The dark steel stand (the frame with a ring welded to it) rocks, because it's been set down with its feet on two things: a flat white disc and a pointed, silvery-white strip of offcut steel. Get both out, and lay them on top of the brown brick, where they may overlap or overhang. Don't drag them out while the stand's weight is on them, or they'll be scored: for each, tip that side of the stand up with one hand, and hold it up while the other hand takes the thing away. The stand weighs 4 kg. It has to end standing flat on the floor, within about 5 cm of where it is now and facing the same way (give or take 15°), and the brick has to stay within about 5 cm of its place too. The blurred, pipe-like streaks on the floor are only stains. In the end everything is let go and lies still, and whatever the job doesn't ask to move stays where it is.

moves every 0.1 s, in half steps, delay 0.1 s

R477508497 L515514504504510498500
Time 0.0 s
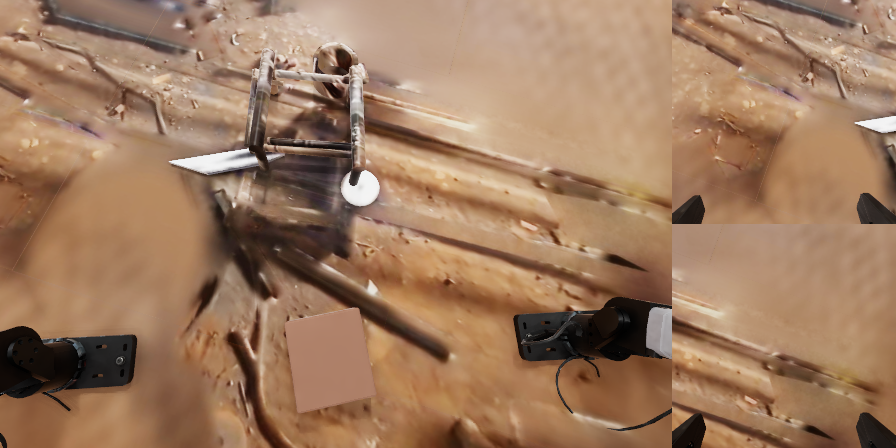C575 R610562310496589545600502506095 L389560300499588548600500503095

R453516493 L528526509505520496500
R423526489502502499493 L546540514510534493500
R408526487506504499493 L561538523518544492500
R395526486510510498491 L578544531524556489493
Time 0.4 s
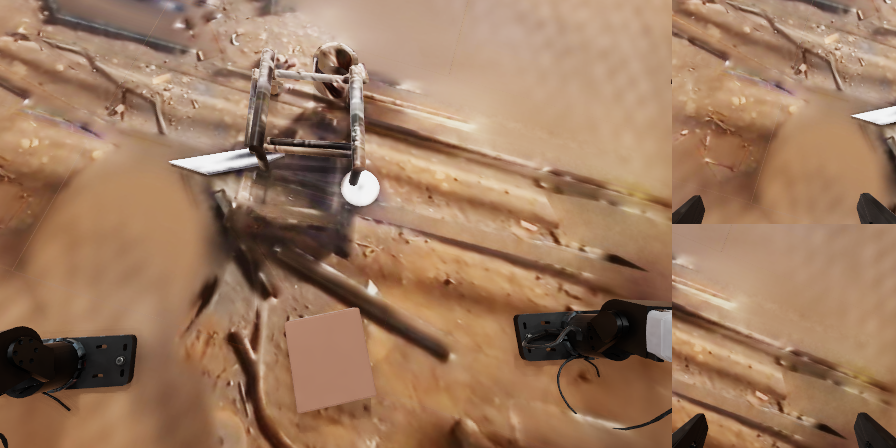C575 R600567308493591541599503510090 L392567300505589546600497496095

R388530489511514500494 L587546537529564487493
R380534493511518500491 L594550543531568486493
R380536497512522501494 L598550546532570483500
R379538500513524501491 L598546548536572482495
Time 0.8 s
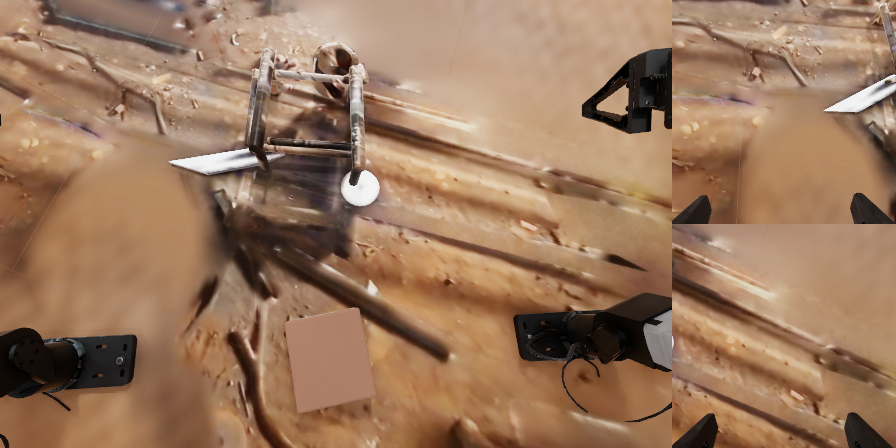C575 R578574303493591541599501515079 L404580302524585546594490468086

R378542502512524501494 L598546548537572481500
R376544503512524501491 L599550545536572482495
R376542501512522501494 L601554544534574483500
R374540502512520503492 L600552542535574480495
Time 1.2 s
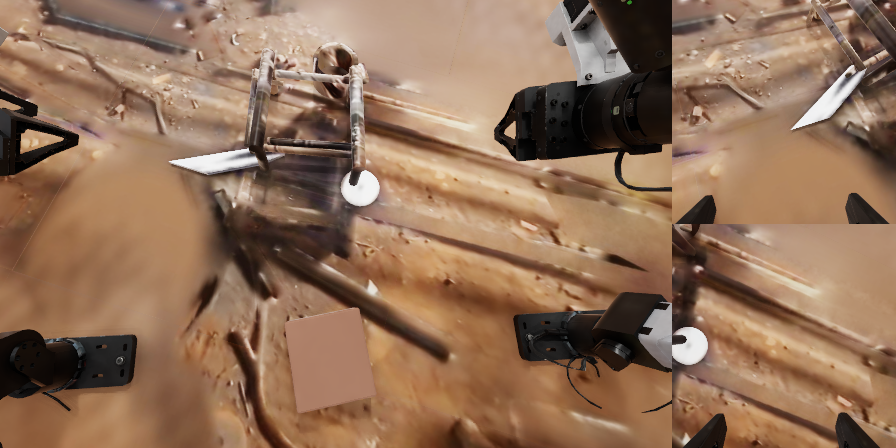C575 R556582300496591542599499513067 L417592306546578542578487439080

R370534504515518504495 L598550541535572480500
R377526509516518506493 L596550538534570478495
R385526512516516506495 L594548534532566479500
R402530520514514507494 L587546529530560480500
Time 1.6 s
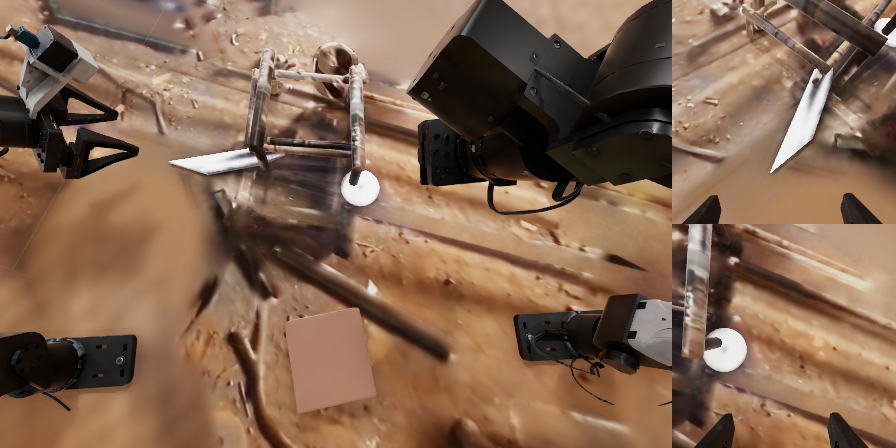C575 R538591297499590543599496511059 L429604311562571532556488418075

R414534523513512505500 L582544522529554481500
R431532527511510504500 L571538516525542482500
R440528527511508504500 L560534512519534485500
R452522526511506504500 L548524509516526486500
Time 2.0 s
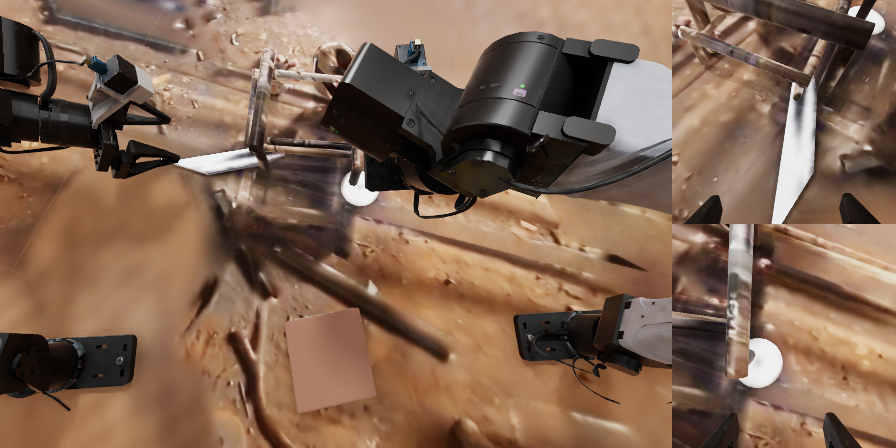C575 R523599299500590544600497506054 L440614315573565520533492406074

R460516523511504504500 L541520508514522487500
R471506518510502502500 L530508504510516489500
R480496514510502502500 L522498501507512490500
R488490512509502500500 L516492497505510491500
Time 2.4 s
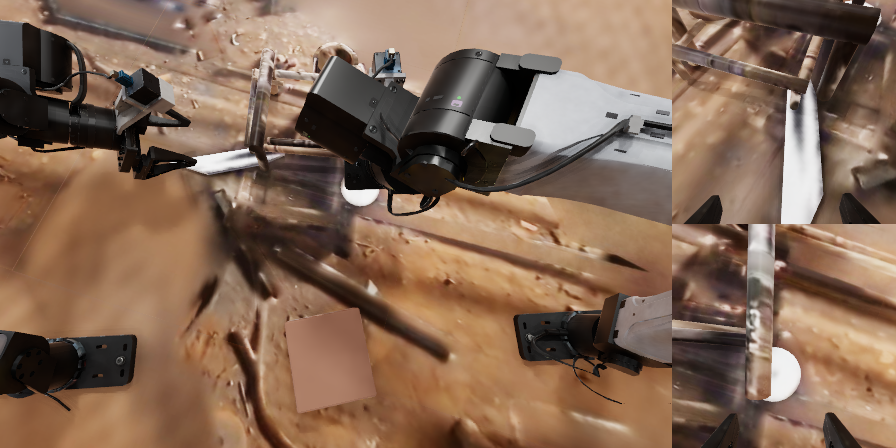C575 R518604301500589545600498505054 L445620317577562517524497403074

R492490510509502500500 L515492495503508492500
R493492510508502499500 L515494493501508493500
R495494509506502499500 L515494493500508491500
R494494507506502499500 L513494494500506491500
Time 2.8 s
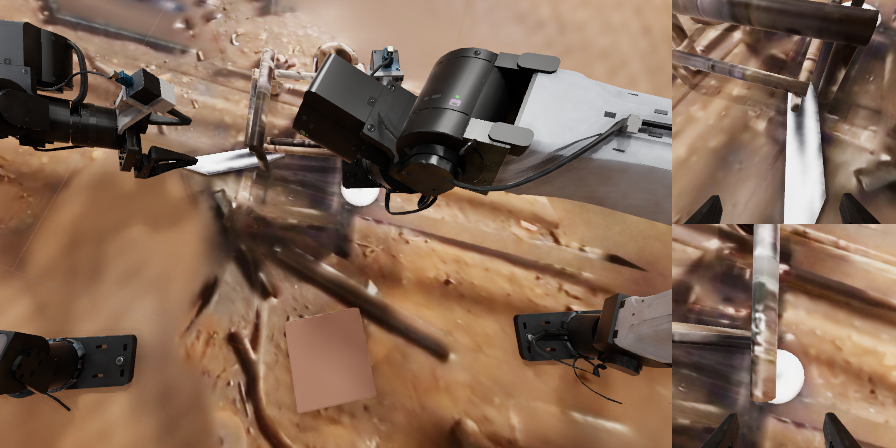C575 R517604302499589546600499505054 L445619317577561517523499403074

R494494507506502499500 L513494494499506492500
R494494507506502499500 L512496492499506494500
R494494507506502499500 L512496492499506492500
R494494507506502499500 L512496492499506492500
R496494506505500498500 L512496492499506492500
R498496505 L512496492499506492500
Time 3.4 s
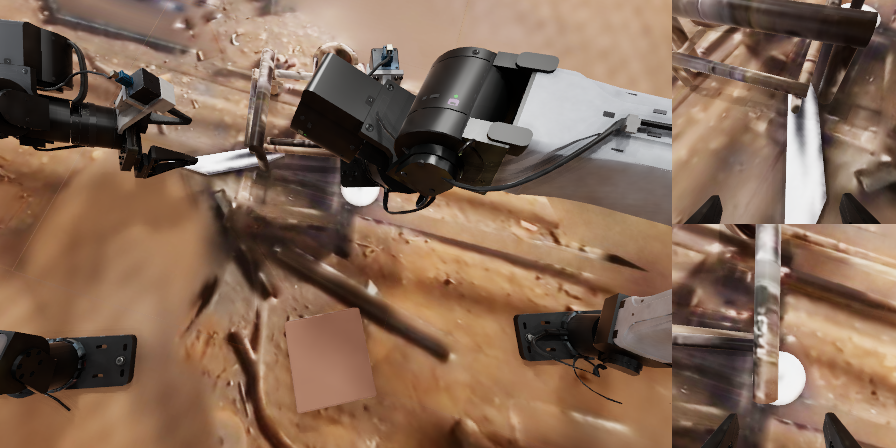C575 R516603302499588547600499504054 L445619317577561518523499403074

L512496492499506492500
L510496493499506494500
L506498495
L505498498
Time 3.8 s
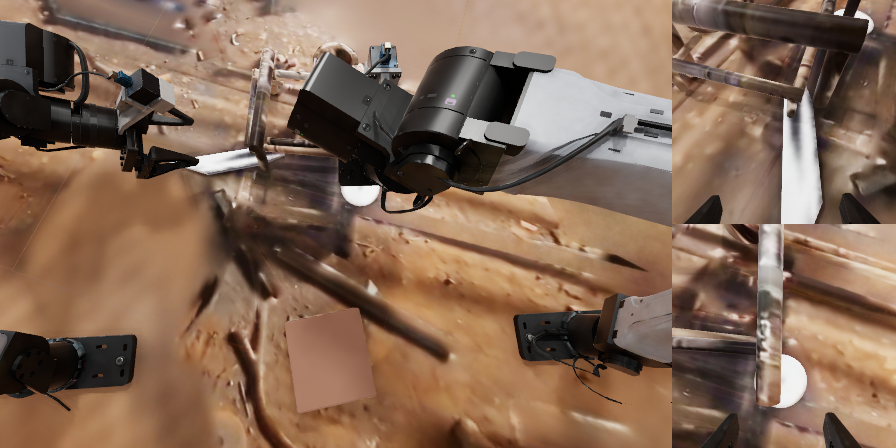C575 R516603303499588548600499504054 L446619317579559516521498402074

L504498498
hold
hold
R504502498
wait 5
R498512501 L505508498
R493522503 L513516494
R488538508500500500494 L522530490498502501500
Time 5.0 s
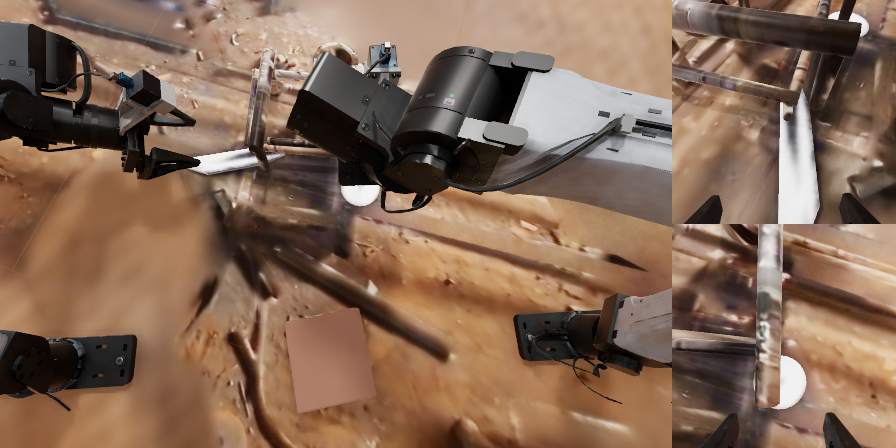C575 R516603303499588548600499504054 L447619316580558515519499402074

R483548512500500500494 L525542487
R487540510 L516534491
R489538514 L509532496
R492534517 L508528503
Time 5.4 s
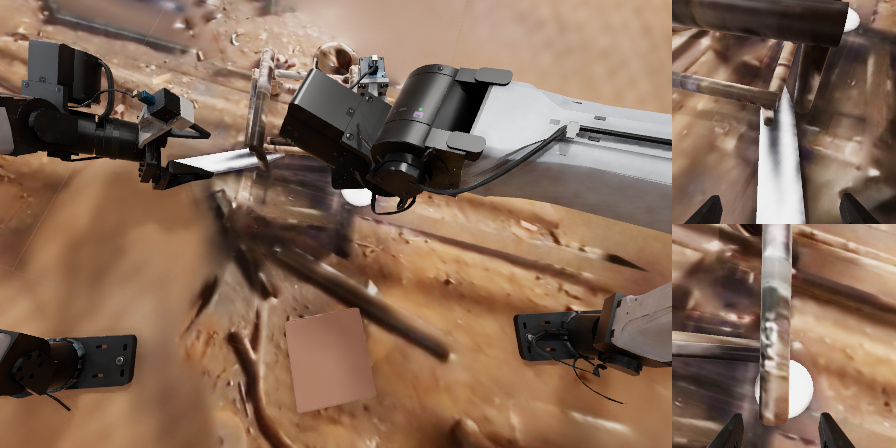C575 R514608304500588548600497504048 L451624313581558511516497401074

R497532517 L506528504503496501500
R498532516501502502494 L503528503
R500530515501502502494 L498522505502494504500
R501526517 L496520506502494504500
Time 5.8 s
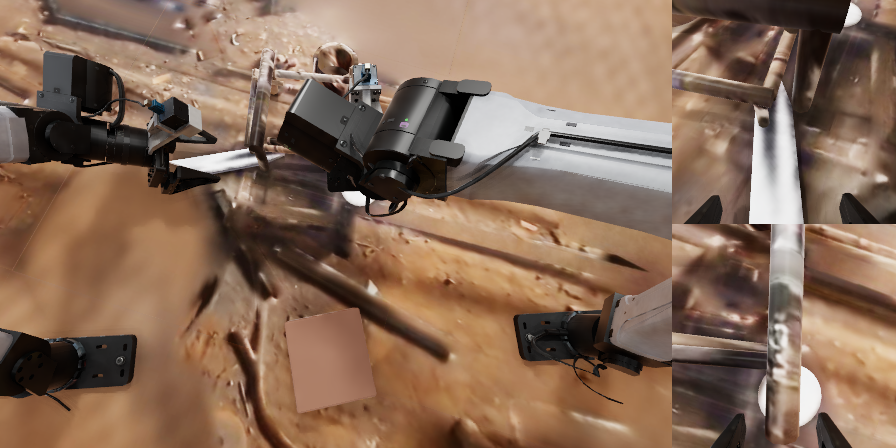C575 R513612304500588548600498505045 L453627313581558511515497401074

R504526518 L497520503500494504500
R504526518 L495522502500494504500
R504526518 L495524502498494505500
R503526516 L493522503498494505500
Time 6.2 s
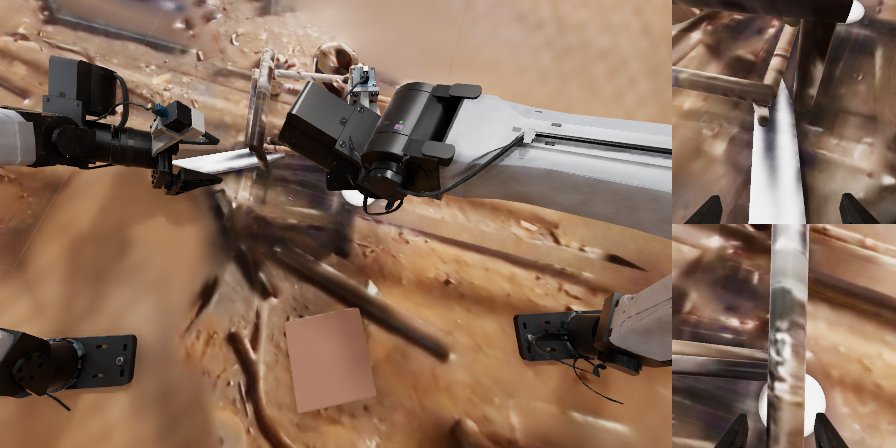C575 R512614306499587549600498505042 L454629313581557512515498401074

R504520514 L493518503500494504500
R505516511 L493512503500494504500
R506512508498502501460 L493510503500494504500
R505512506498502501460 L493510503500494504500
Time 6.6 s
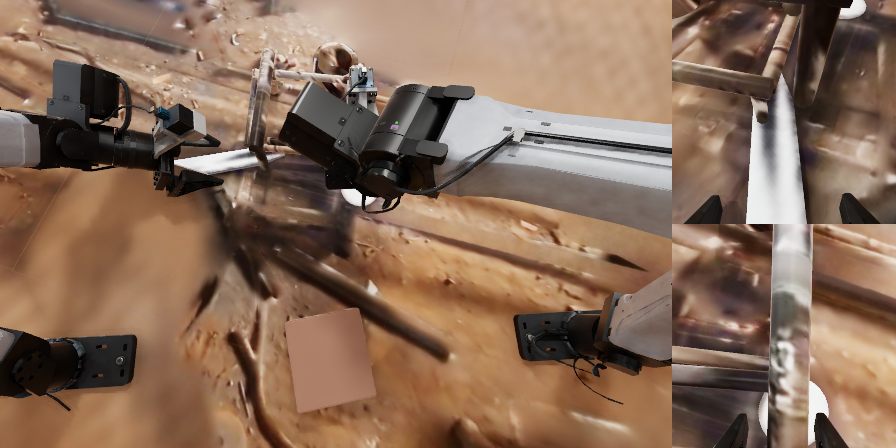C575 R512616307499587549600498505042 L454630313581557512515498401074

R502512505499502503480 L493510503498494505500
R501512506499500503481 L493510503498494505500
R501512506499500503481 L492510501498494505500
R501512506 L492510501498494505500
R501512506 L492510501498494505500
R501512506 L492510501498494505500
R501512506 L492510501498494505500
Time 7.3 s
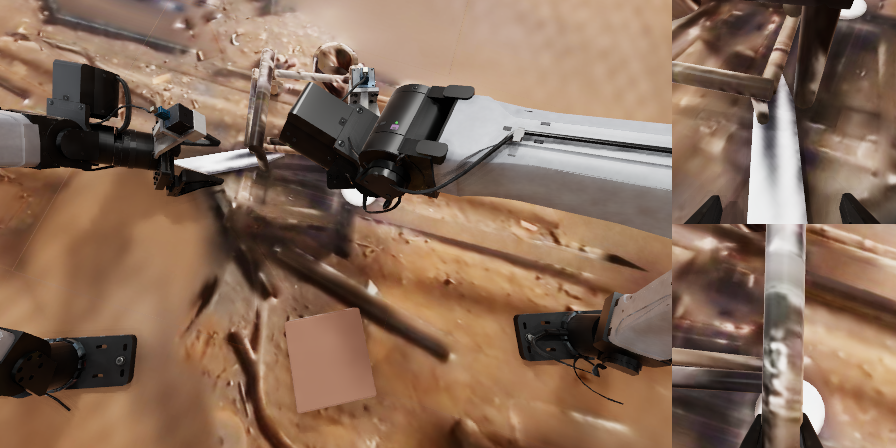C575 R513616307500587549600497504021 L454630313581557512515499401074

R500512504 L494508501497494503500
R501512506 L495506502
R501512506 L496504502
R501512506 L496504502
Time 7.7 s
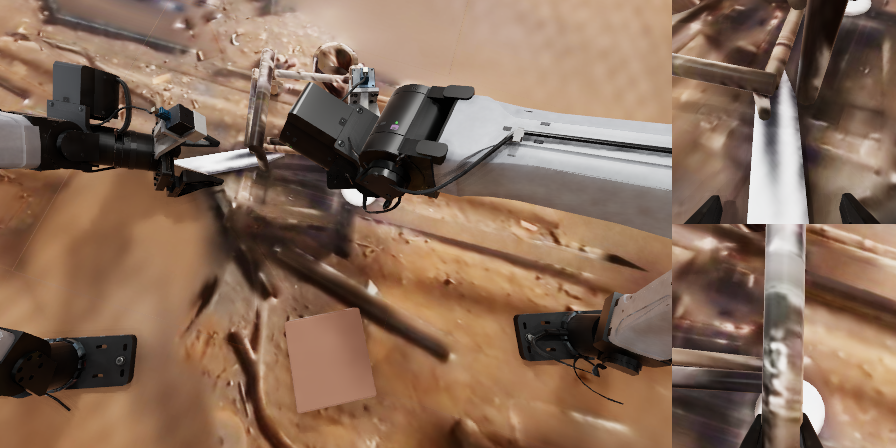C575 R513616307500587549600497504021 L453631313581558513517498401074

R501512506 L496504500
R500512504 L496504500
R500512504 L496504500
R501512506 L496504500
R501512506 L496504500
R501512506 L496504500
R500512504 L496504500
R500512504 L497504499
R501512506 L497504499
R501512506 L497504499
R501510506 L497504499
R500510504 L497504499
R500512504 L497504499
R501510506 L497504499
R501512506 L497504499
R500512504 L497504499
R500510504 L497504499
R488470521510502513490 L497508497
R474430536521504523490 L496512495497498503500
R466392546532508532490 L495514494496498506500
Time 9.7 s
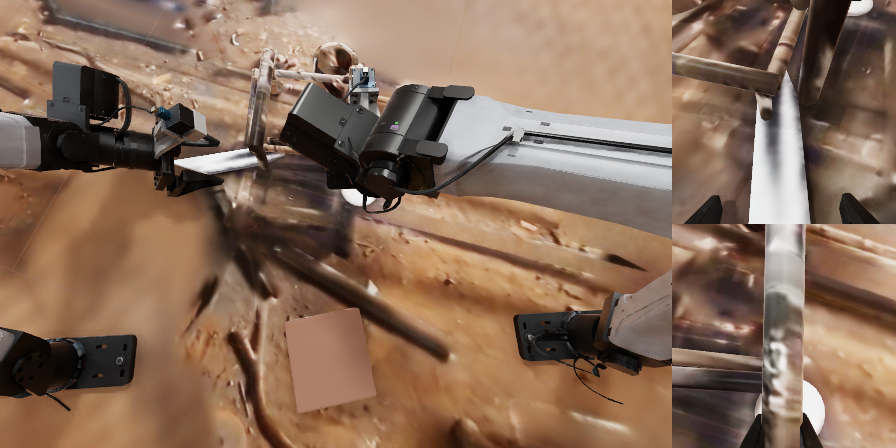C575 R513616307500587549600497504021 L453631313581558513517498402073

R457354557542510540490 L494518492494498507500
R452330563544512544490 L491520491493498508500
R449306571547512545490 L491524489493498508500
R445292578546512543490 L491524489493498508500
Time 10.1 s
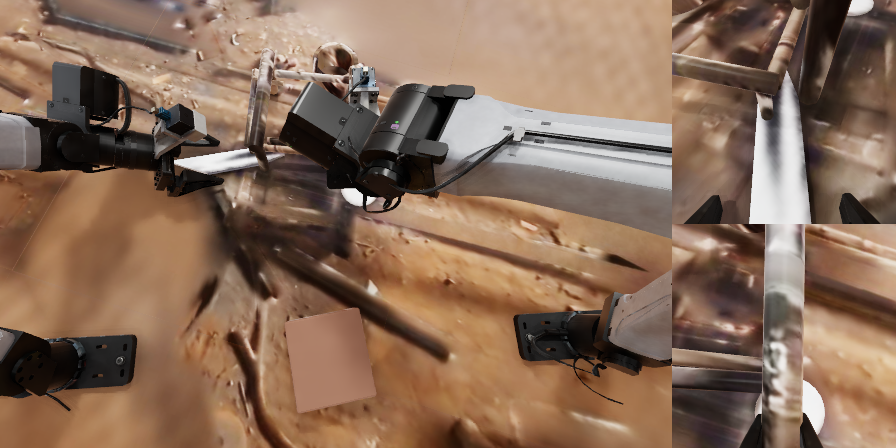C575 R513616307500587549600497504021 L453631314581558514517499402073

R441286579543512542490 L491524489493498508500
R443286578540512541490 L491524489493498508500
R445288578538510540490 L491524489493498508500
R452296574540510539490 L491522489493498508500
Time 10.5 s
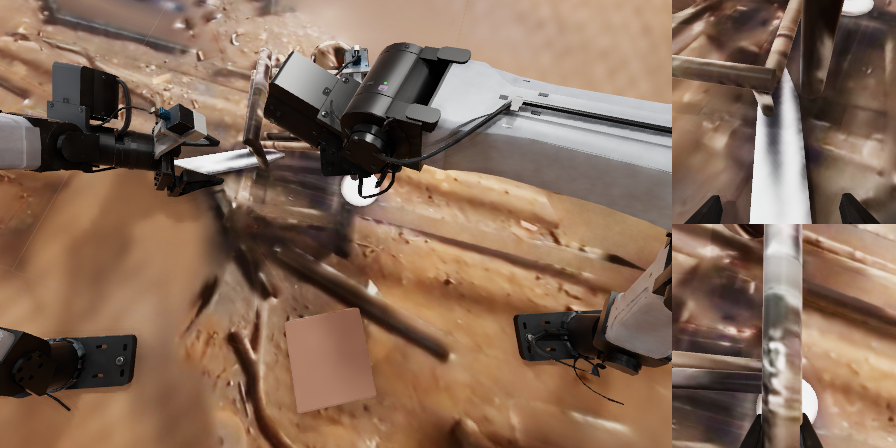C575 R512610309506589544600491504021 L453631314581558514517499402073

R458302572541508538490 L491522491493498508500
R461312568545508541490 L491522491493498508500
R462320566548508544490 L491522491493498508500
R463326565551508545490 L491522491493498508460
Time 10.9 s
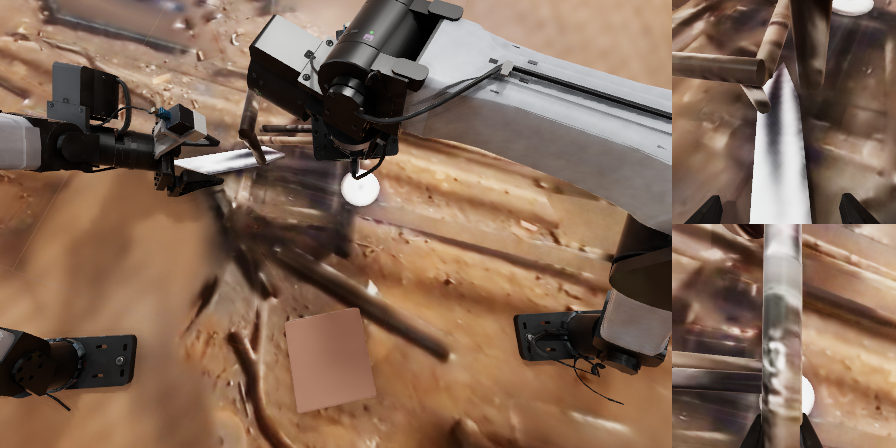C575 R510606310509592539599488504021 L453631314581558514517499402073

R463328565551510545490 L491522491493498508460
R463326565553508544490 L493522485489498505460
R463328565553508544490 L495520480486500504465
R465328564554510546490 L495520480486500504466
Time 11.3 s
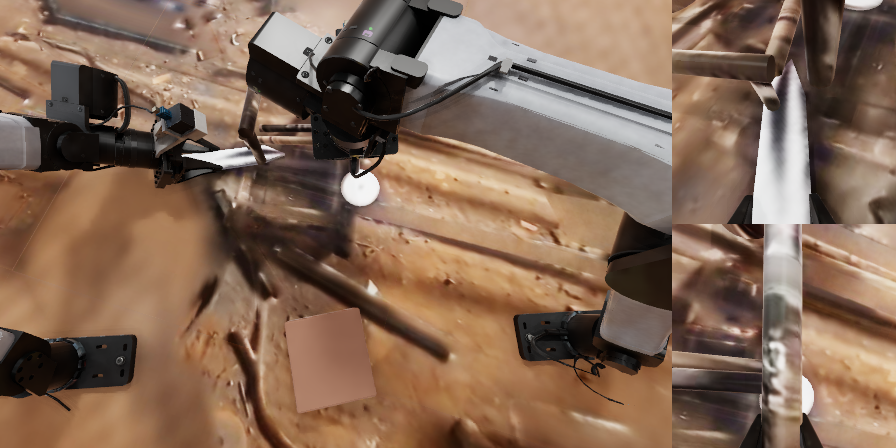C575 R510606310509592539599488504021 L453631315579559516518502402035

R466328566554510546490 L495520480486500504466
R466328566554510546490 L495520480486500504466
R466328566553510544490 L495520480486500504490
R466328566553510544490 L495520480486500504490
R466328566554510546490 L495520480486500504490
R466328566554510546490 L495520480486500504490
R466328566553510544490 L495520480486500504490
R466328566553510544490 L495520480486500504490
R466328566554510546490 L495520480486500504490
R466328566554510546490 L495520480486500504490
R466328566553510544490 L498508490494500501490
R466328566553510544490 L499496498500500500490
R466328566554510546490 L497494488
R466328566554510546490 L496492477
R467328568554510546490 L494492459
R466328566554510546490 L490492443
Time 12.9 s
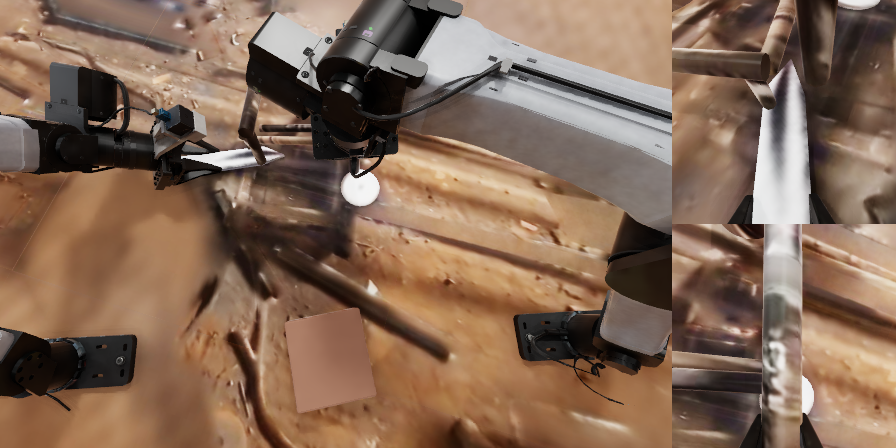C575 R510606310509592539599488504021 L452631314579559516518502402034

R466328566554510546490 L491490436
R466328566553510544490 L492488433
R466328566553510544490 L501478438
R466328566553510544490 L508468444503504497490
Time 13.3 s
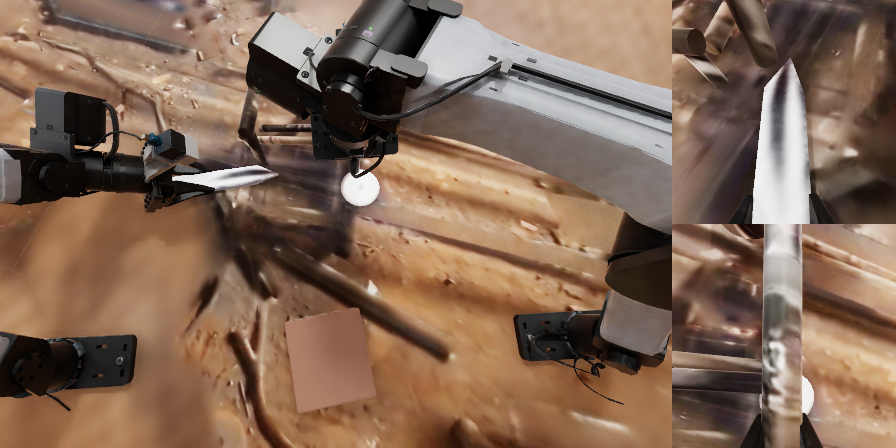C575 R510606310509592539599488504021 L450631305578560516519501402034

R464326567555510550490 L524438461509510491490
R461322568559510552490 L537410475518514485490
R460326566564512554490 L544392485522516481490
R457330565568512557490 L545386484523516479490
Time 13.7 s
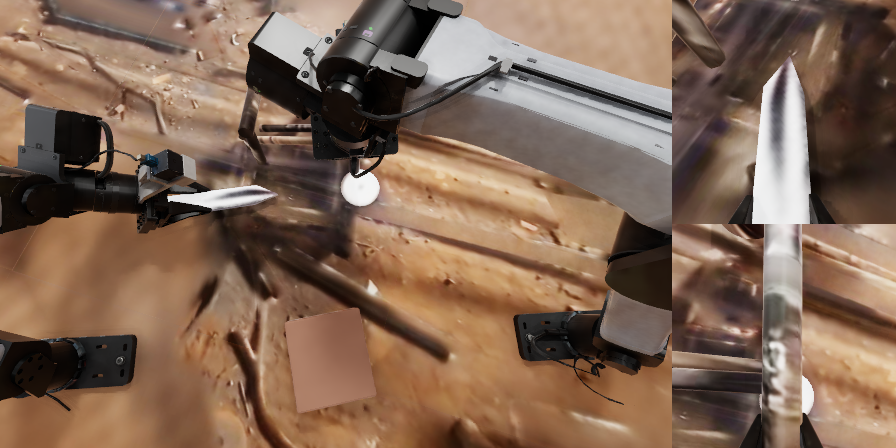C575 R510606310509592539599488504021 L451627294578562512517499401034

R458338563571512560490 L544396476518516481490
R456342559569512561490 L544400471516516482490
R457348557568514559490 L546408470514516483490
R458350554566514558490 L546414475514514483490
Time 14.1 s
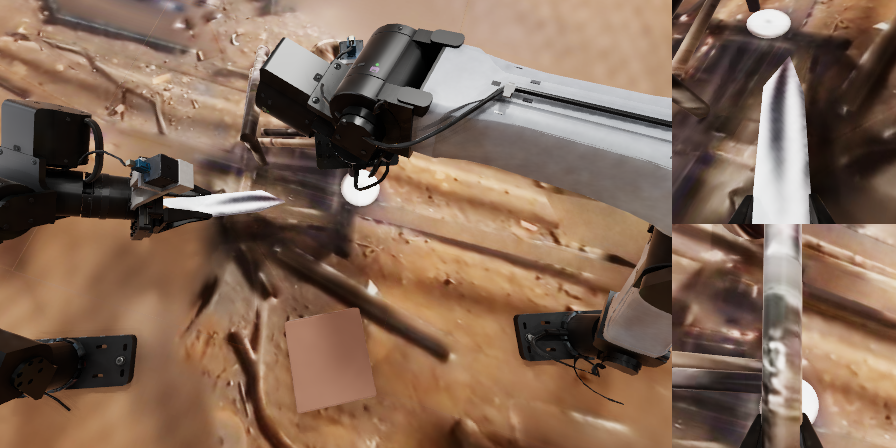C575 R511610310506589544600491504021 L456618289579560510511501401034

R459358551562512555490 L549422478514512483490
R463364550556512551490 L553428481515510484490
R466368546552510547490 L555430482515508484490
R467376543545508541490 L555434482514508483490
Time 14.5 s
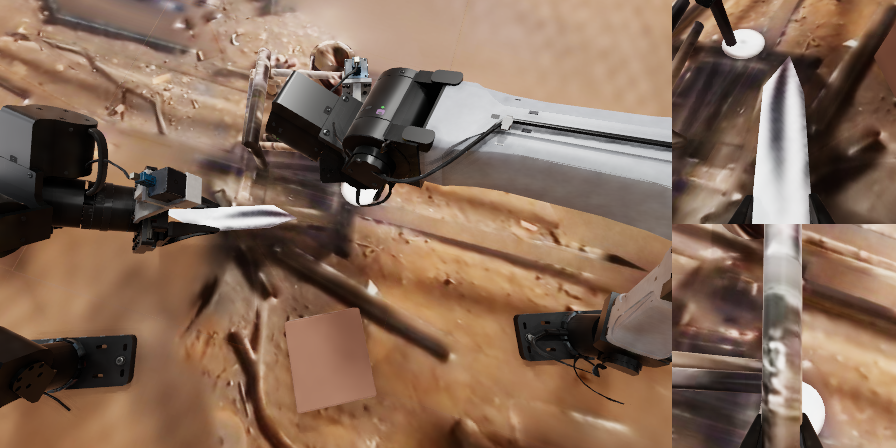C575 R511614308504587550600494503021 L461613282580560505506500400034

R472388539538508536490 L554436482516506482490
R475400533531506530490 L554436484516506482490
R481418526524504524490 L556432483518506481490
R488438517519502518490 L560430486519506478490
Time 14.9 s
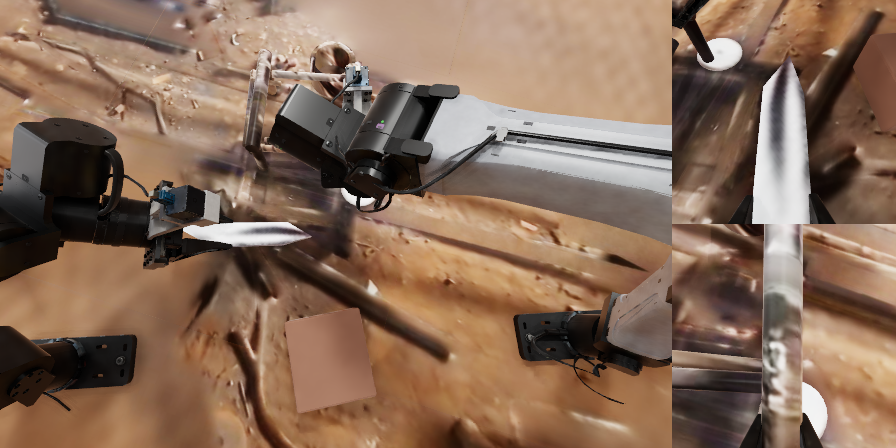C575 R512616308503586551600494503021 L467612276579561501503498400034

R496458506511502510490 L560428486518506477490
R506482495503500503490 L560426486518504477490
R505482496503500503529 L561426485517504475490
R505480496503500503529 L563422485517506475490
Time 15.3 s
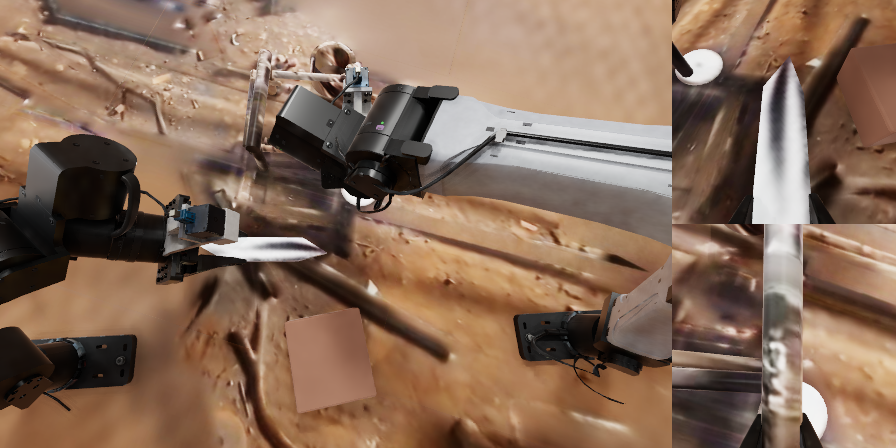C575 R512616308503586551600494503023 L473611270579562499501498400034

R505480496503500503523 L563422485517506475490
R507490490 L563418485516506473490
R509484481 L568412485517504470490
R508472470 L571406488516504468490
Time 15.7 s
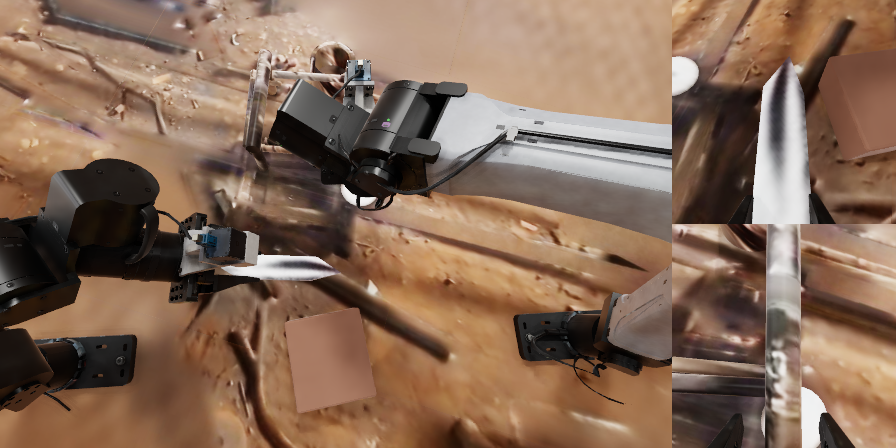C575 R511613309502584554600496503048 L478611264577563497498497400034

R512452457497494499500 L571402488518506468490
R517436451498492501500 L572400489517506466490
R534436454502478505507 L569402487516506467490
R550444460506466508507 L565408484514504467490
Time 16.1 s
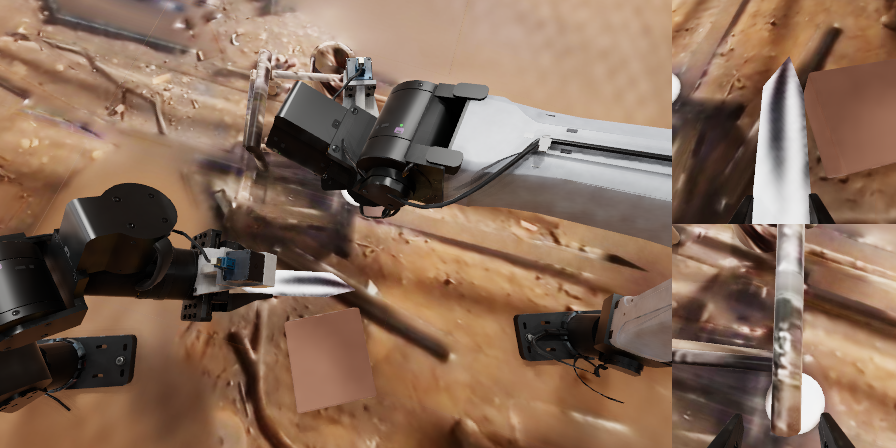C575 R511606305498583555600498506050 L483609259577564496496498400034

R569464469511446510510 L559412484514504467490
R563476480514430516507 L556414483512504468490
R553482487515420519509 L554414489511504466490
R541478494518414525506 L552412490511506466490
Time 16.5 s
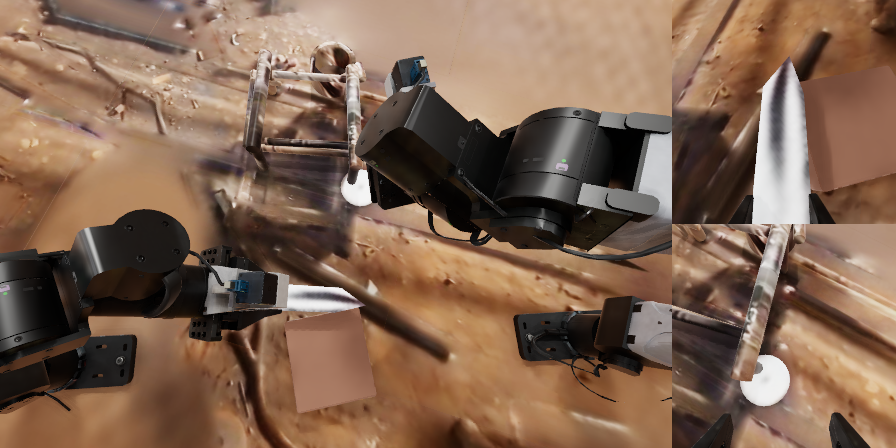C575 R525599300481579558596501529062 L486609254577564495495498400034

R522480490518418525507 L549412497511504466490
R508484483514422522500 L546412504511504466490
R486492480509440516500 L545412508512504464490
R474500477502456510500 L544412509512506464490
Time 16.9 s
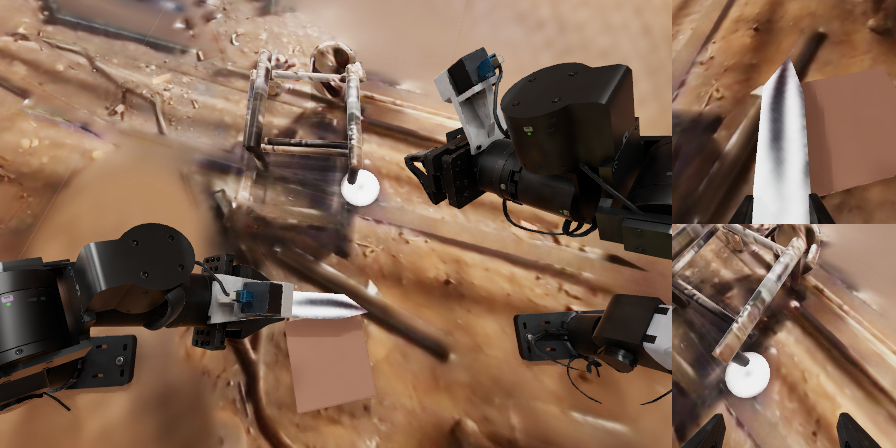C575 R535595301457571556583506556070 L486609253576565496496498400034

R473508475499470507500 L545412506512506464490
R480512476495480504500 L542414505511506466490
R486516480493486503500 L542414505511506466490
R489516481493488503500 L542414505511508466490
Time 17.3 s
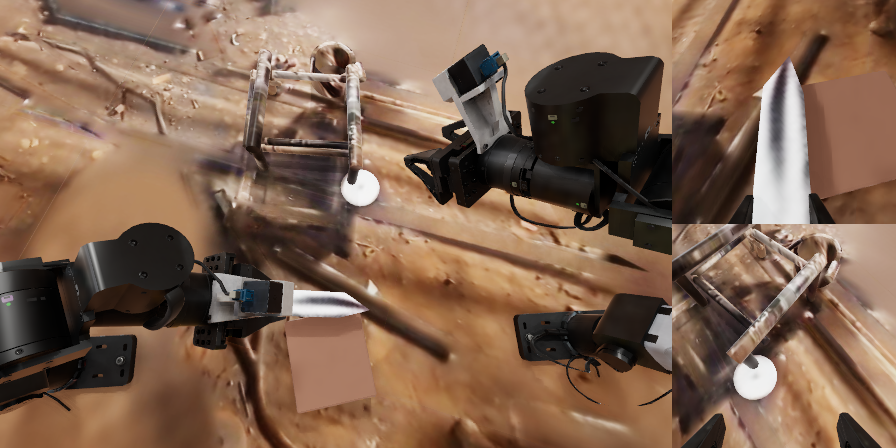C575 R533594301450568553576506564070 L487608253577564496496499400034

R489516481493488503500 L541414503511508466490
R490516483493490503500 L541414503511508466490
R490516483493490503500 L541414503511508466490
R492516482493490503500 L541414503511508466490
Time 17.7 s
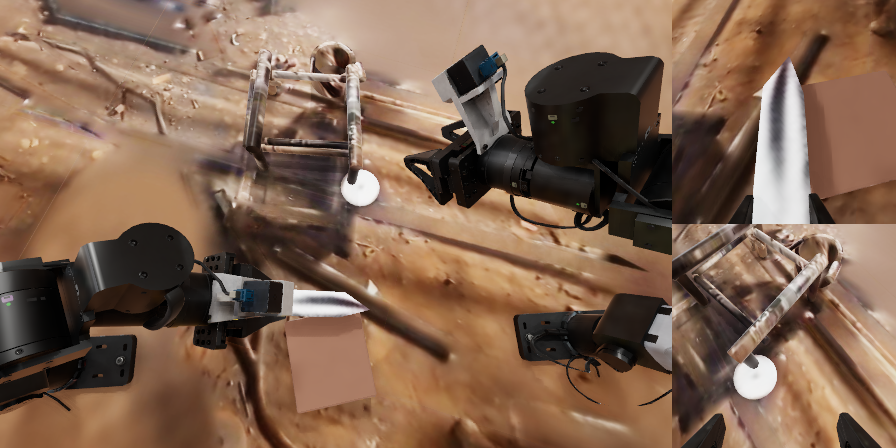C575 R533594301449568553576505565070 L487608253577564496496499400034

R492516482493490503500 L541414503511508466490
R492516482493490503500 L538420502509508467490
R492516482493492503500 L531434501507506473490
R492516482493492503500 L520458500505504482490
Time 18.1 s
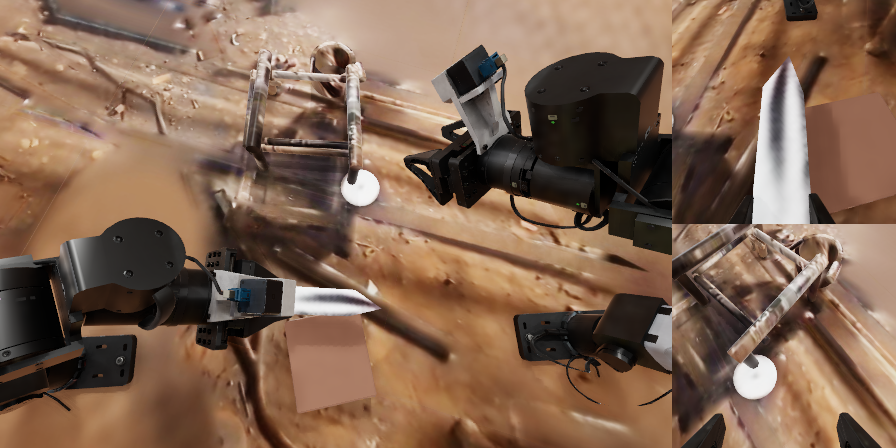C575 R533594301449568553576505565070 L490602254581558497495502400034

R492516482493490503500 L513474499503504488490
R490516483491490504500 L513478499504504489490
R490516483491490504500 L513478499504504489490
R490516483491492504500 L511478500504502489490
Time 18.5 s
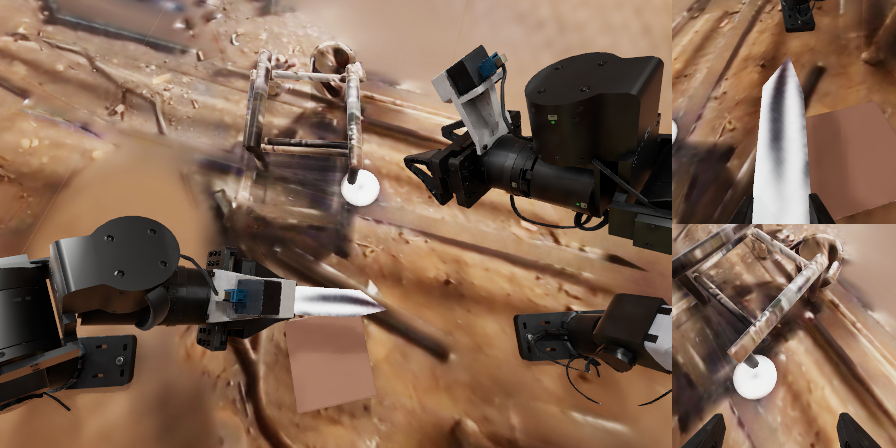C575 R533594301449568553575505565070 L491601254583556497494502400034

R490516483493492503500 L511478500504502489490
R492516482493492503500 L511478500504502489490
R492516482493492503500 L511478500504502489490
R492516482491492504500 L511478500504502489490
R490516483491492504500 L511480500504502489490
R490516483491492504500 L509482500503502492490
R492516482491492504500 L505488502502502495490
R490516483491490504500 L503492501
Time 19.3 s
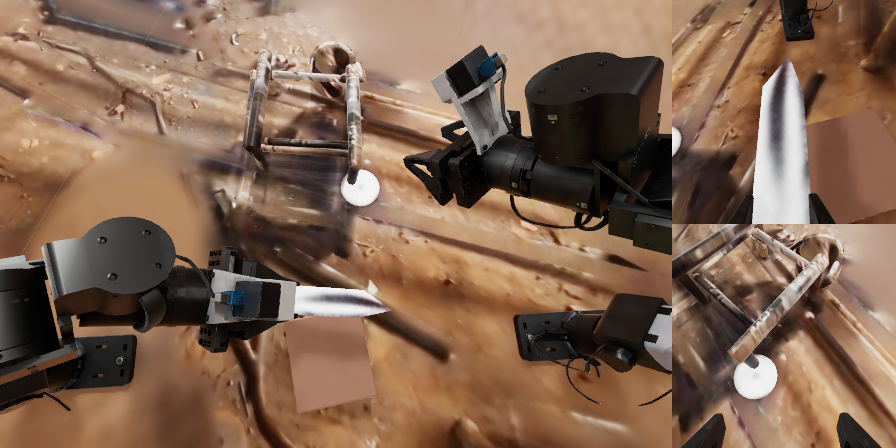C575 R533594301449568553575505566070 L492599254584554497494504400034

R490516483491490504500 L503492501
R492516482493492503500 L503492501
R492516482493492503500 L503492501
R492526482494484505500 L506500484
R490534478494474505500 L508508470500500500490
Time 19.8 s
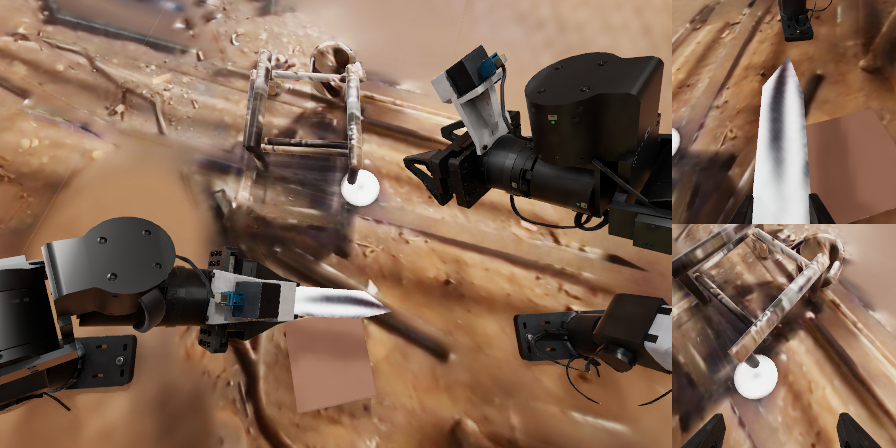C575 R533594301449568553575505566070 L492599253585553496493504400034

R488540479498462510506 L512522444499498503490
R484536483502452514506 L510540434497494508490
R476530485506446519508 L505556430497488512490
R467522484509440525505 L505562434498484514490
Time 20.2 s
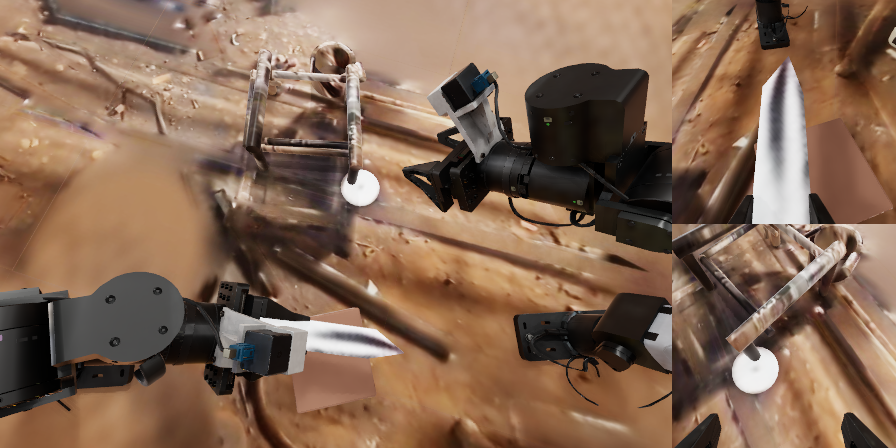C575 R534600301443567547567506574077 L495599241585553491487504401034

R461520482510436526507 L506566445498482514490
R463526482511434524505 L508570455499480513490
R464528479511432524507 L504570474499480512490
R464526474511432524505 L501568488500480511490
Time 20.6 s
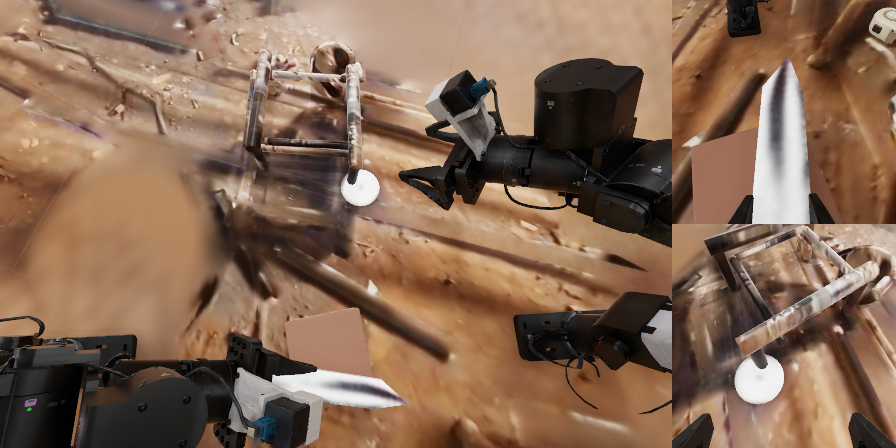C575 R532603303428560536549506587086 L497606228582557490487502401034

R466526474511434524506 L499564507501482508490
R469526470511436524500 L496564515502484505490
R471528469507444521500 L494558516502488505490
R472528471506452519500 L493554514502490505490
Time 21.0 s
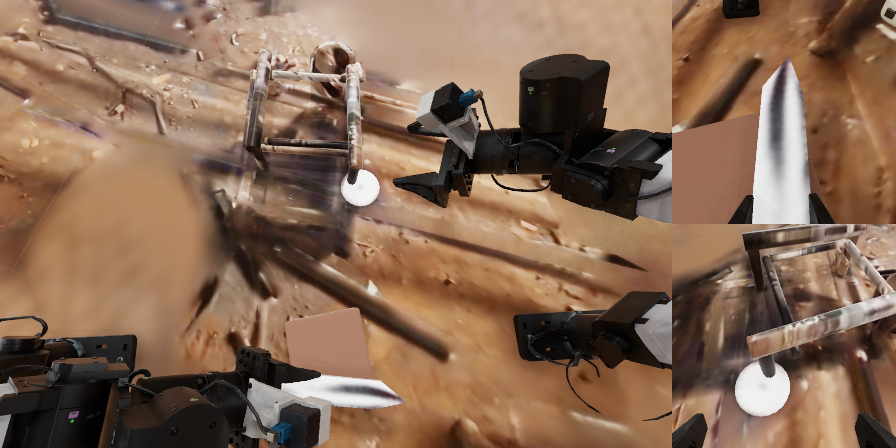C575 R530608305419554523529503596093 L498612226581559494491502400034

R471528474503464516500 L494538511503492503490
R470526478502474514500 L492530510503492503490
R471528480499482513500 L490526511502494504517
R474532481499486512500 L490526511502494505517
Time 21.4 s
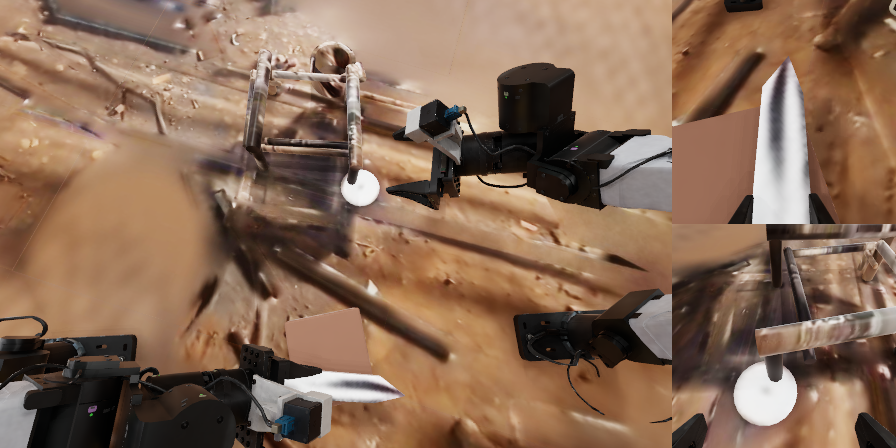C575 R527614305415551513515500599093 L499616226581558495493502400034

R476532476496486511500 L487522510501494506515
R481534471493488508500 L484518509501494508500
R489526470492488506500 L481506511502494510500
R493520470489490505500 L474492512502494510500
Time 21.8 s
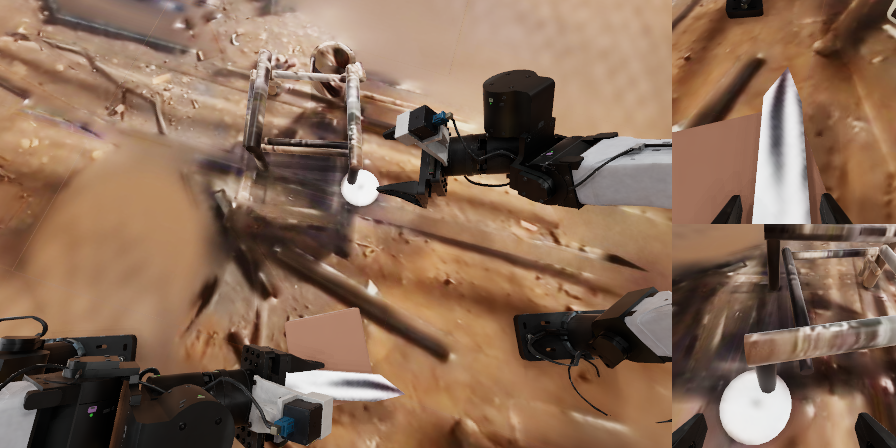C575 R524618307413548513513497599093 L499615226582557495493502400049

R497516469489490505500 L470472520500490511500
R499518468488490503500 L469458529499484512500
R498520466486490504500 L465458560494470520500
R500522465486490502500 L460468586487456530500
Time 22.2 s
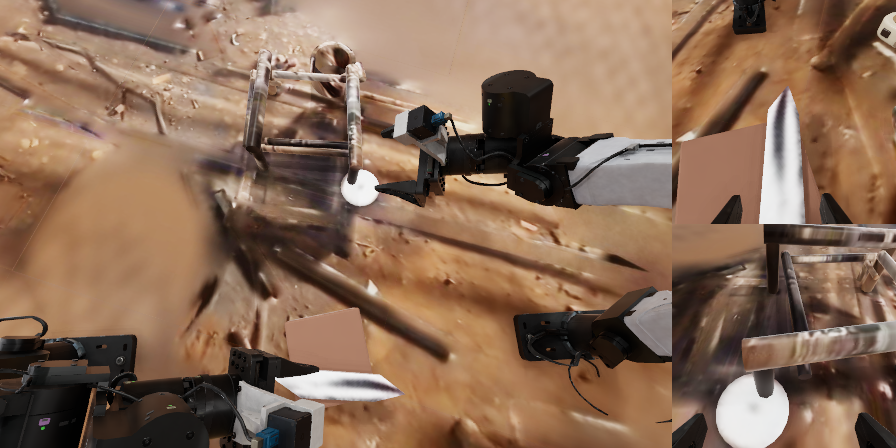C575 R523617307413546514513495599093 L498605227583555496494501400049

R500522465486490502500 L454484622481438540500
R501522464486490502500 L447496636477428546500
R501522464486490502500 L438510640471424548500
R501522464486490502500 L432520641469422549500
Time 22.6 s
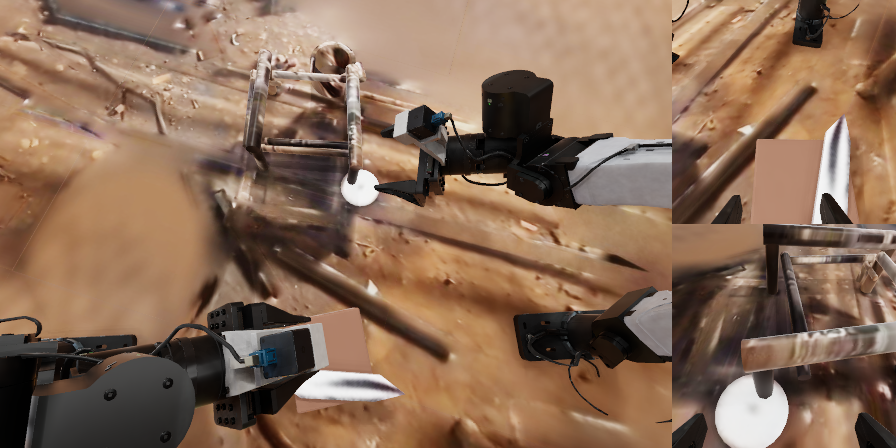C575 R523617307412546514513495599093 L496592244578561513522492403049

R501522464486490502500 L423538636467420552500
R501522464486490502500 L418546629465420553500
R499518468486490502500 L416546626464420551500
R496508476490492502500 L413542623465420549500
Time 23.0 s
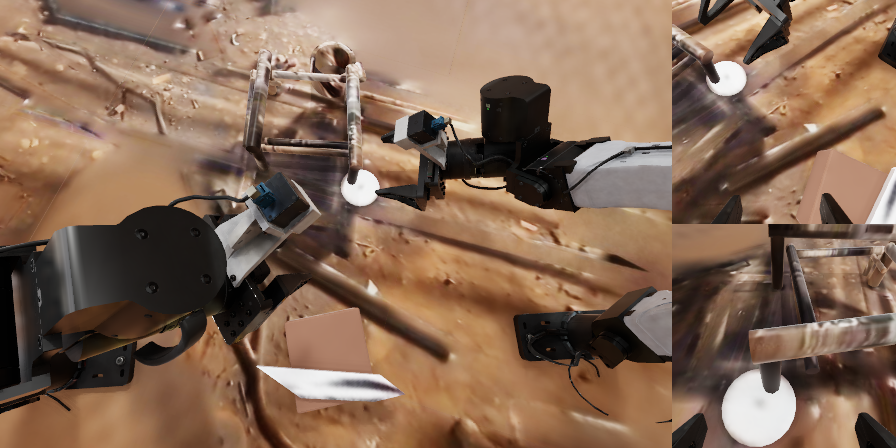C575 R523619306413547513513497599093 L492589264563573528555484418049

R496500486495494502500 L412538621464420547500
R498498490 L410536617464420547500
R499500492 L413540609463424545495
R499500494 L414544600463428545495
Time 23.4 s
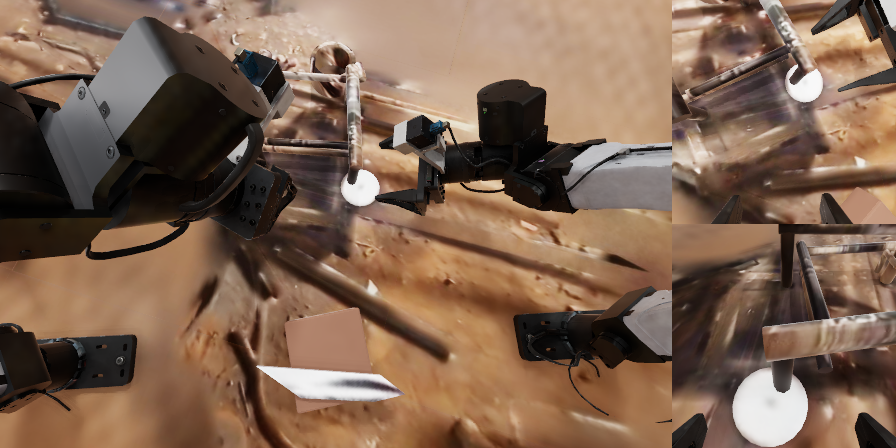C575 R523620304412547509510500599093 L484588289537586535586483452049

R499500494 L422554584466438542500
R499500494 L431560571470444540500
R499500494 L441562549473456537500
R499500494 L448560535477464532500
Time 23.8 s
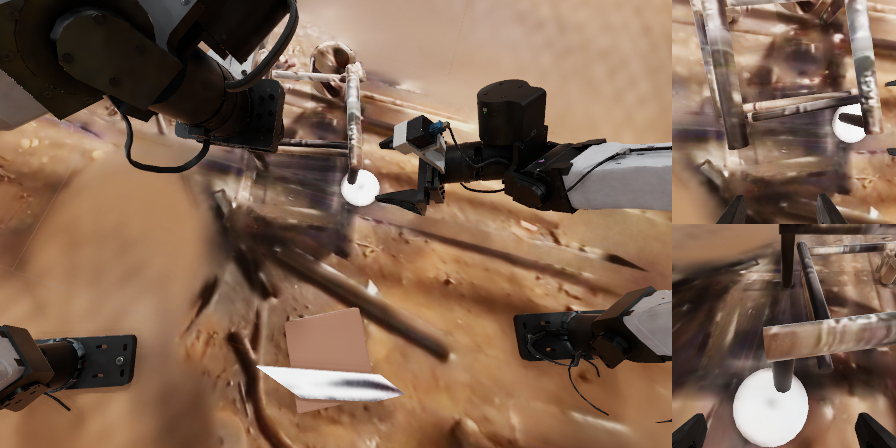C575 R523620304412547509510500599093 L480591306518593531598488482045

R499500494 L451548513482476528500
R500500496 L453538499487484525500
L459530492490490522500
L462528493492492521500
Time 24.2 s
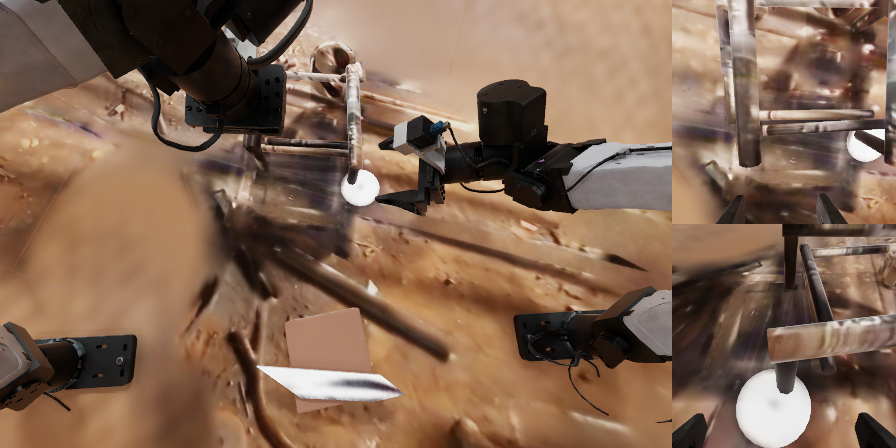C575 R523620303412546508509501600093 L478594310511595528599491492045

L464528492492494521500
L464528494492494521500
L464528494491494519500
L465528496491494519500
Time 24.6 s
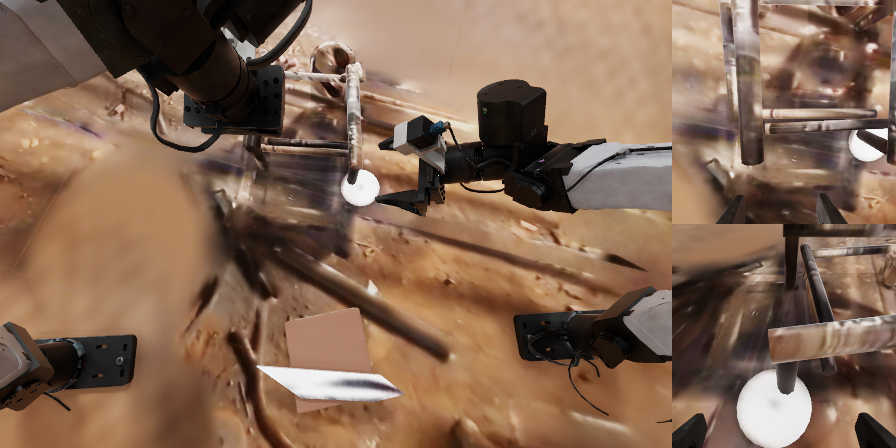C575 R523619303411546508509501600093 L478594310510596527599492493045

L464530494491494519500
L466530493491494519500
L466530493491494519500
L464530494491494519500
L467530495491494519500
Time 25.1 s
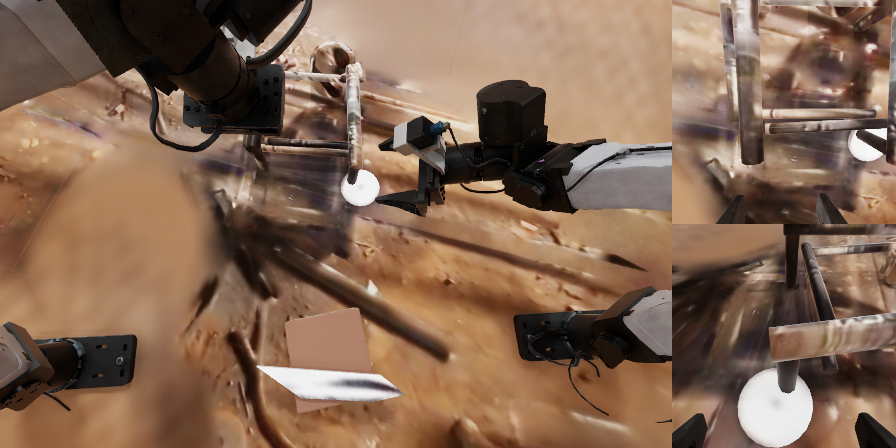C575 R523620303412546507509502600093 L478594310510596527599492493045

L466530493491494519500
L464530494491494519500
L464530494491494519500
L466530493491494519500
L466530493491494519500
L466530493491494519500
L464530494491494519500
L466530493491494519500
L470528496493496519500
L472524497494496516500
L472522497496496515500
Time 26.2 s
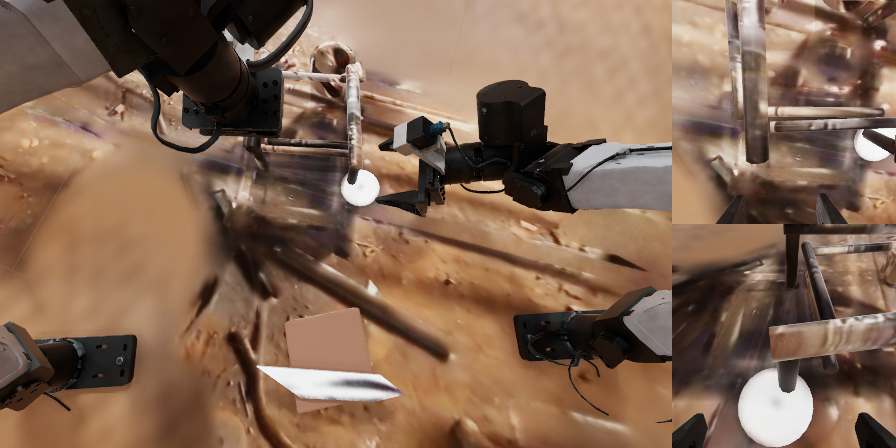C575 R523620303412546507509502600093 L477595309508596526600494493045

L475522498495496513500
L474522496495496513500
R496508500 L471532498494496516500
R488518499 L467544500492496517500
R479530498 L460562503493496519505
R475542498 L456578505492496521505
R475542503 L459582507494496520500
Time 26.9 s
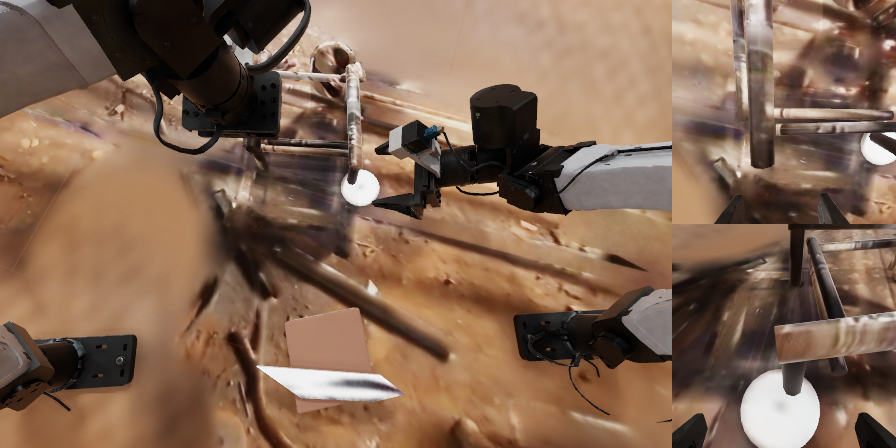C575 R521622301412547505508503600093 L475598310506597525600496495048

R477538508505504502500 L468578512495498518500
R482530513508506503500 L475576513497500512500
R484524514508506503500 L480572514497500512500
R489516514507506501500 L480558509497502512500
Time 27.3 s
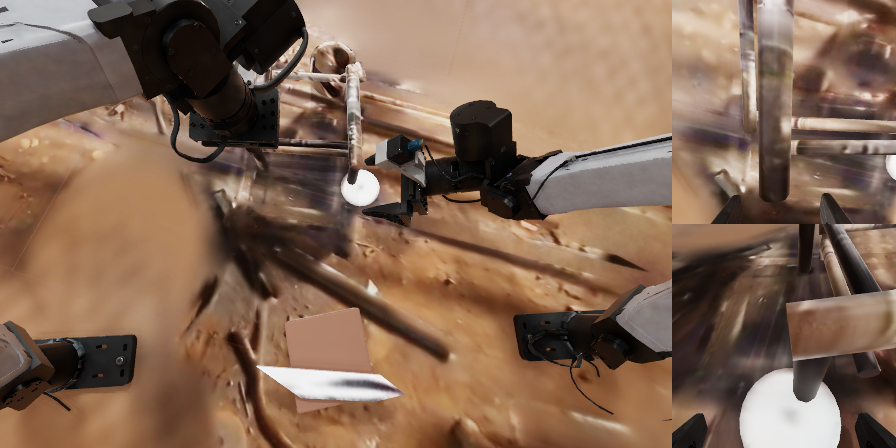C575 R518629300412547504507505600093 L473607311503597524600498496049

R491512515507506501500 L482552508496502511500
R493512514507504501500 L477550504497502512500
R493510514506504499500 L476546500495502513500
R498514510504504498500 L476542495493502514500
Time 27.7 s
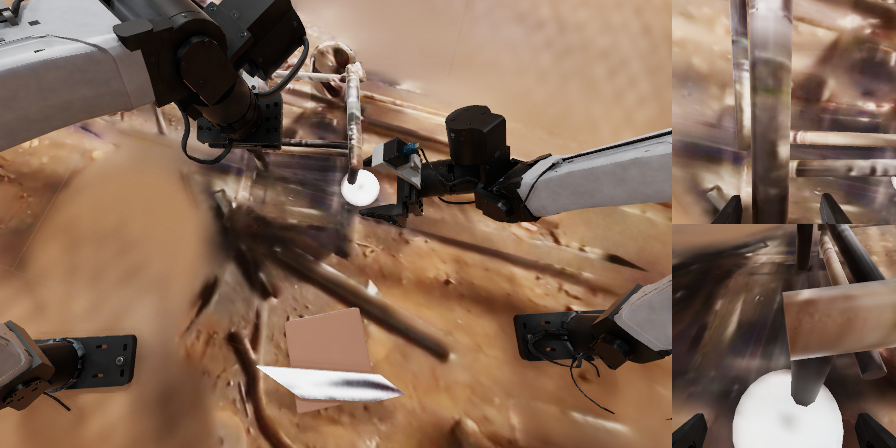C575 R517631301411546505508504600093 L474610313504597526600497496049

R499516507503504497500 L475536494493500514500
R502522505502506495500 L474532492493500514500
R504526505499506492500 L473532493493500514500
R508532503496506491500 L473532493493500514500
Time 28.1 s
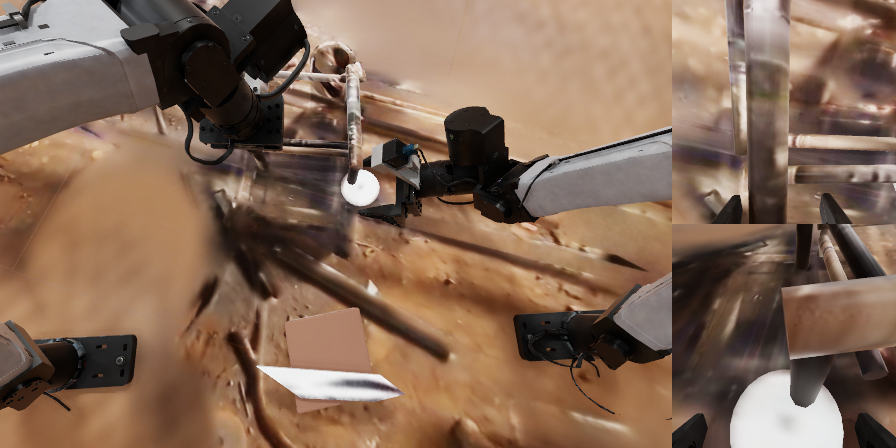C575 R517631301411546505508503600093 L474611314504597526600497496049

R509532500496506491500 L473532493493500514500
R509532500496506491500 L472532491493500514500
R509532500496506491500 L472532491493500514500
R509532500496506491500 L474528492495500513500
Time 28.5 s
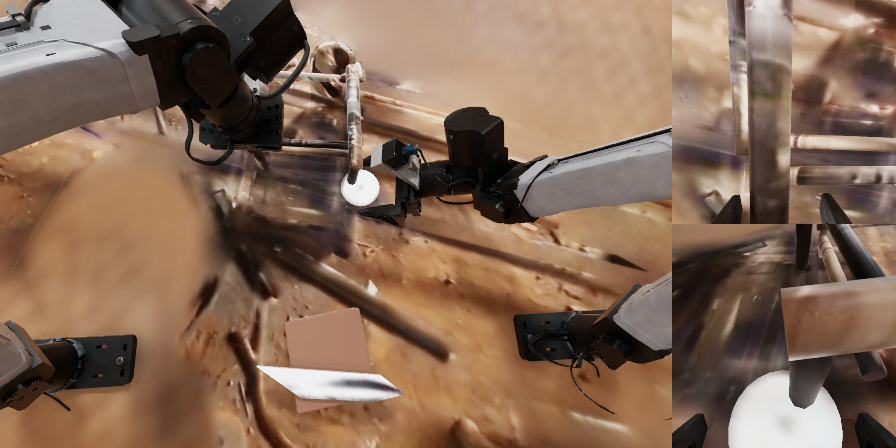C575 R517631301411546506508503600093 L474612313503597525600498496049

R509532500496506491500 L480522494494502511500
R511532500495506489500 L480522494496502511500
R511532500495506489500 L482520495496502511500
R511532500495506489500 L482520495496500511500
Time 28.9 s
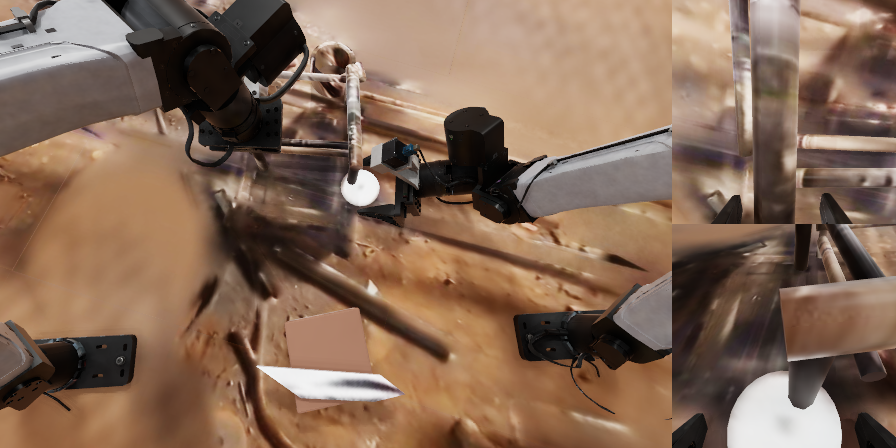C575 R517631301411545506508502600093 L473613313502597525600499496049

R511532500495506489500 L482518495496500511500
R511532500495506489500 L482518495496500511500
R511532500495506489500 L482518495495500509500
R510530498493504490500 L482518495495500509500
R510530498493504490500 L482518495495500509500
R510530498493504490500 L482518495495500509500
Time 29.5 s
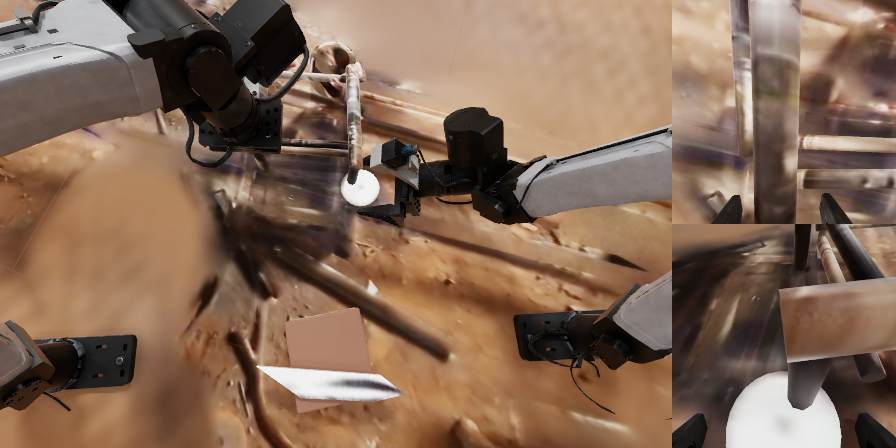C575 R517631301411546506508502600093 L473613313502597525600499496049

R510530498493504490500 L482518495495500509500
R510530498493504490500 L484516494495500509500
R510530498493504490500 L486512493497500508500
R510528498493504490500 L490508493498502505500
R512528497491504491500 L490508493498500505500
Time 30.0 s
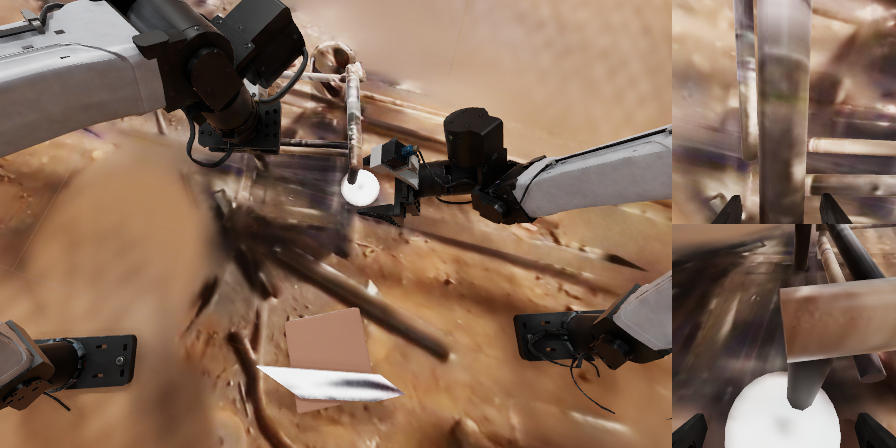C575 R517631301411545507508501600093 L472614313501597524600500496049

R510526498491504491500 L490508493498500505500
R510526498491504491500 L490508493498500505500
R510526498491504491500 L489508490498500505492
R511526495491504491500 L486508484498500505492
R511526495491504491500 L486508484497500508490
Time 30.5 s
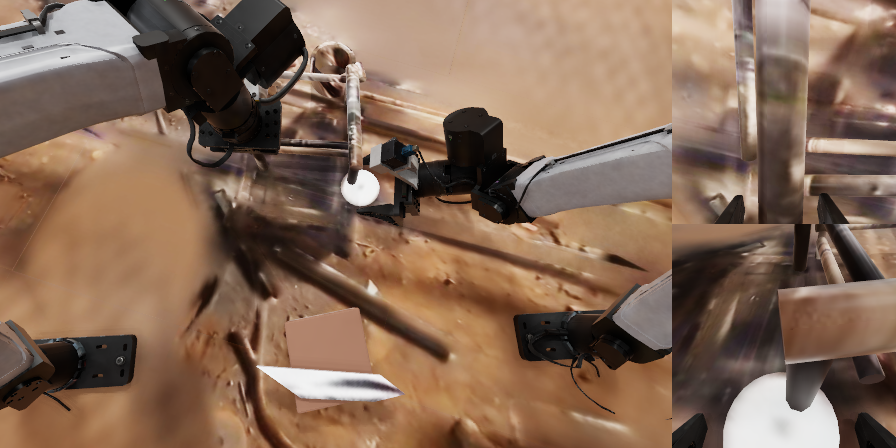C575 R517631302411545507508501600093 L473614313502597524600499496044

R511526495491504491500 L485506487497500508494
R511526495491504491500 L485506487497500508500
R511526495491504491500 L485506487497500508500
R511526495491504491500 L485506487497500508500
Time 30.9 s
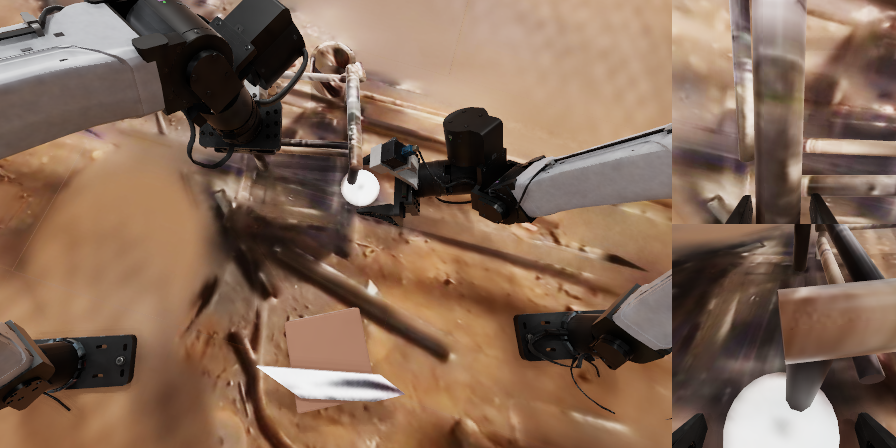C575 R517631302411545507508501600093 L473614313502597525600499496037

R511526495491504491500 L485506487497500508500
R511526495491504491500 L485506487497500508500
R511526495491504491500 L485506487497500508500
R511526495491504491500 L485506487496500506463
R511526495491504491500 L488506488496500506463
R511526495491504491500 L488508488495500504479
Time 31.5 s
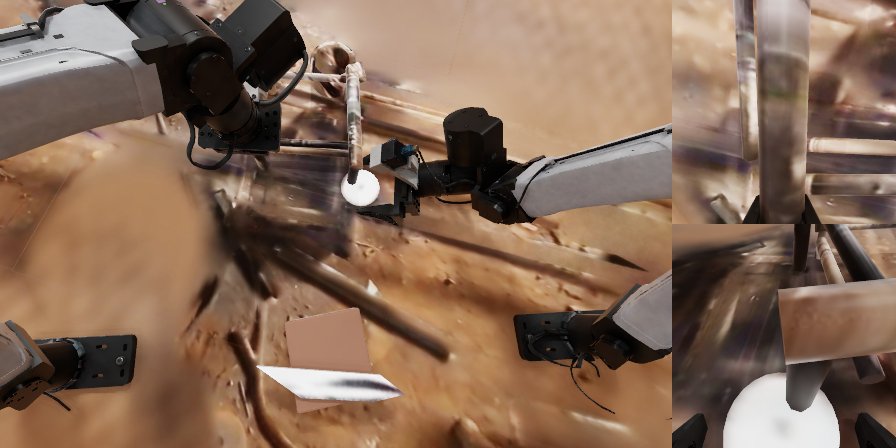C575 R517631302411545507508501600093 L472614313501597525600500496022

R511526495491504491500 L489506490495500504479
R511526495491504491500 L489506490495500504479
R511526495491504491500 L489506490495500504490
R511526495491504491500 L489506490495500504490
R511526495491504491500 L489506490495500504490
R511526495491504491500 L489506490495500504490
R511526495491504491500 L489506490495500504490
R512526497491504491500 L489506490495500504490
R511526495491504491500 L489506490495500504490
R511526495491504491500 L489506490495500504490
R511526495491504491500 L513464509508500490490
R511526495491504491500 L537422529524500476490
R511526495491504491500 L556380545536500462490
R511526495491504491500 L571338556546500451490
R511526495491504491500 L577312564550498446490
R511526495491504491500 L587286571555498442490
R511526495491504491500 L590274573556498444490
R512526497491504491500 L591262575556498444490
R511526495491504491500 L588268572554498449490
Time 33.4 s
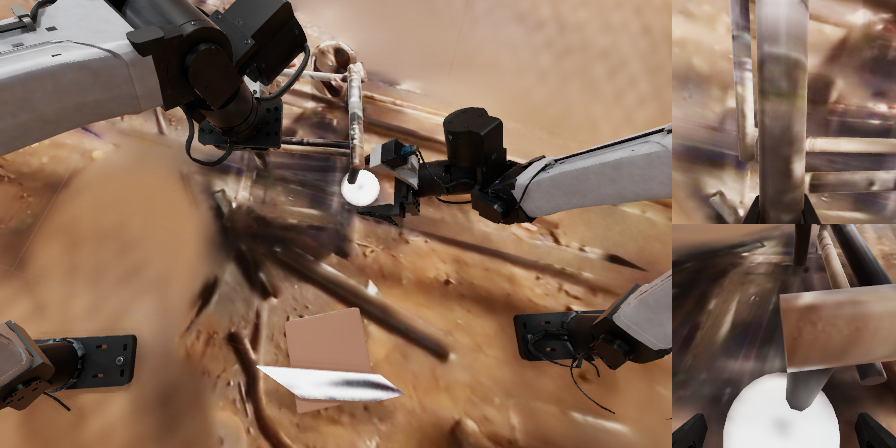C575 R517631302411545507508501600093 L473612313502597525600499495022

R511526495491504491500 L582278570553496452490
R511526495491504491500 L577288568552496455490
R511526495491504491500 L574294566554496454490
R511526495491504491500 L571300565556496453490
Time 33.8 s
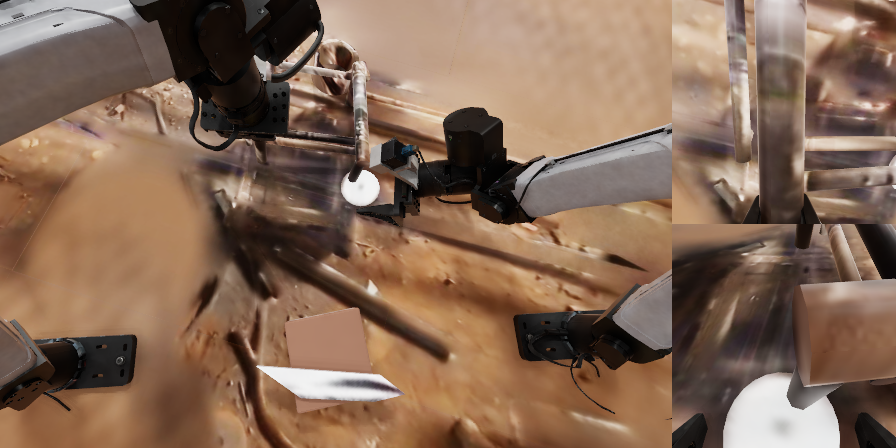C575 R517631302411545507508501600093 L475606314499597522600502495021

R511526495491504491500 L568308564557496450490
R511526495491504491500 L568310564556496448490
R511526495491504491500 L568310564558496448490
R511526495491504491500 L568310564558496448490
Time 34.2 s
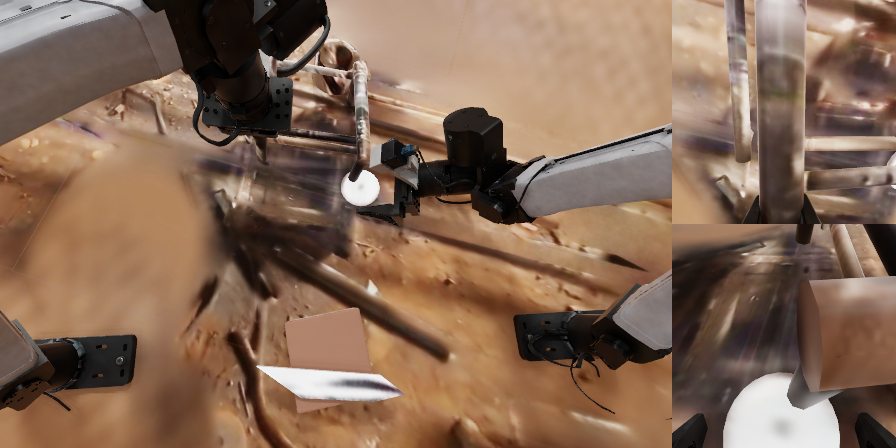C575 R517631302411545507508501600093 L476605315498598522600504495021

R511526495491504491500 L567312562558496448490
R511526495491504491500 L568312564558496448490
R511526495491504491500 L567312562558496448490
R511526495491504491460 L567312562558496448490
R511526495491504491460 L567312562558496448490
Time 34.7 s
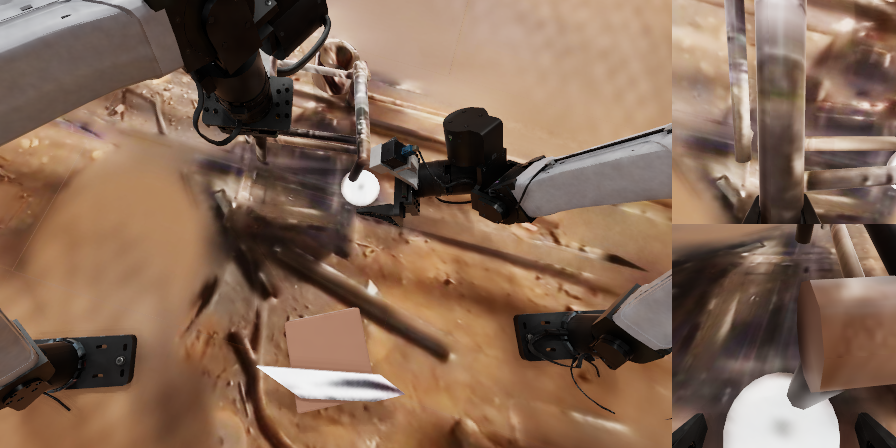C575 R517631302411545507508501600084 L476605315497598522600504495021

R511526495491504491460 L567312562558496448490
R511526495493504490460 L567312562558496448490
R511526495493504490460 L566314563556496448490
R511526495493504490460 L563320562554496449490
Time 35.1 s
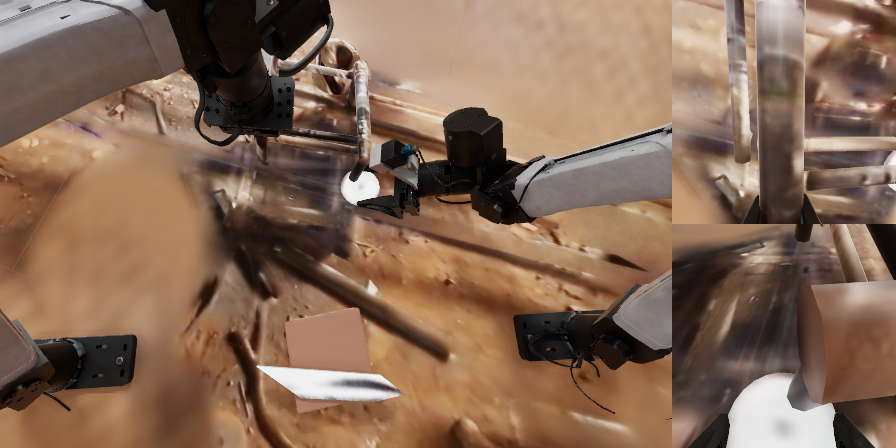C575 R516631302411545507508501600065 L477605315497597523600504495021

R511526495493504490490 L561322562554498449490
R511526495493504490490 L560324561554498449490
R511526495493504490490 L560324561554498449490
R512526497493504490490 L560326561554498449490
R512526497493504490490 L560326561554498449490
R511526495493504490490 L558326561554498449490
R511526495493504490490 L560326561554498449490
R512526497493504490490 L560326561554498449490
R507512497496502495490 L560326561554498449490
R501498497500500500490 L558326561554498449490
R508496490 L560326561554498449490
R515496480 L558326561552498450490
R526494464 L558326561552498450490
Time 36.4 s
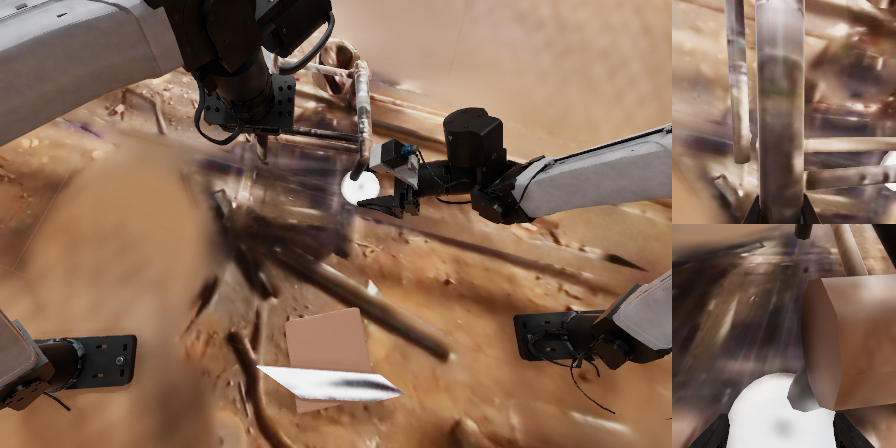C575 R517631301411545507508501600065 L477604315498597523600503495021

R532490450499498498490 L558328561552498450490
R532478444499492498490 L558332560552498450490
R527464444500486500490 L558334560550498451490
R516442449503478503490 L558332560553498447490
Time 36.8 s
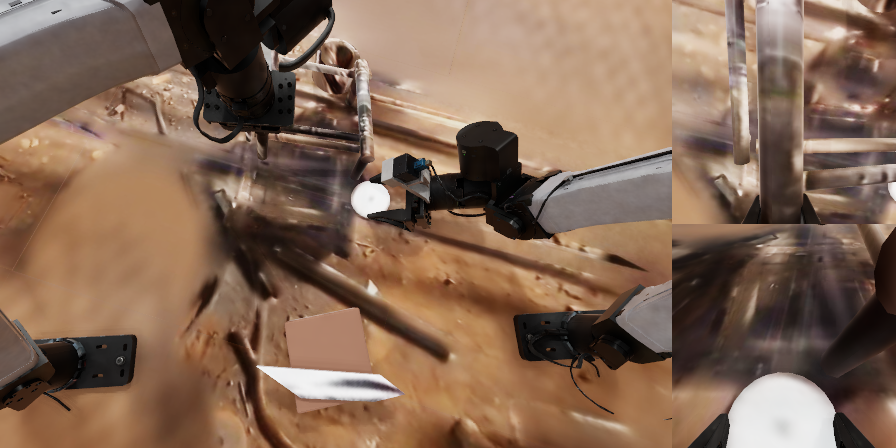C575 R522631295412547506509503600065 L477603315498597524600503496022

R506420451509472509490 L558330560554498445490
R500398452513466514490 L556334560556500440490
R497388449515462518490 L554338561558500434490
R492392444513460518490 L552348562560500429490
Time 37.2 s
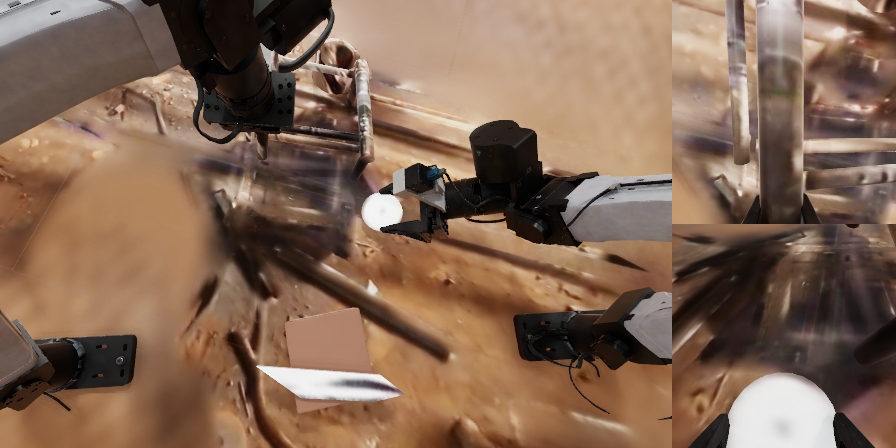C575 R525625288414550498500504600065 L477603315499597524600502496021

R487396442513456518490 L551352565559500427490
R480410437510454517490 L552356562556502429490
R475418430510452517490 L550358561555504431490
R472424427508450518490 L549368559551504438490
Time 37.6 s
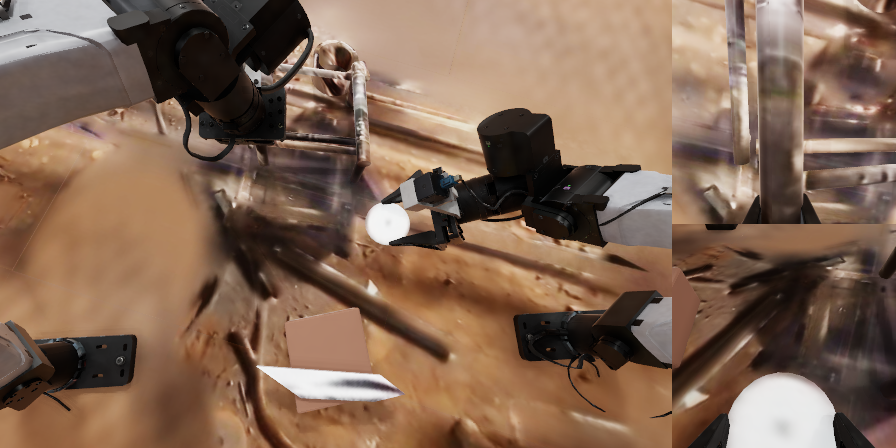C575 R525617281414550487486503599065 L476607314505596528600496496022

R471424425508448518490 L546378554548504441490
R469422426509450520490 L545386550540504447490
R469424426509450520490 L542398545535504451490
R472434427507454521490 L537412538526504460490
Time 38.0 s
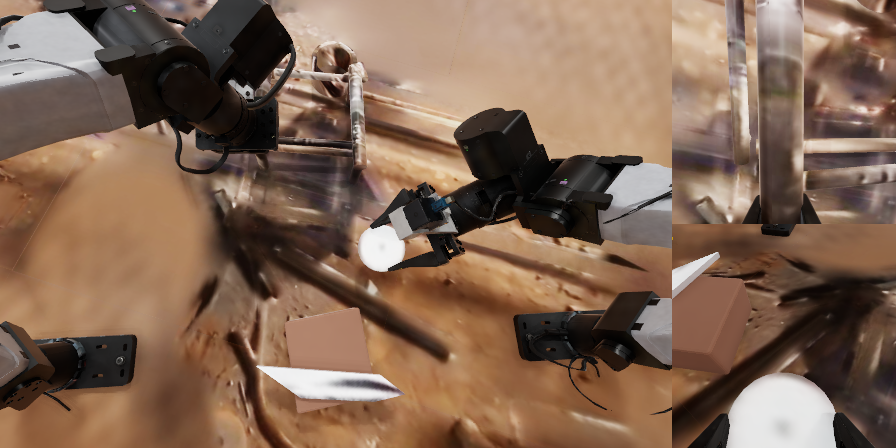C575 R521613269421550466463504593065 L474611313511595530599490496022

R474438433505458522490 L533432529520504467490
R475450441503466521490 L523454518510504474490
R476456447503472521490 L516480506501504482490
R477458458503478521490 L505502491491504489490
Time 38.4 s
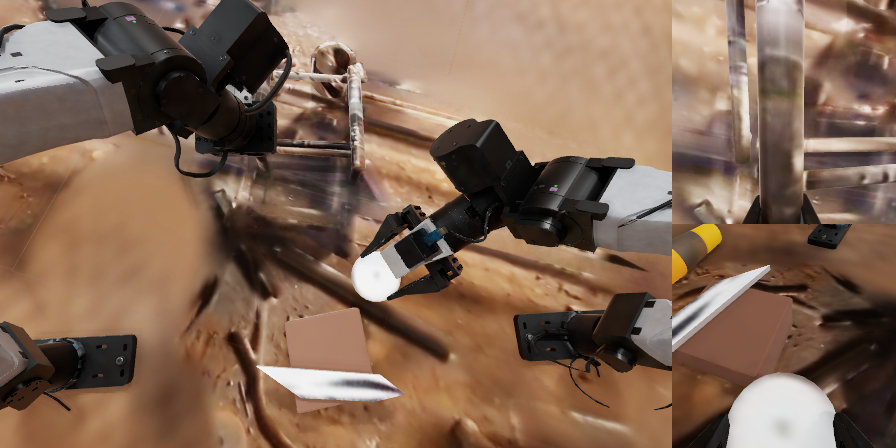C575 R519610259428550453447504585065 L473613313512595530599489496021

R476456467504480523490 L493526475480504496490
R478454481502486523490 L494524476480504496523
R481454491502488523490 L496520477483504497524
R482452495502490523490 L496520477483504497520
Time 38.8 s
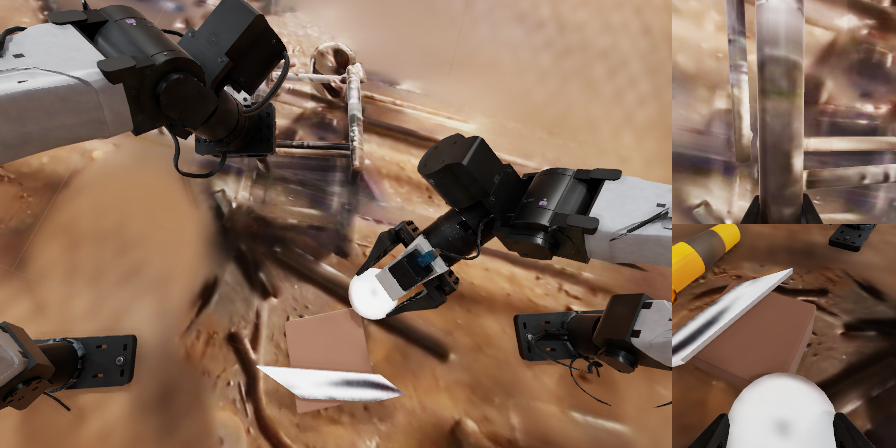C575 R518611254431551449443504582065 L473613313513595530599488496033

R481452497502492523490 L491532475482504499500
R481450497504492523490 L487544471479504503500
R481450497504492523490 L486548469477504504500
R481450497504492523490 L486550469476504506500
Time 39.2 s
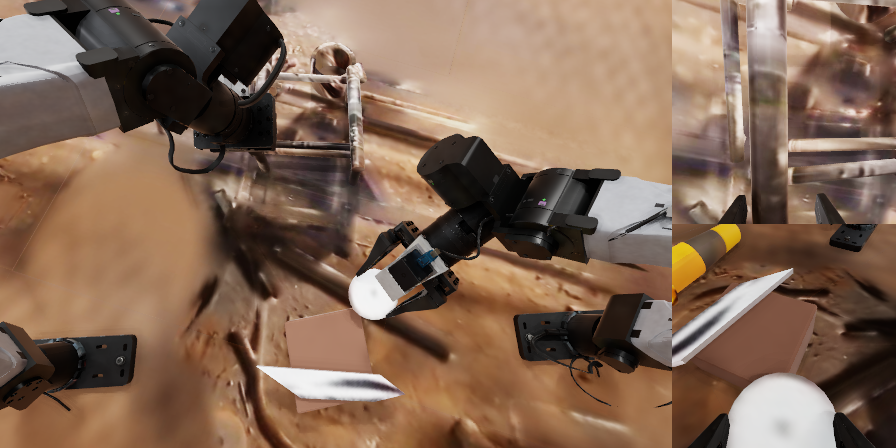C575 R518611254431551448442505582065 L475610314516593532599485495043

R482450499504492523490 L483550468476504506500
R482450499504492523490 L483550468476504506500
R484454498504492523490 L482536464476504506500
R486458498503492521490 L480520461476504506500
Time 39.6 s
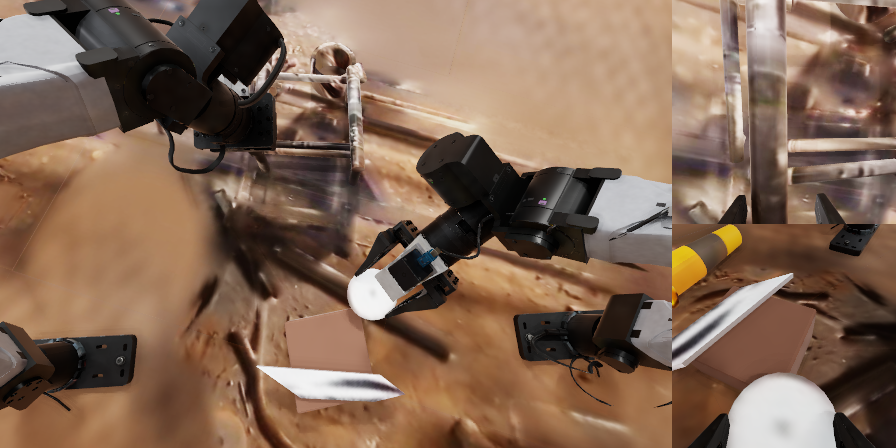C575 R518610254431550448442504581065 L475610314516593532599485495043

R486460498503494521490 L476496452476504506500
R487460499505494520490 L470478443476504506500
R487462499505494520490 L459468433476504506506
R488462499504494518490 L448468425477504508506
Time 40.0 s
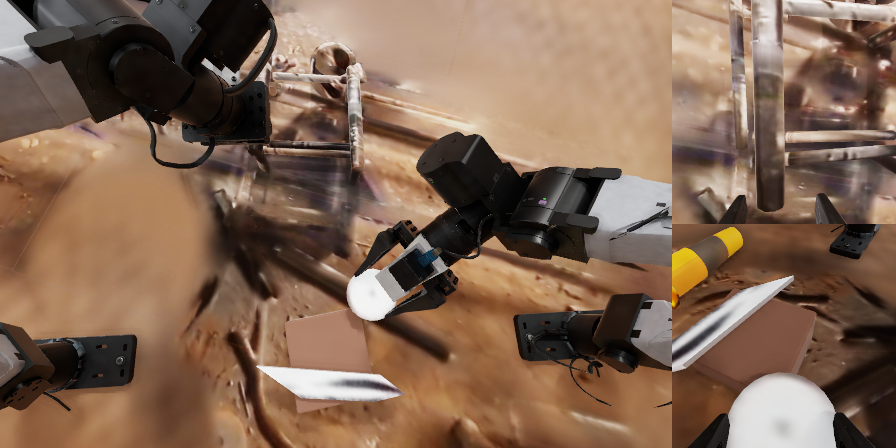C575 R518610254430549448442504581065 L474602312517592534598483495045

R487462499504494518490 L434474413475504509510
R487462499504494518490 L425478407476502511507
R488462499504494518490 L427492410474502512540
R487462499504494518490 L431512415473502514539
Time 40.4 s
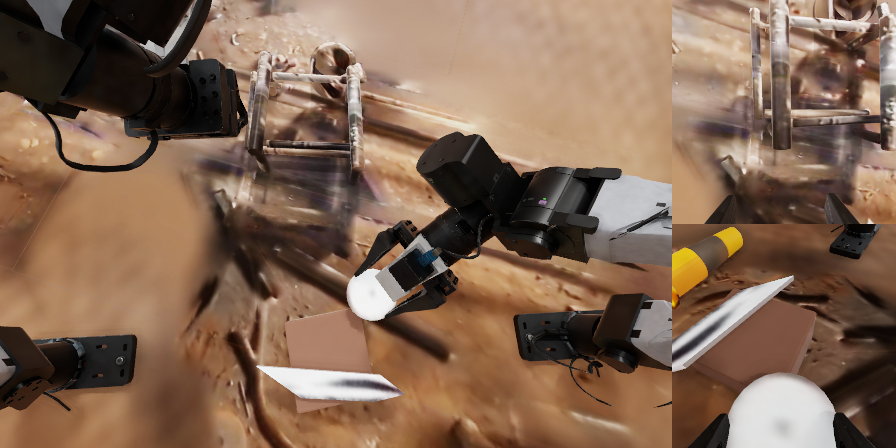C575 R518610254430549448442504581065 L467586305521590538598479494064

R487462499504494518490 L449546435471504518522
R487462499504494518490 L464568450467504519500
R488462499504494518490 L476578462467504519500
R488462499504494518490 L481576467469504518500
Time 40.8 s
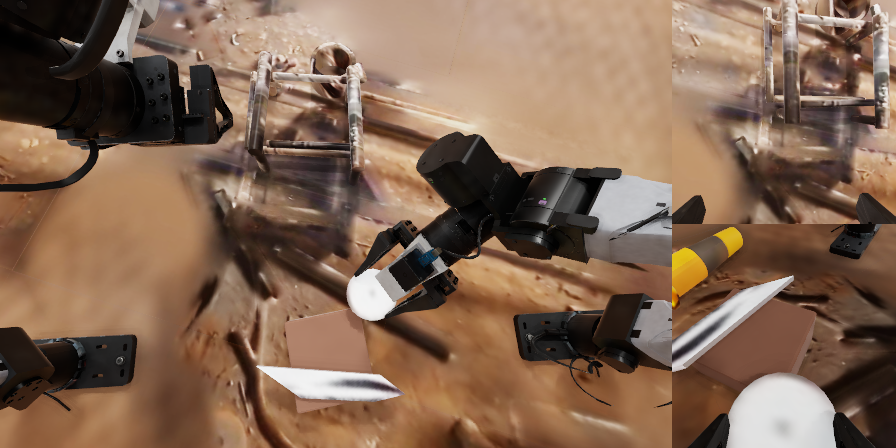C575 R518610254430549448442504581065 L462579300522589539598479494094

R488464499504494518490 L483574468471504518500
R489466500505496515490 L484574470471504518500
R489466500505496515490 L485574472472504517500
R489468500505496515490 L485574472472504517500
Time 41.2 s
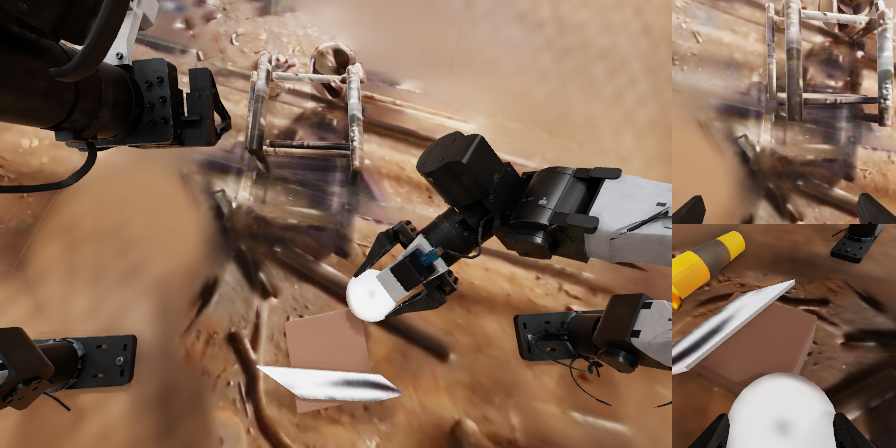C575 R517609254430548447441503581065 L461580300521590538598479494094

R489468500505496515490 L485574472472504517500
R489468500505496515490 L485572472472504515500
R489468500505496515490 L485572472472504515500
R489468500504496514490 L488564474473504514500
R492470501504496514490 L495554478476504511500
R492474501503496512490 L495554478478504510500
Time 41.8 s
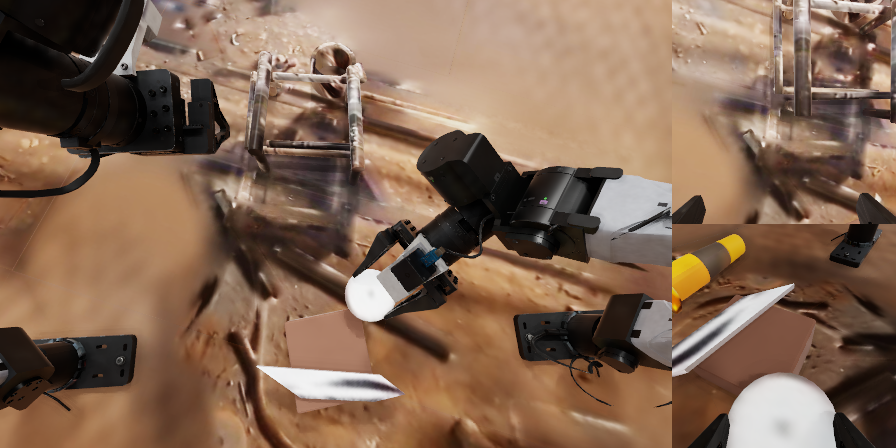C575 R517608254430547447440502580065 L460582298519591536598482495094

R494478501502498510490 L495552480478504510500
R494478501504498509490 L495550480478504510500
R495478502504498509490 L495550480478504510500
R495478502504498509490 L495550480478504510500
R495480502504498509490 L495550480480504509500
R496480502502498510490 L495550480480504509500
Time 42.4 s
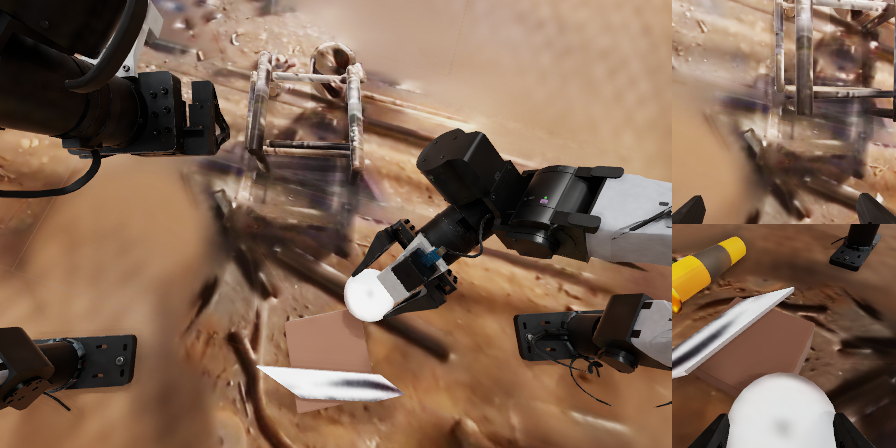C575 R517608254429546446440501580065 L460583298518592535598483495094

R496480502502498510490 L496544482482504508500
R496480502501498508490 L497534484483502506500
R496480502503498507490 L498532486485502505500
R496480502503498507490 L498532486485502505500
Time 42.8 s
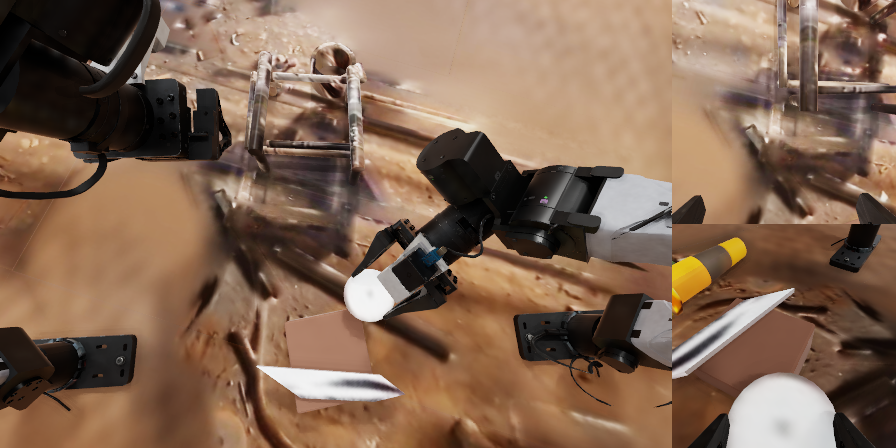C575 R516608254429546446440501580065 L460585298517593533599484495094

R496482502503498507490 L498530486486502504500
R496482502503500507490 L498530486486504504500
R496482502503500507490 L498530486486504504500
R484486490501500506490 L498530486486502504500
R473490479501500506490 L498530486487502506500
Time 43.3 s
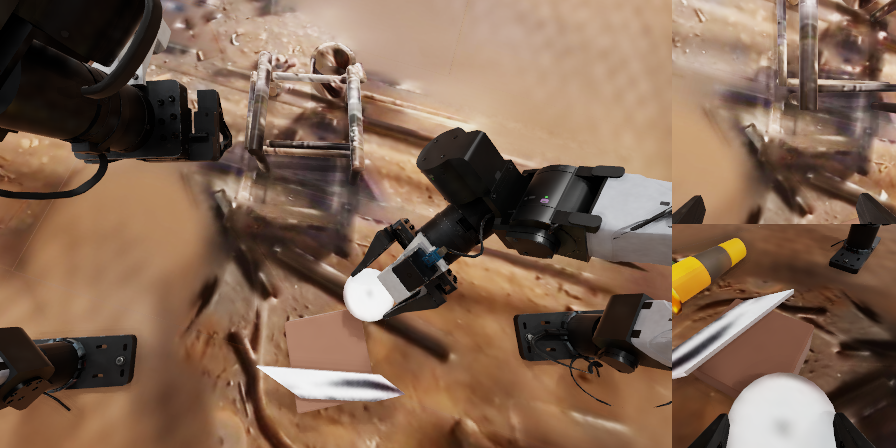C575 R516607254429546446439500580065 L460585297517593532599484495094

R453496464 L498530486487502506500
R442506458499502503490 L497530488487502506500
R439518462 L495530489487502506500
R440528470497508497490 L495530489487502506500
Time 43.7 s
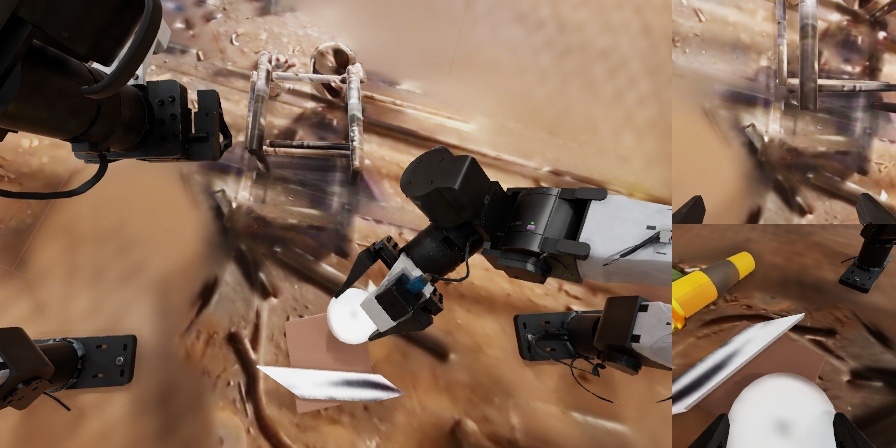C575 R511605247430543443436498577065 L460585297517593532599484495094

R452532486499512498490 L497530488487502506500
R463536495502512499490 L497530488487502506500
R474542505502512499490 L497530488487502506500
R485550507501510497490 L497530488487502506500
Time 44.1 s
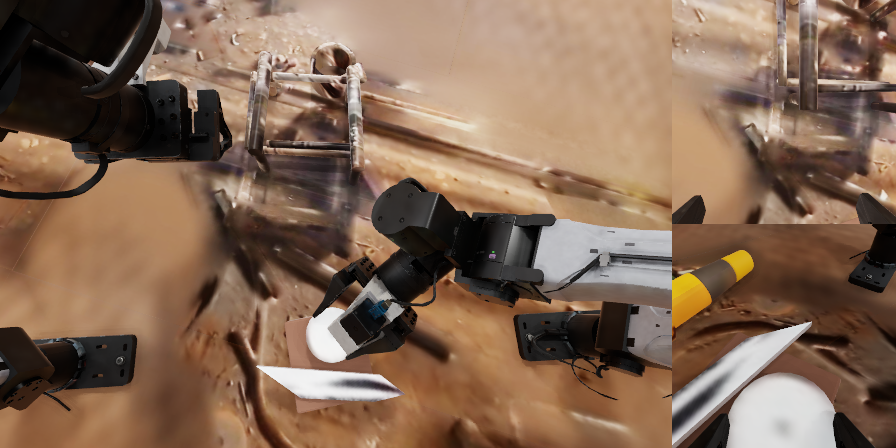C575 R504611241431544442436502577065 L460585297517593532599484495094

R493548508501508497490 L497530488487502506500
R496542506504506498490 L497526488489502505500
R496526506503506501490 L497518488490502502500
R496516506 L499508492
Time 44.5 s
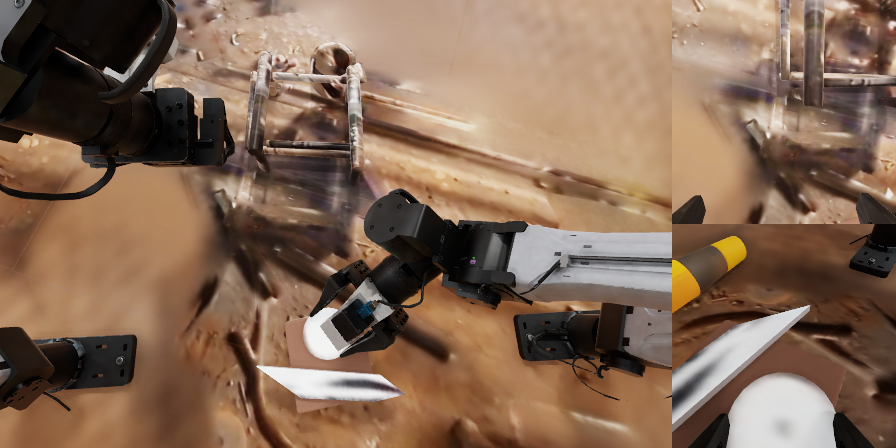C575 R503617241431545443438503578065 L460588297515595529599485495094

R501516506502504499517 L498504496
R501516506503504497517 L499504498
R502516505503504497515
R502516505
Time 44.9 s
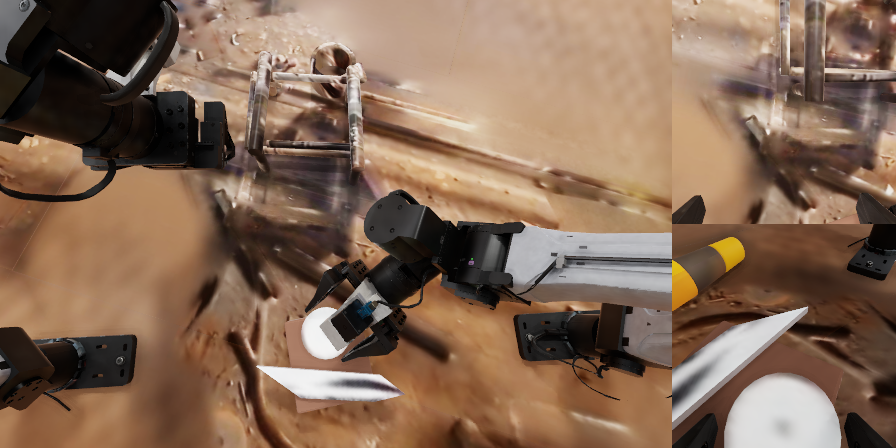C575 R502617241430544444438502578080 L460588296515595527599485495094

R502516505
R502516505
R502508504
R500500504502504499500
R506488508
R509476511
R522454521
R530434528
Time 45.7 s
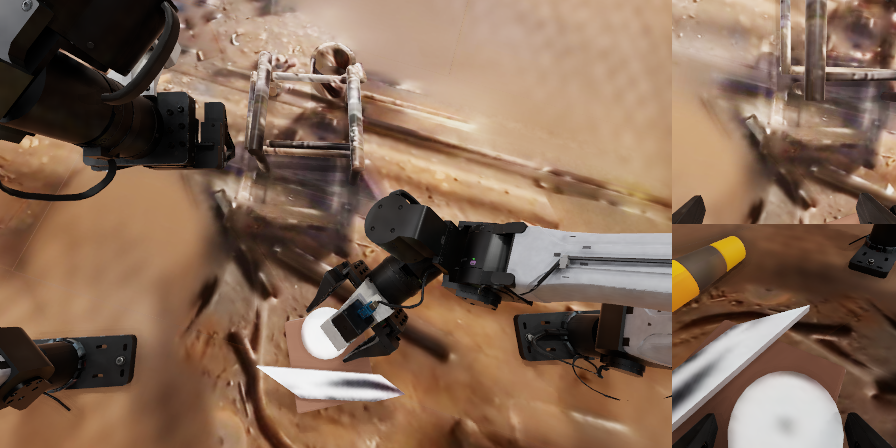C575 R503617241431545444438503578080 L460589296515595526599485495094

R547424545503502501506
R561422553501500502506
R581434558499498498509
R595444554497494497506
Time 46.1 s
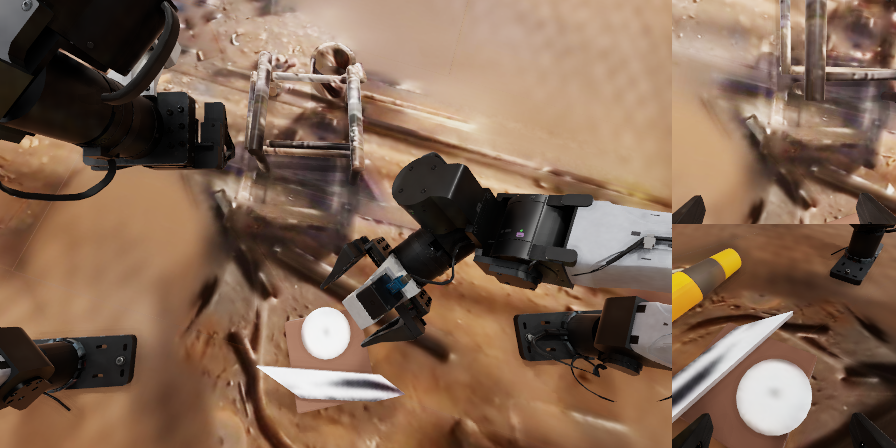C575 R508607248429546447441501581086 L460589296515595526599485495094

R591454542497492497507
R583460528495490498500
R559470504496490500500
R537478490496490500500
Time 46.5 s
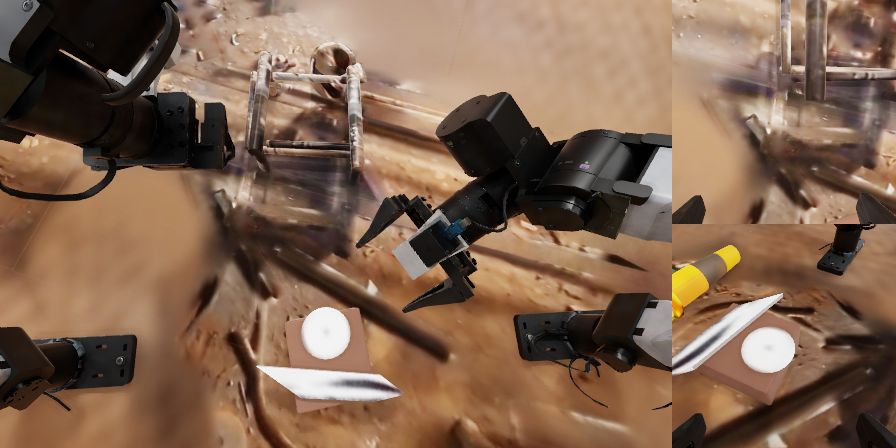C575 R519600259428547449442501582094 L460589296515595526599485495094

R519482485496492502500
R510480489497496503500
R506480493498498505500
R505480496498498505500
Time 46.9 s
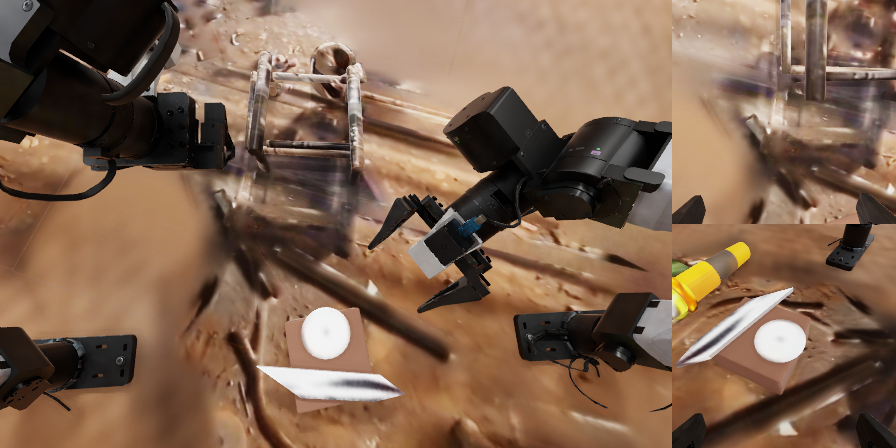C575 R523600259431548446440503580094 L460589296515595526599485495094

R505480496498498505500
R505480496498498505500
R503480497498498505500
R503480497498498505500
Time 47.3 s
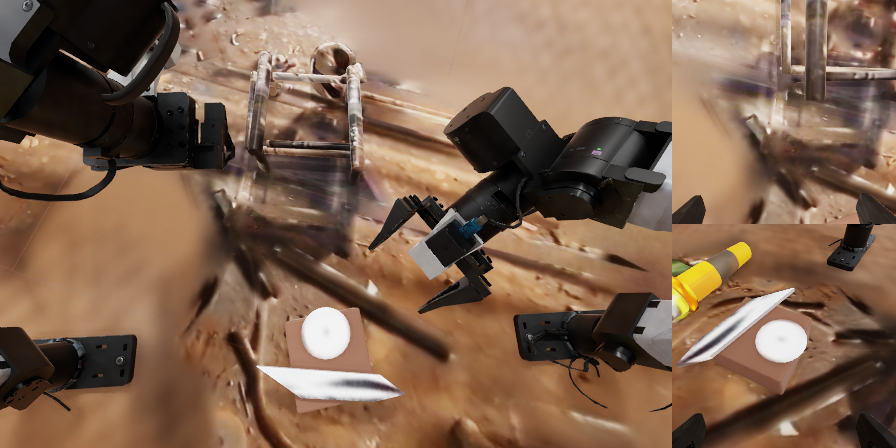C575 R524600259431548446440503580094 L460589296515595526599485495094

R501482497498500505500
R502484499
R502484499
R502486499
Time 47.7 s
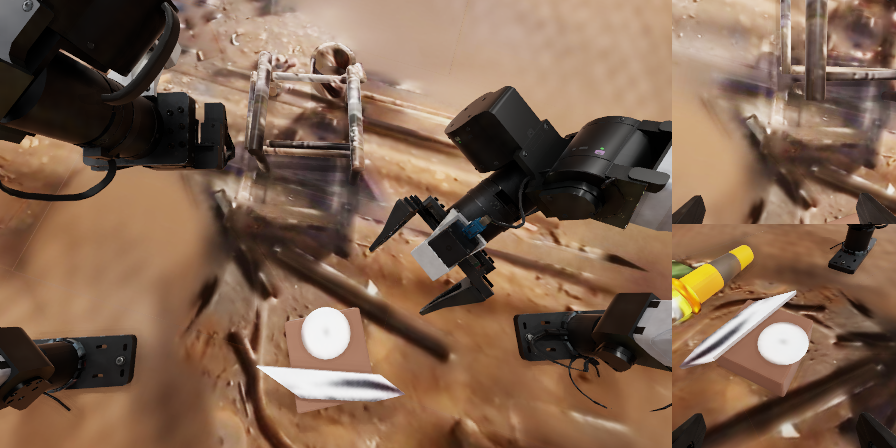C575 R524599258431547445439503579094 L460589296515595526599485495094

R502488499
R500488500
R502488499
R500488500
R500488500
R500488500
R500488500
R500488500
R500488500
R500490500
R500492500
R500496500
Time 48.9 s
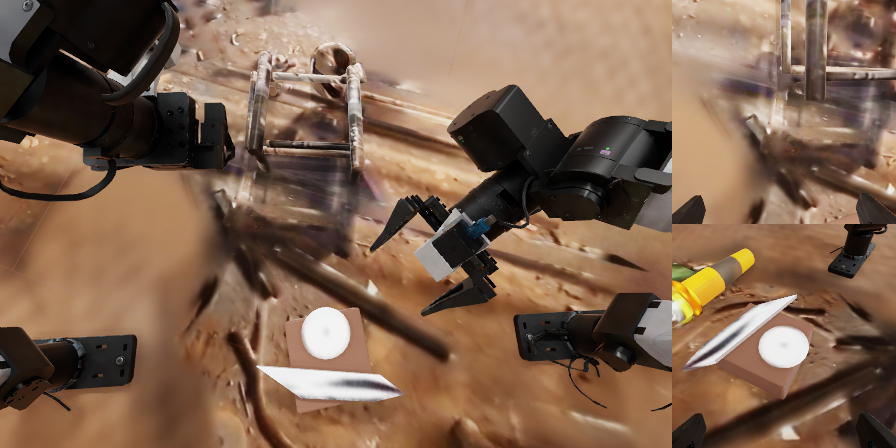C575 R524598258430546445439502579094 L460589296515595526599485495094

hold
hold
hold
hold
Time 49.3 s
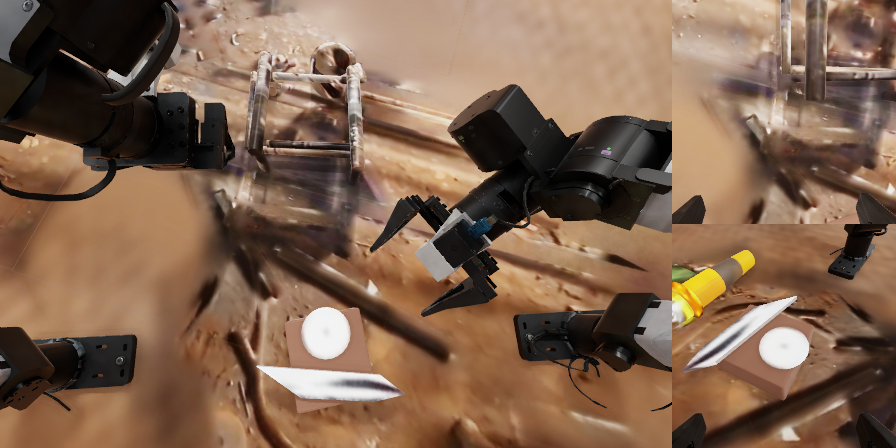C575 R524598258430546445439503579094 L460589296515595526599485495094

hold
hold
hold
hold
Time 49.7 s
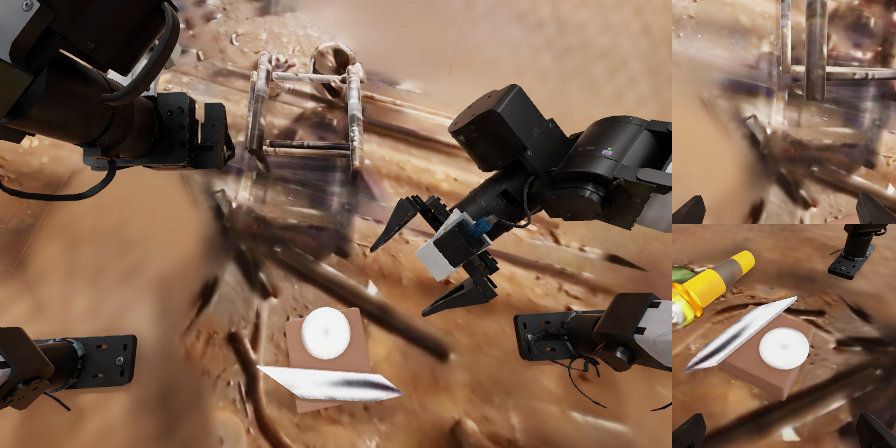C575 R524597258430545445439503579094 L460589296515595526599485495094

hold
hold
hold
hold
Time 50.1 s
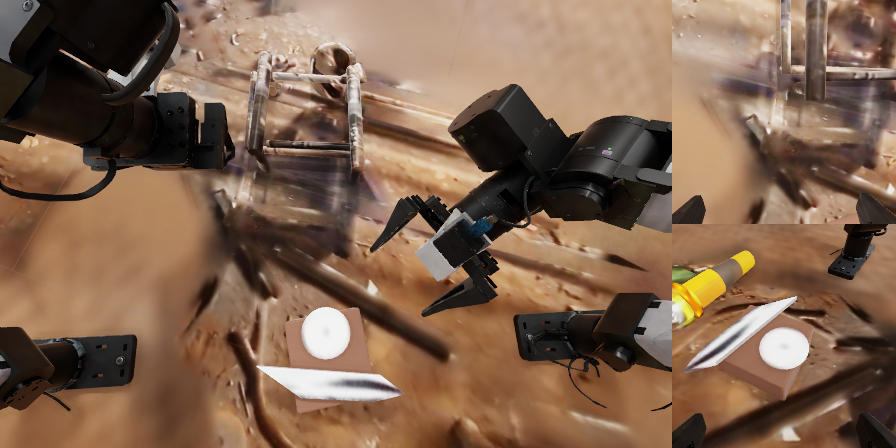C575 R524597258430545445439503579094 L460589296515595526599485495094

done
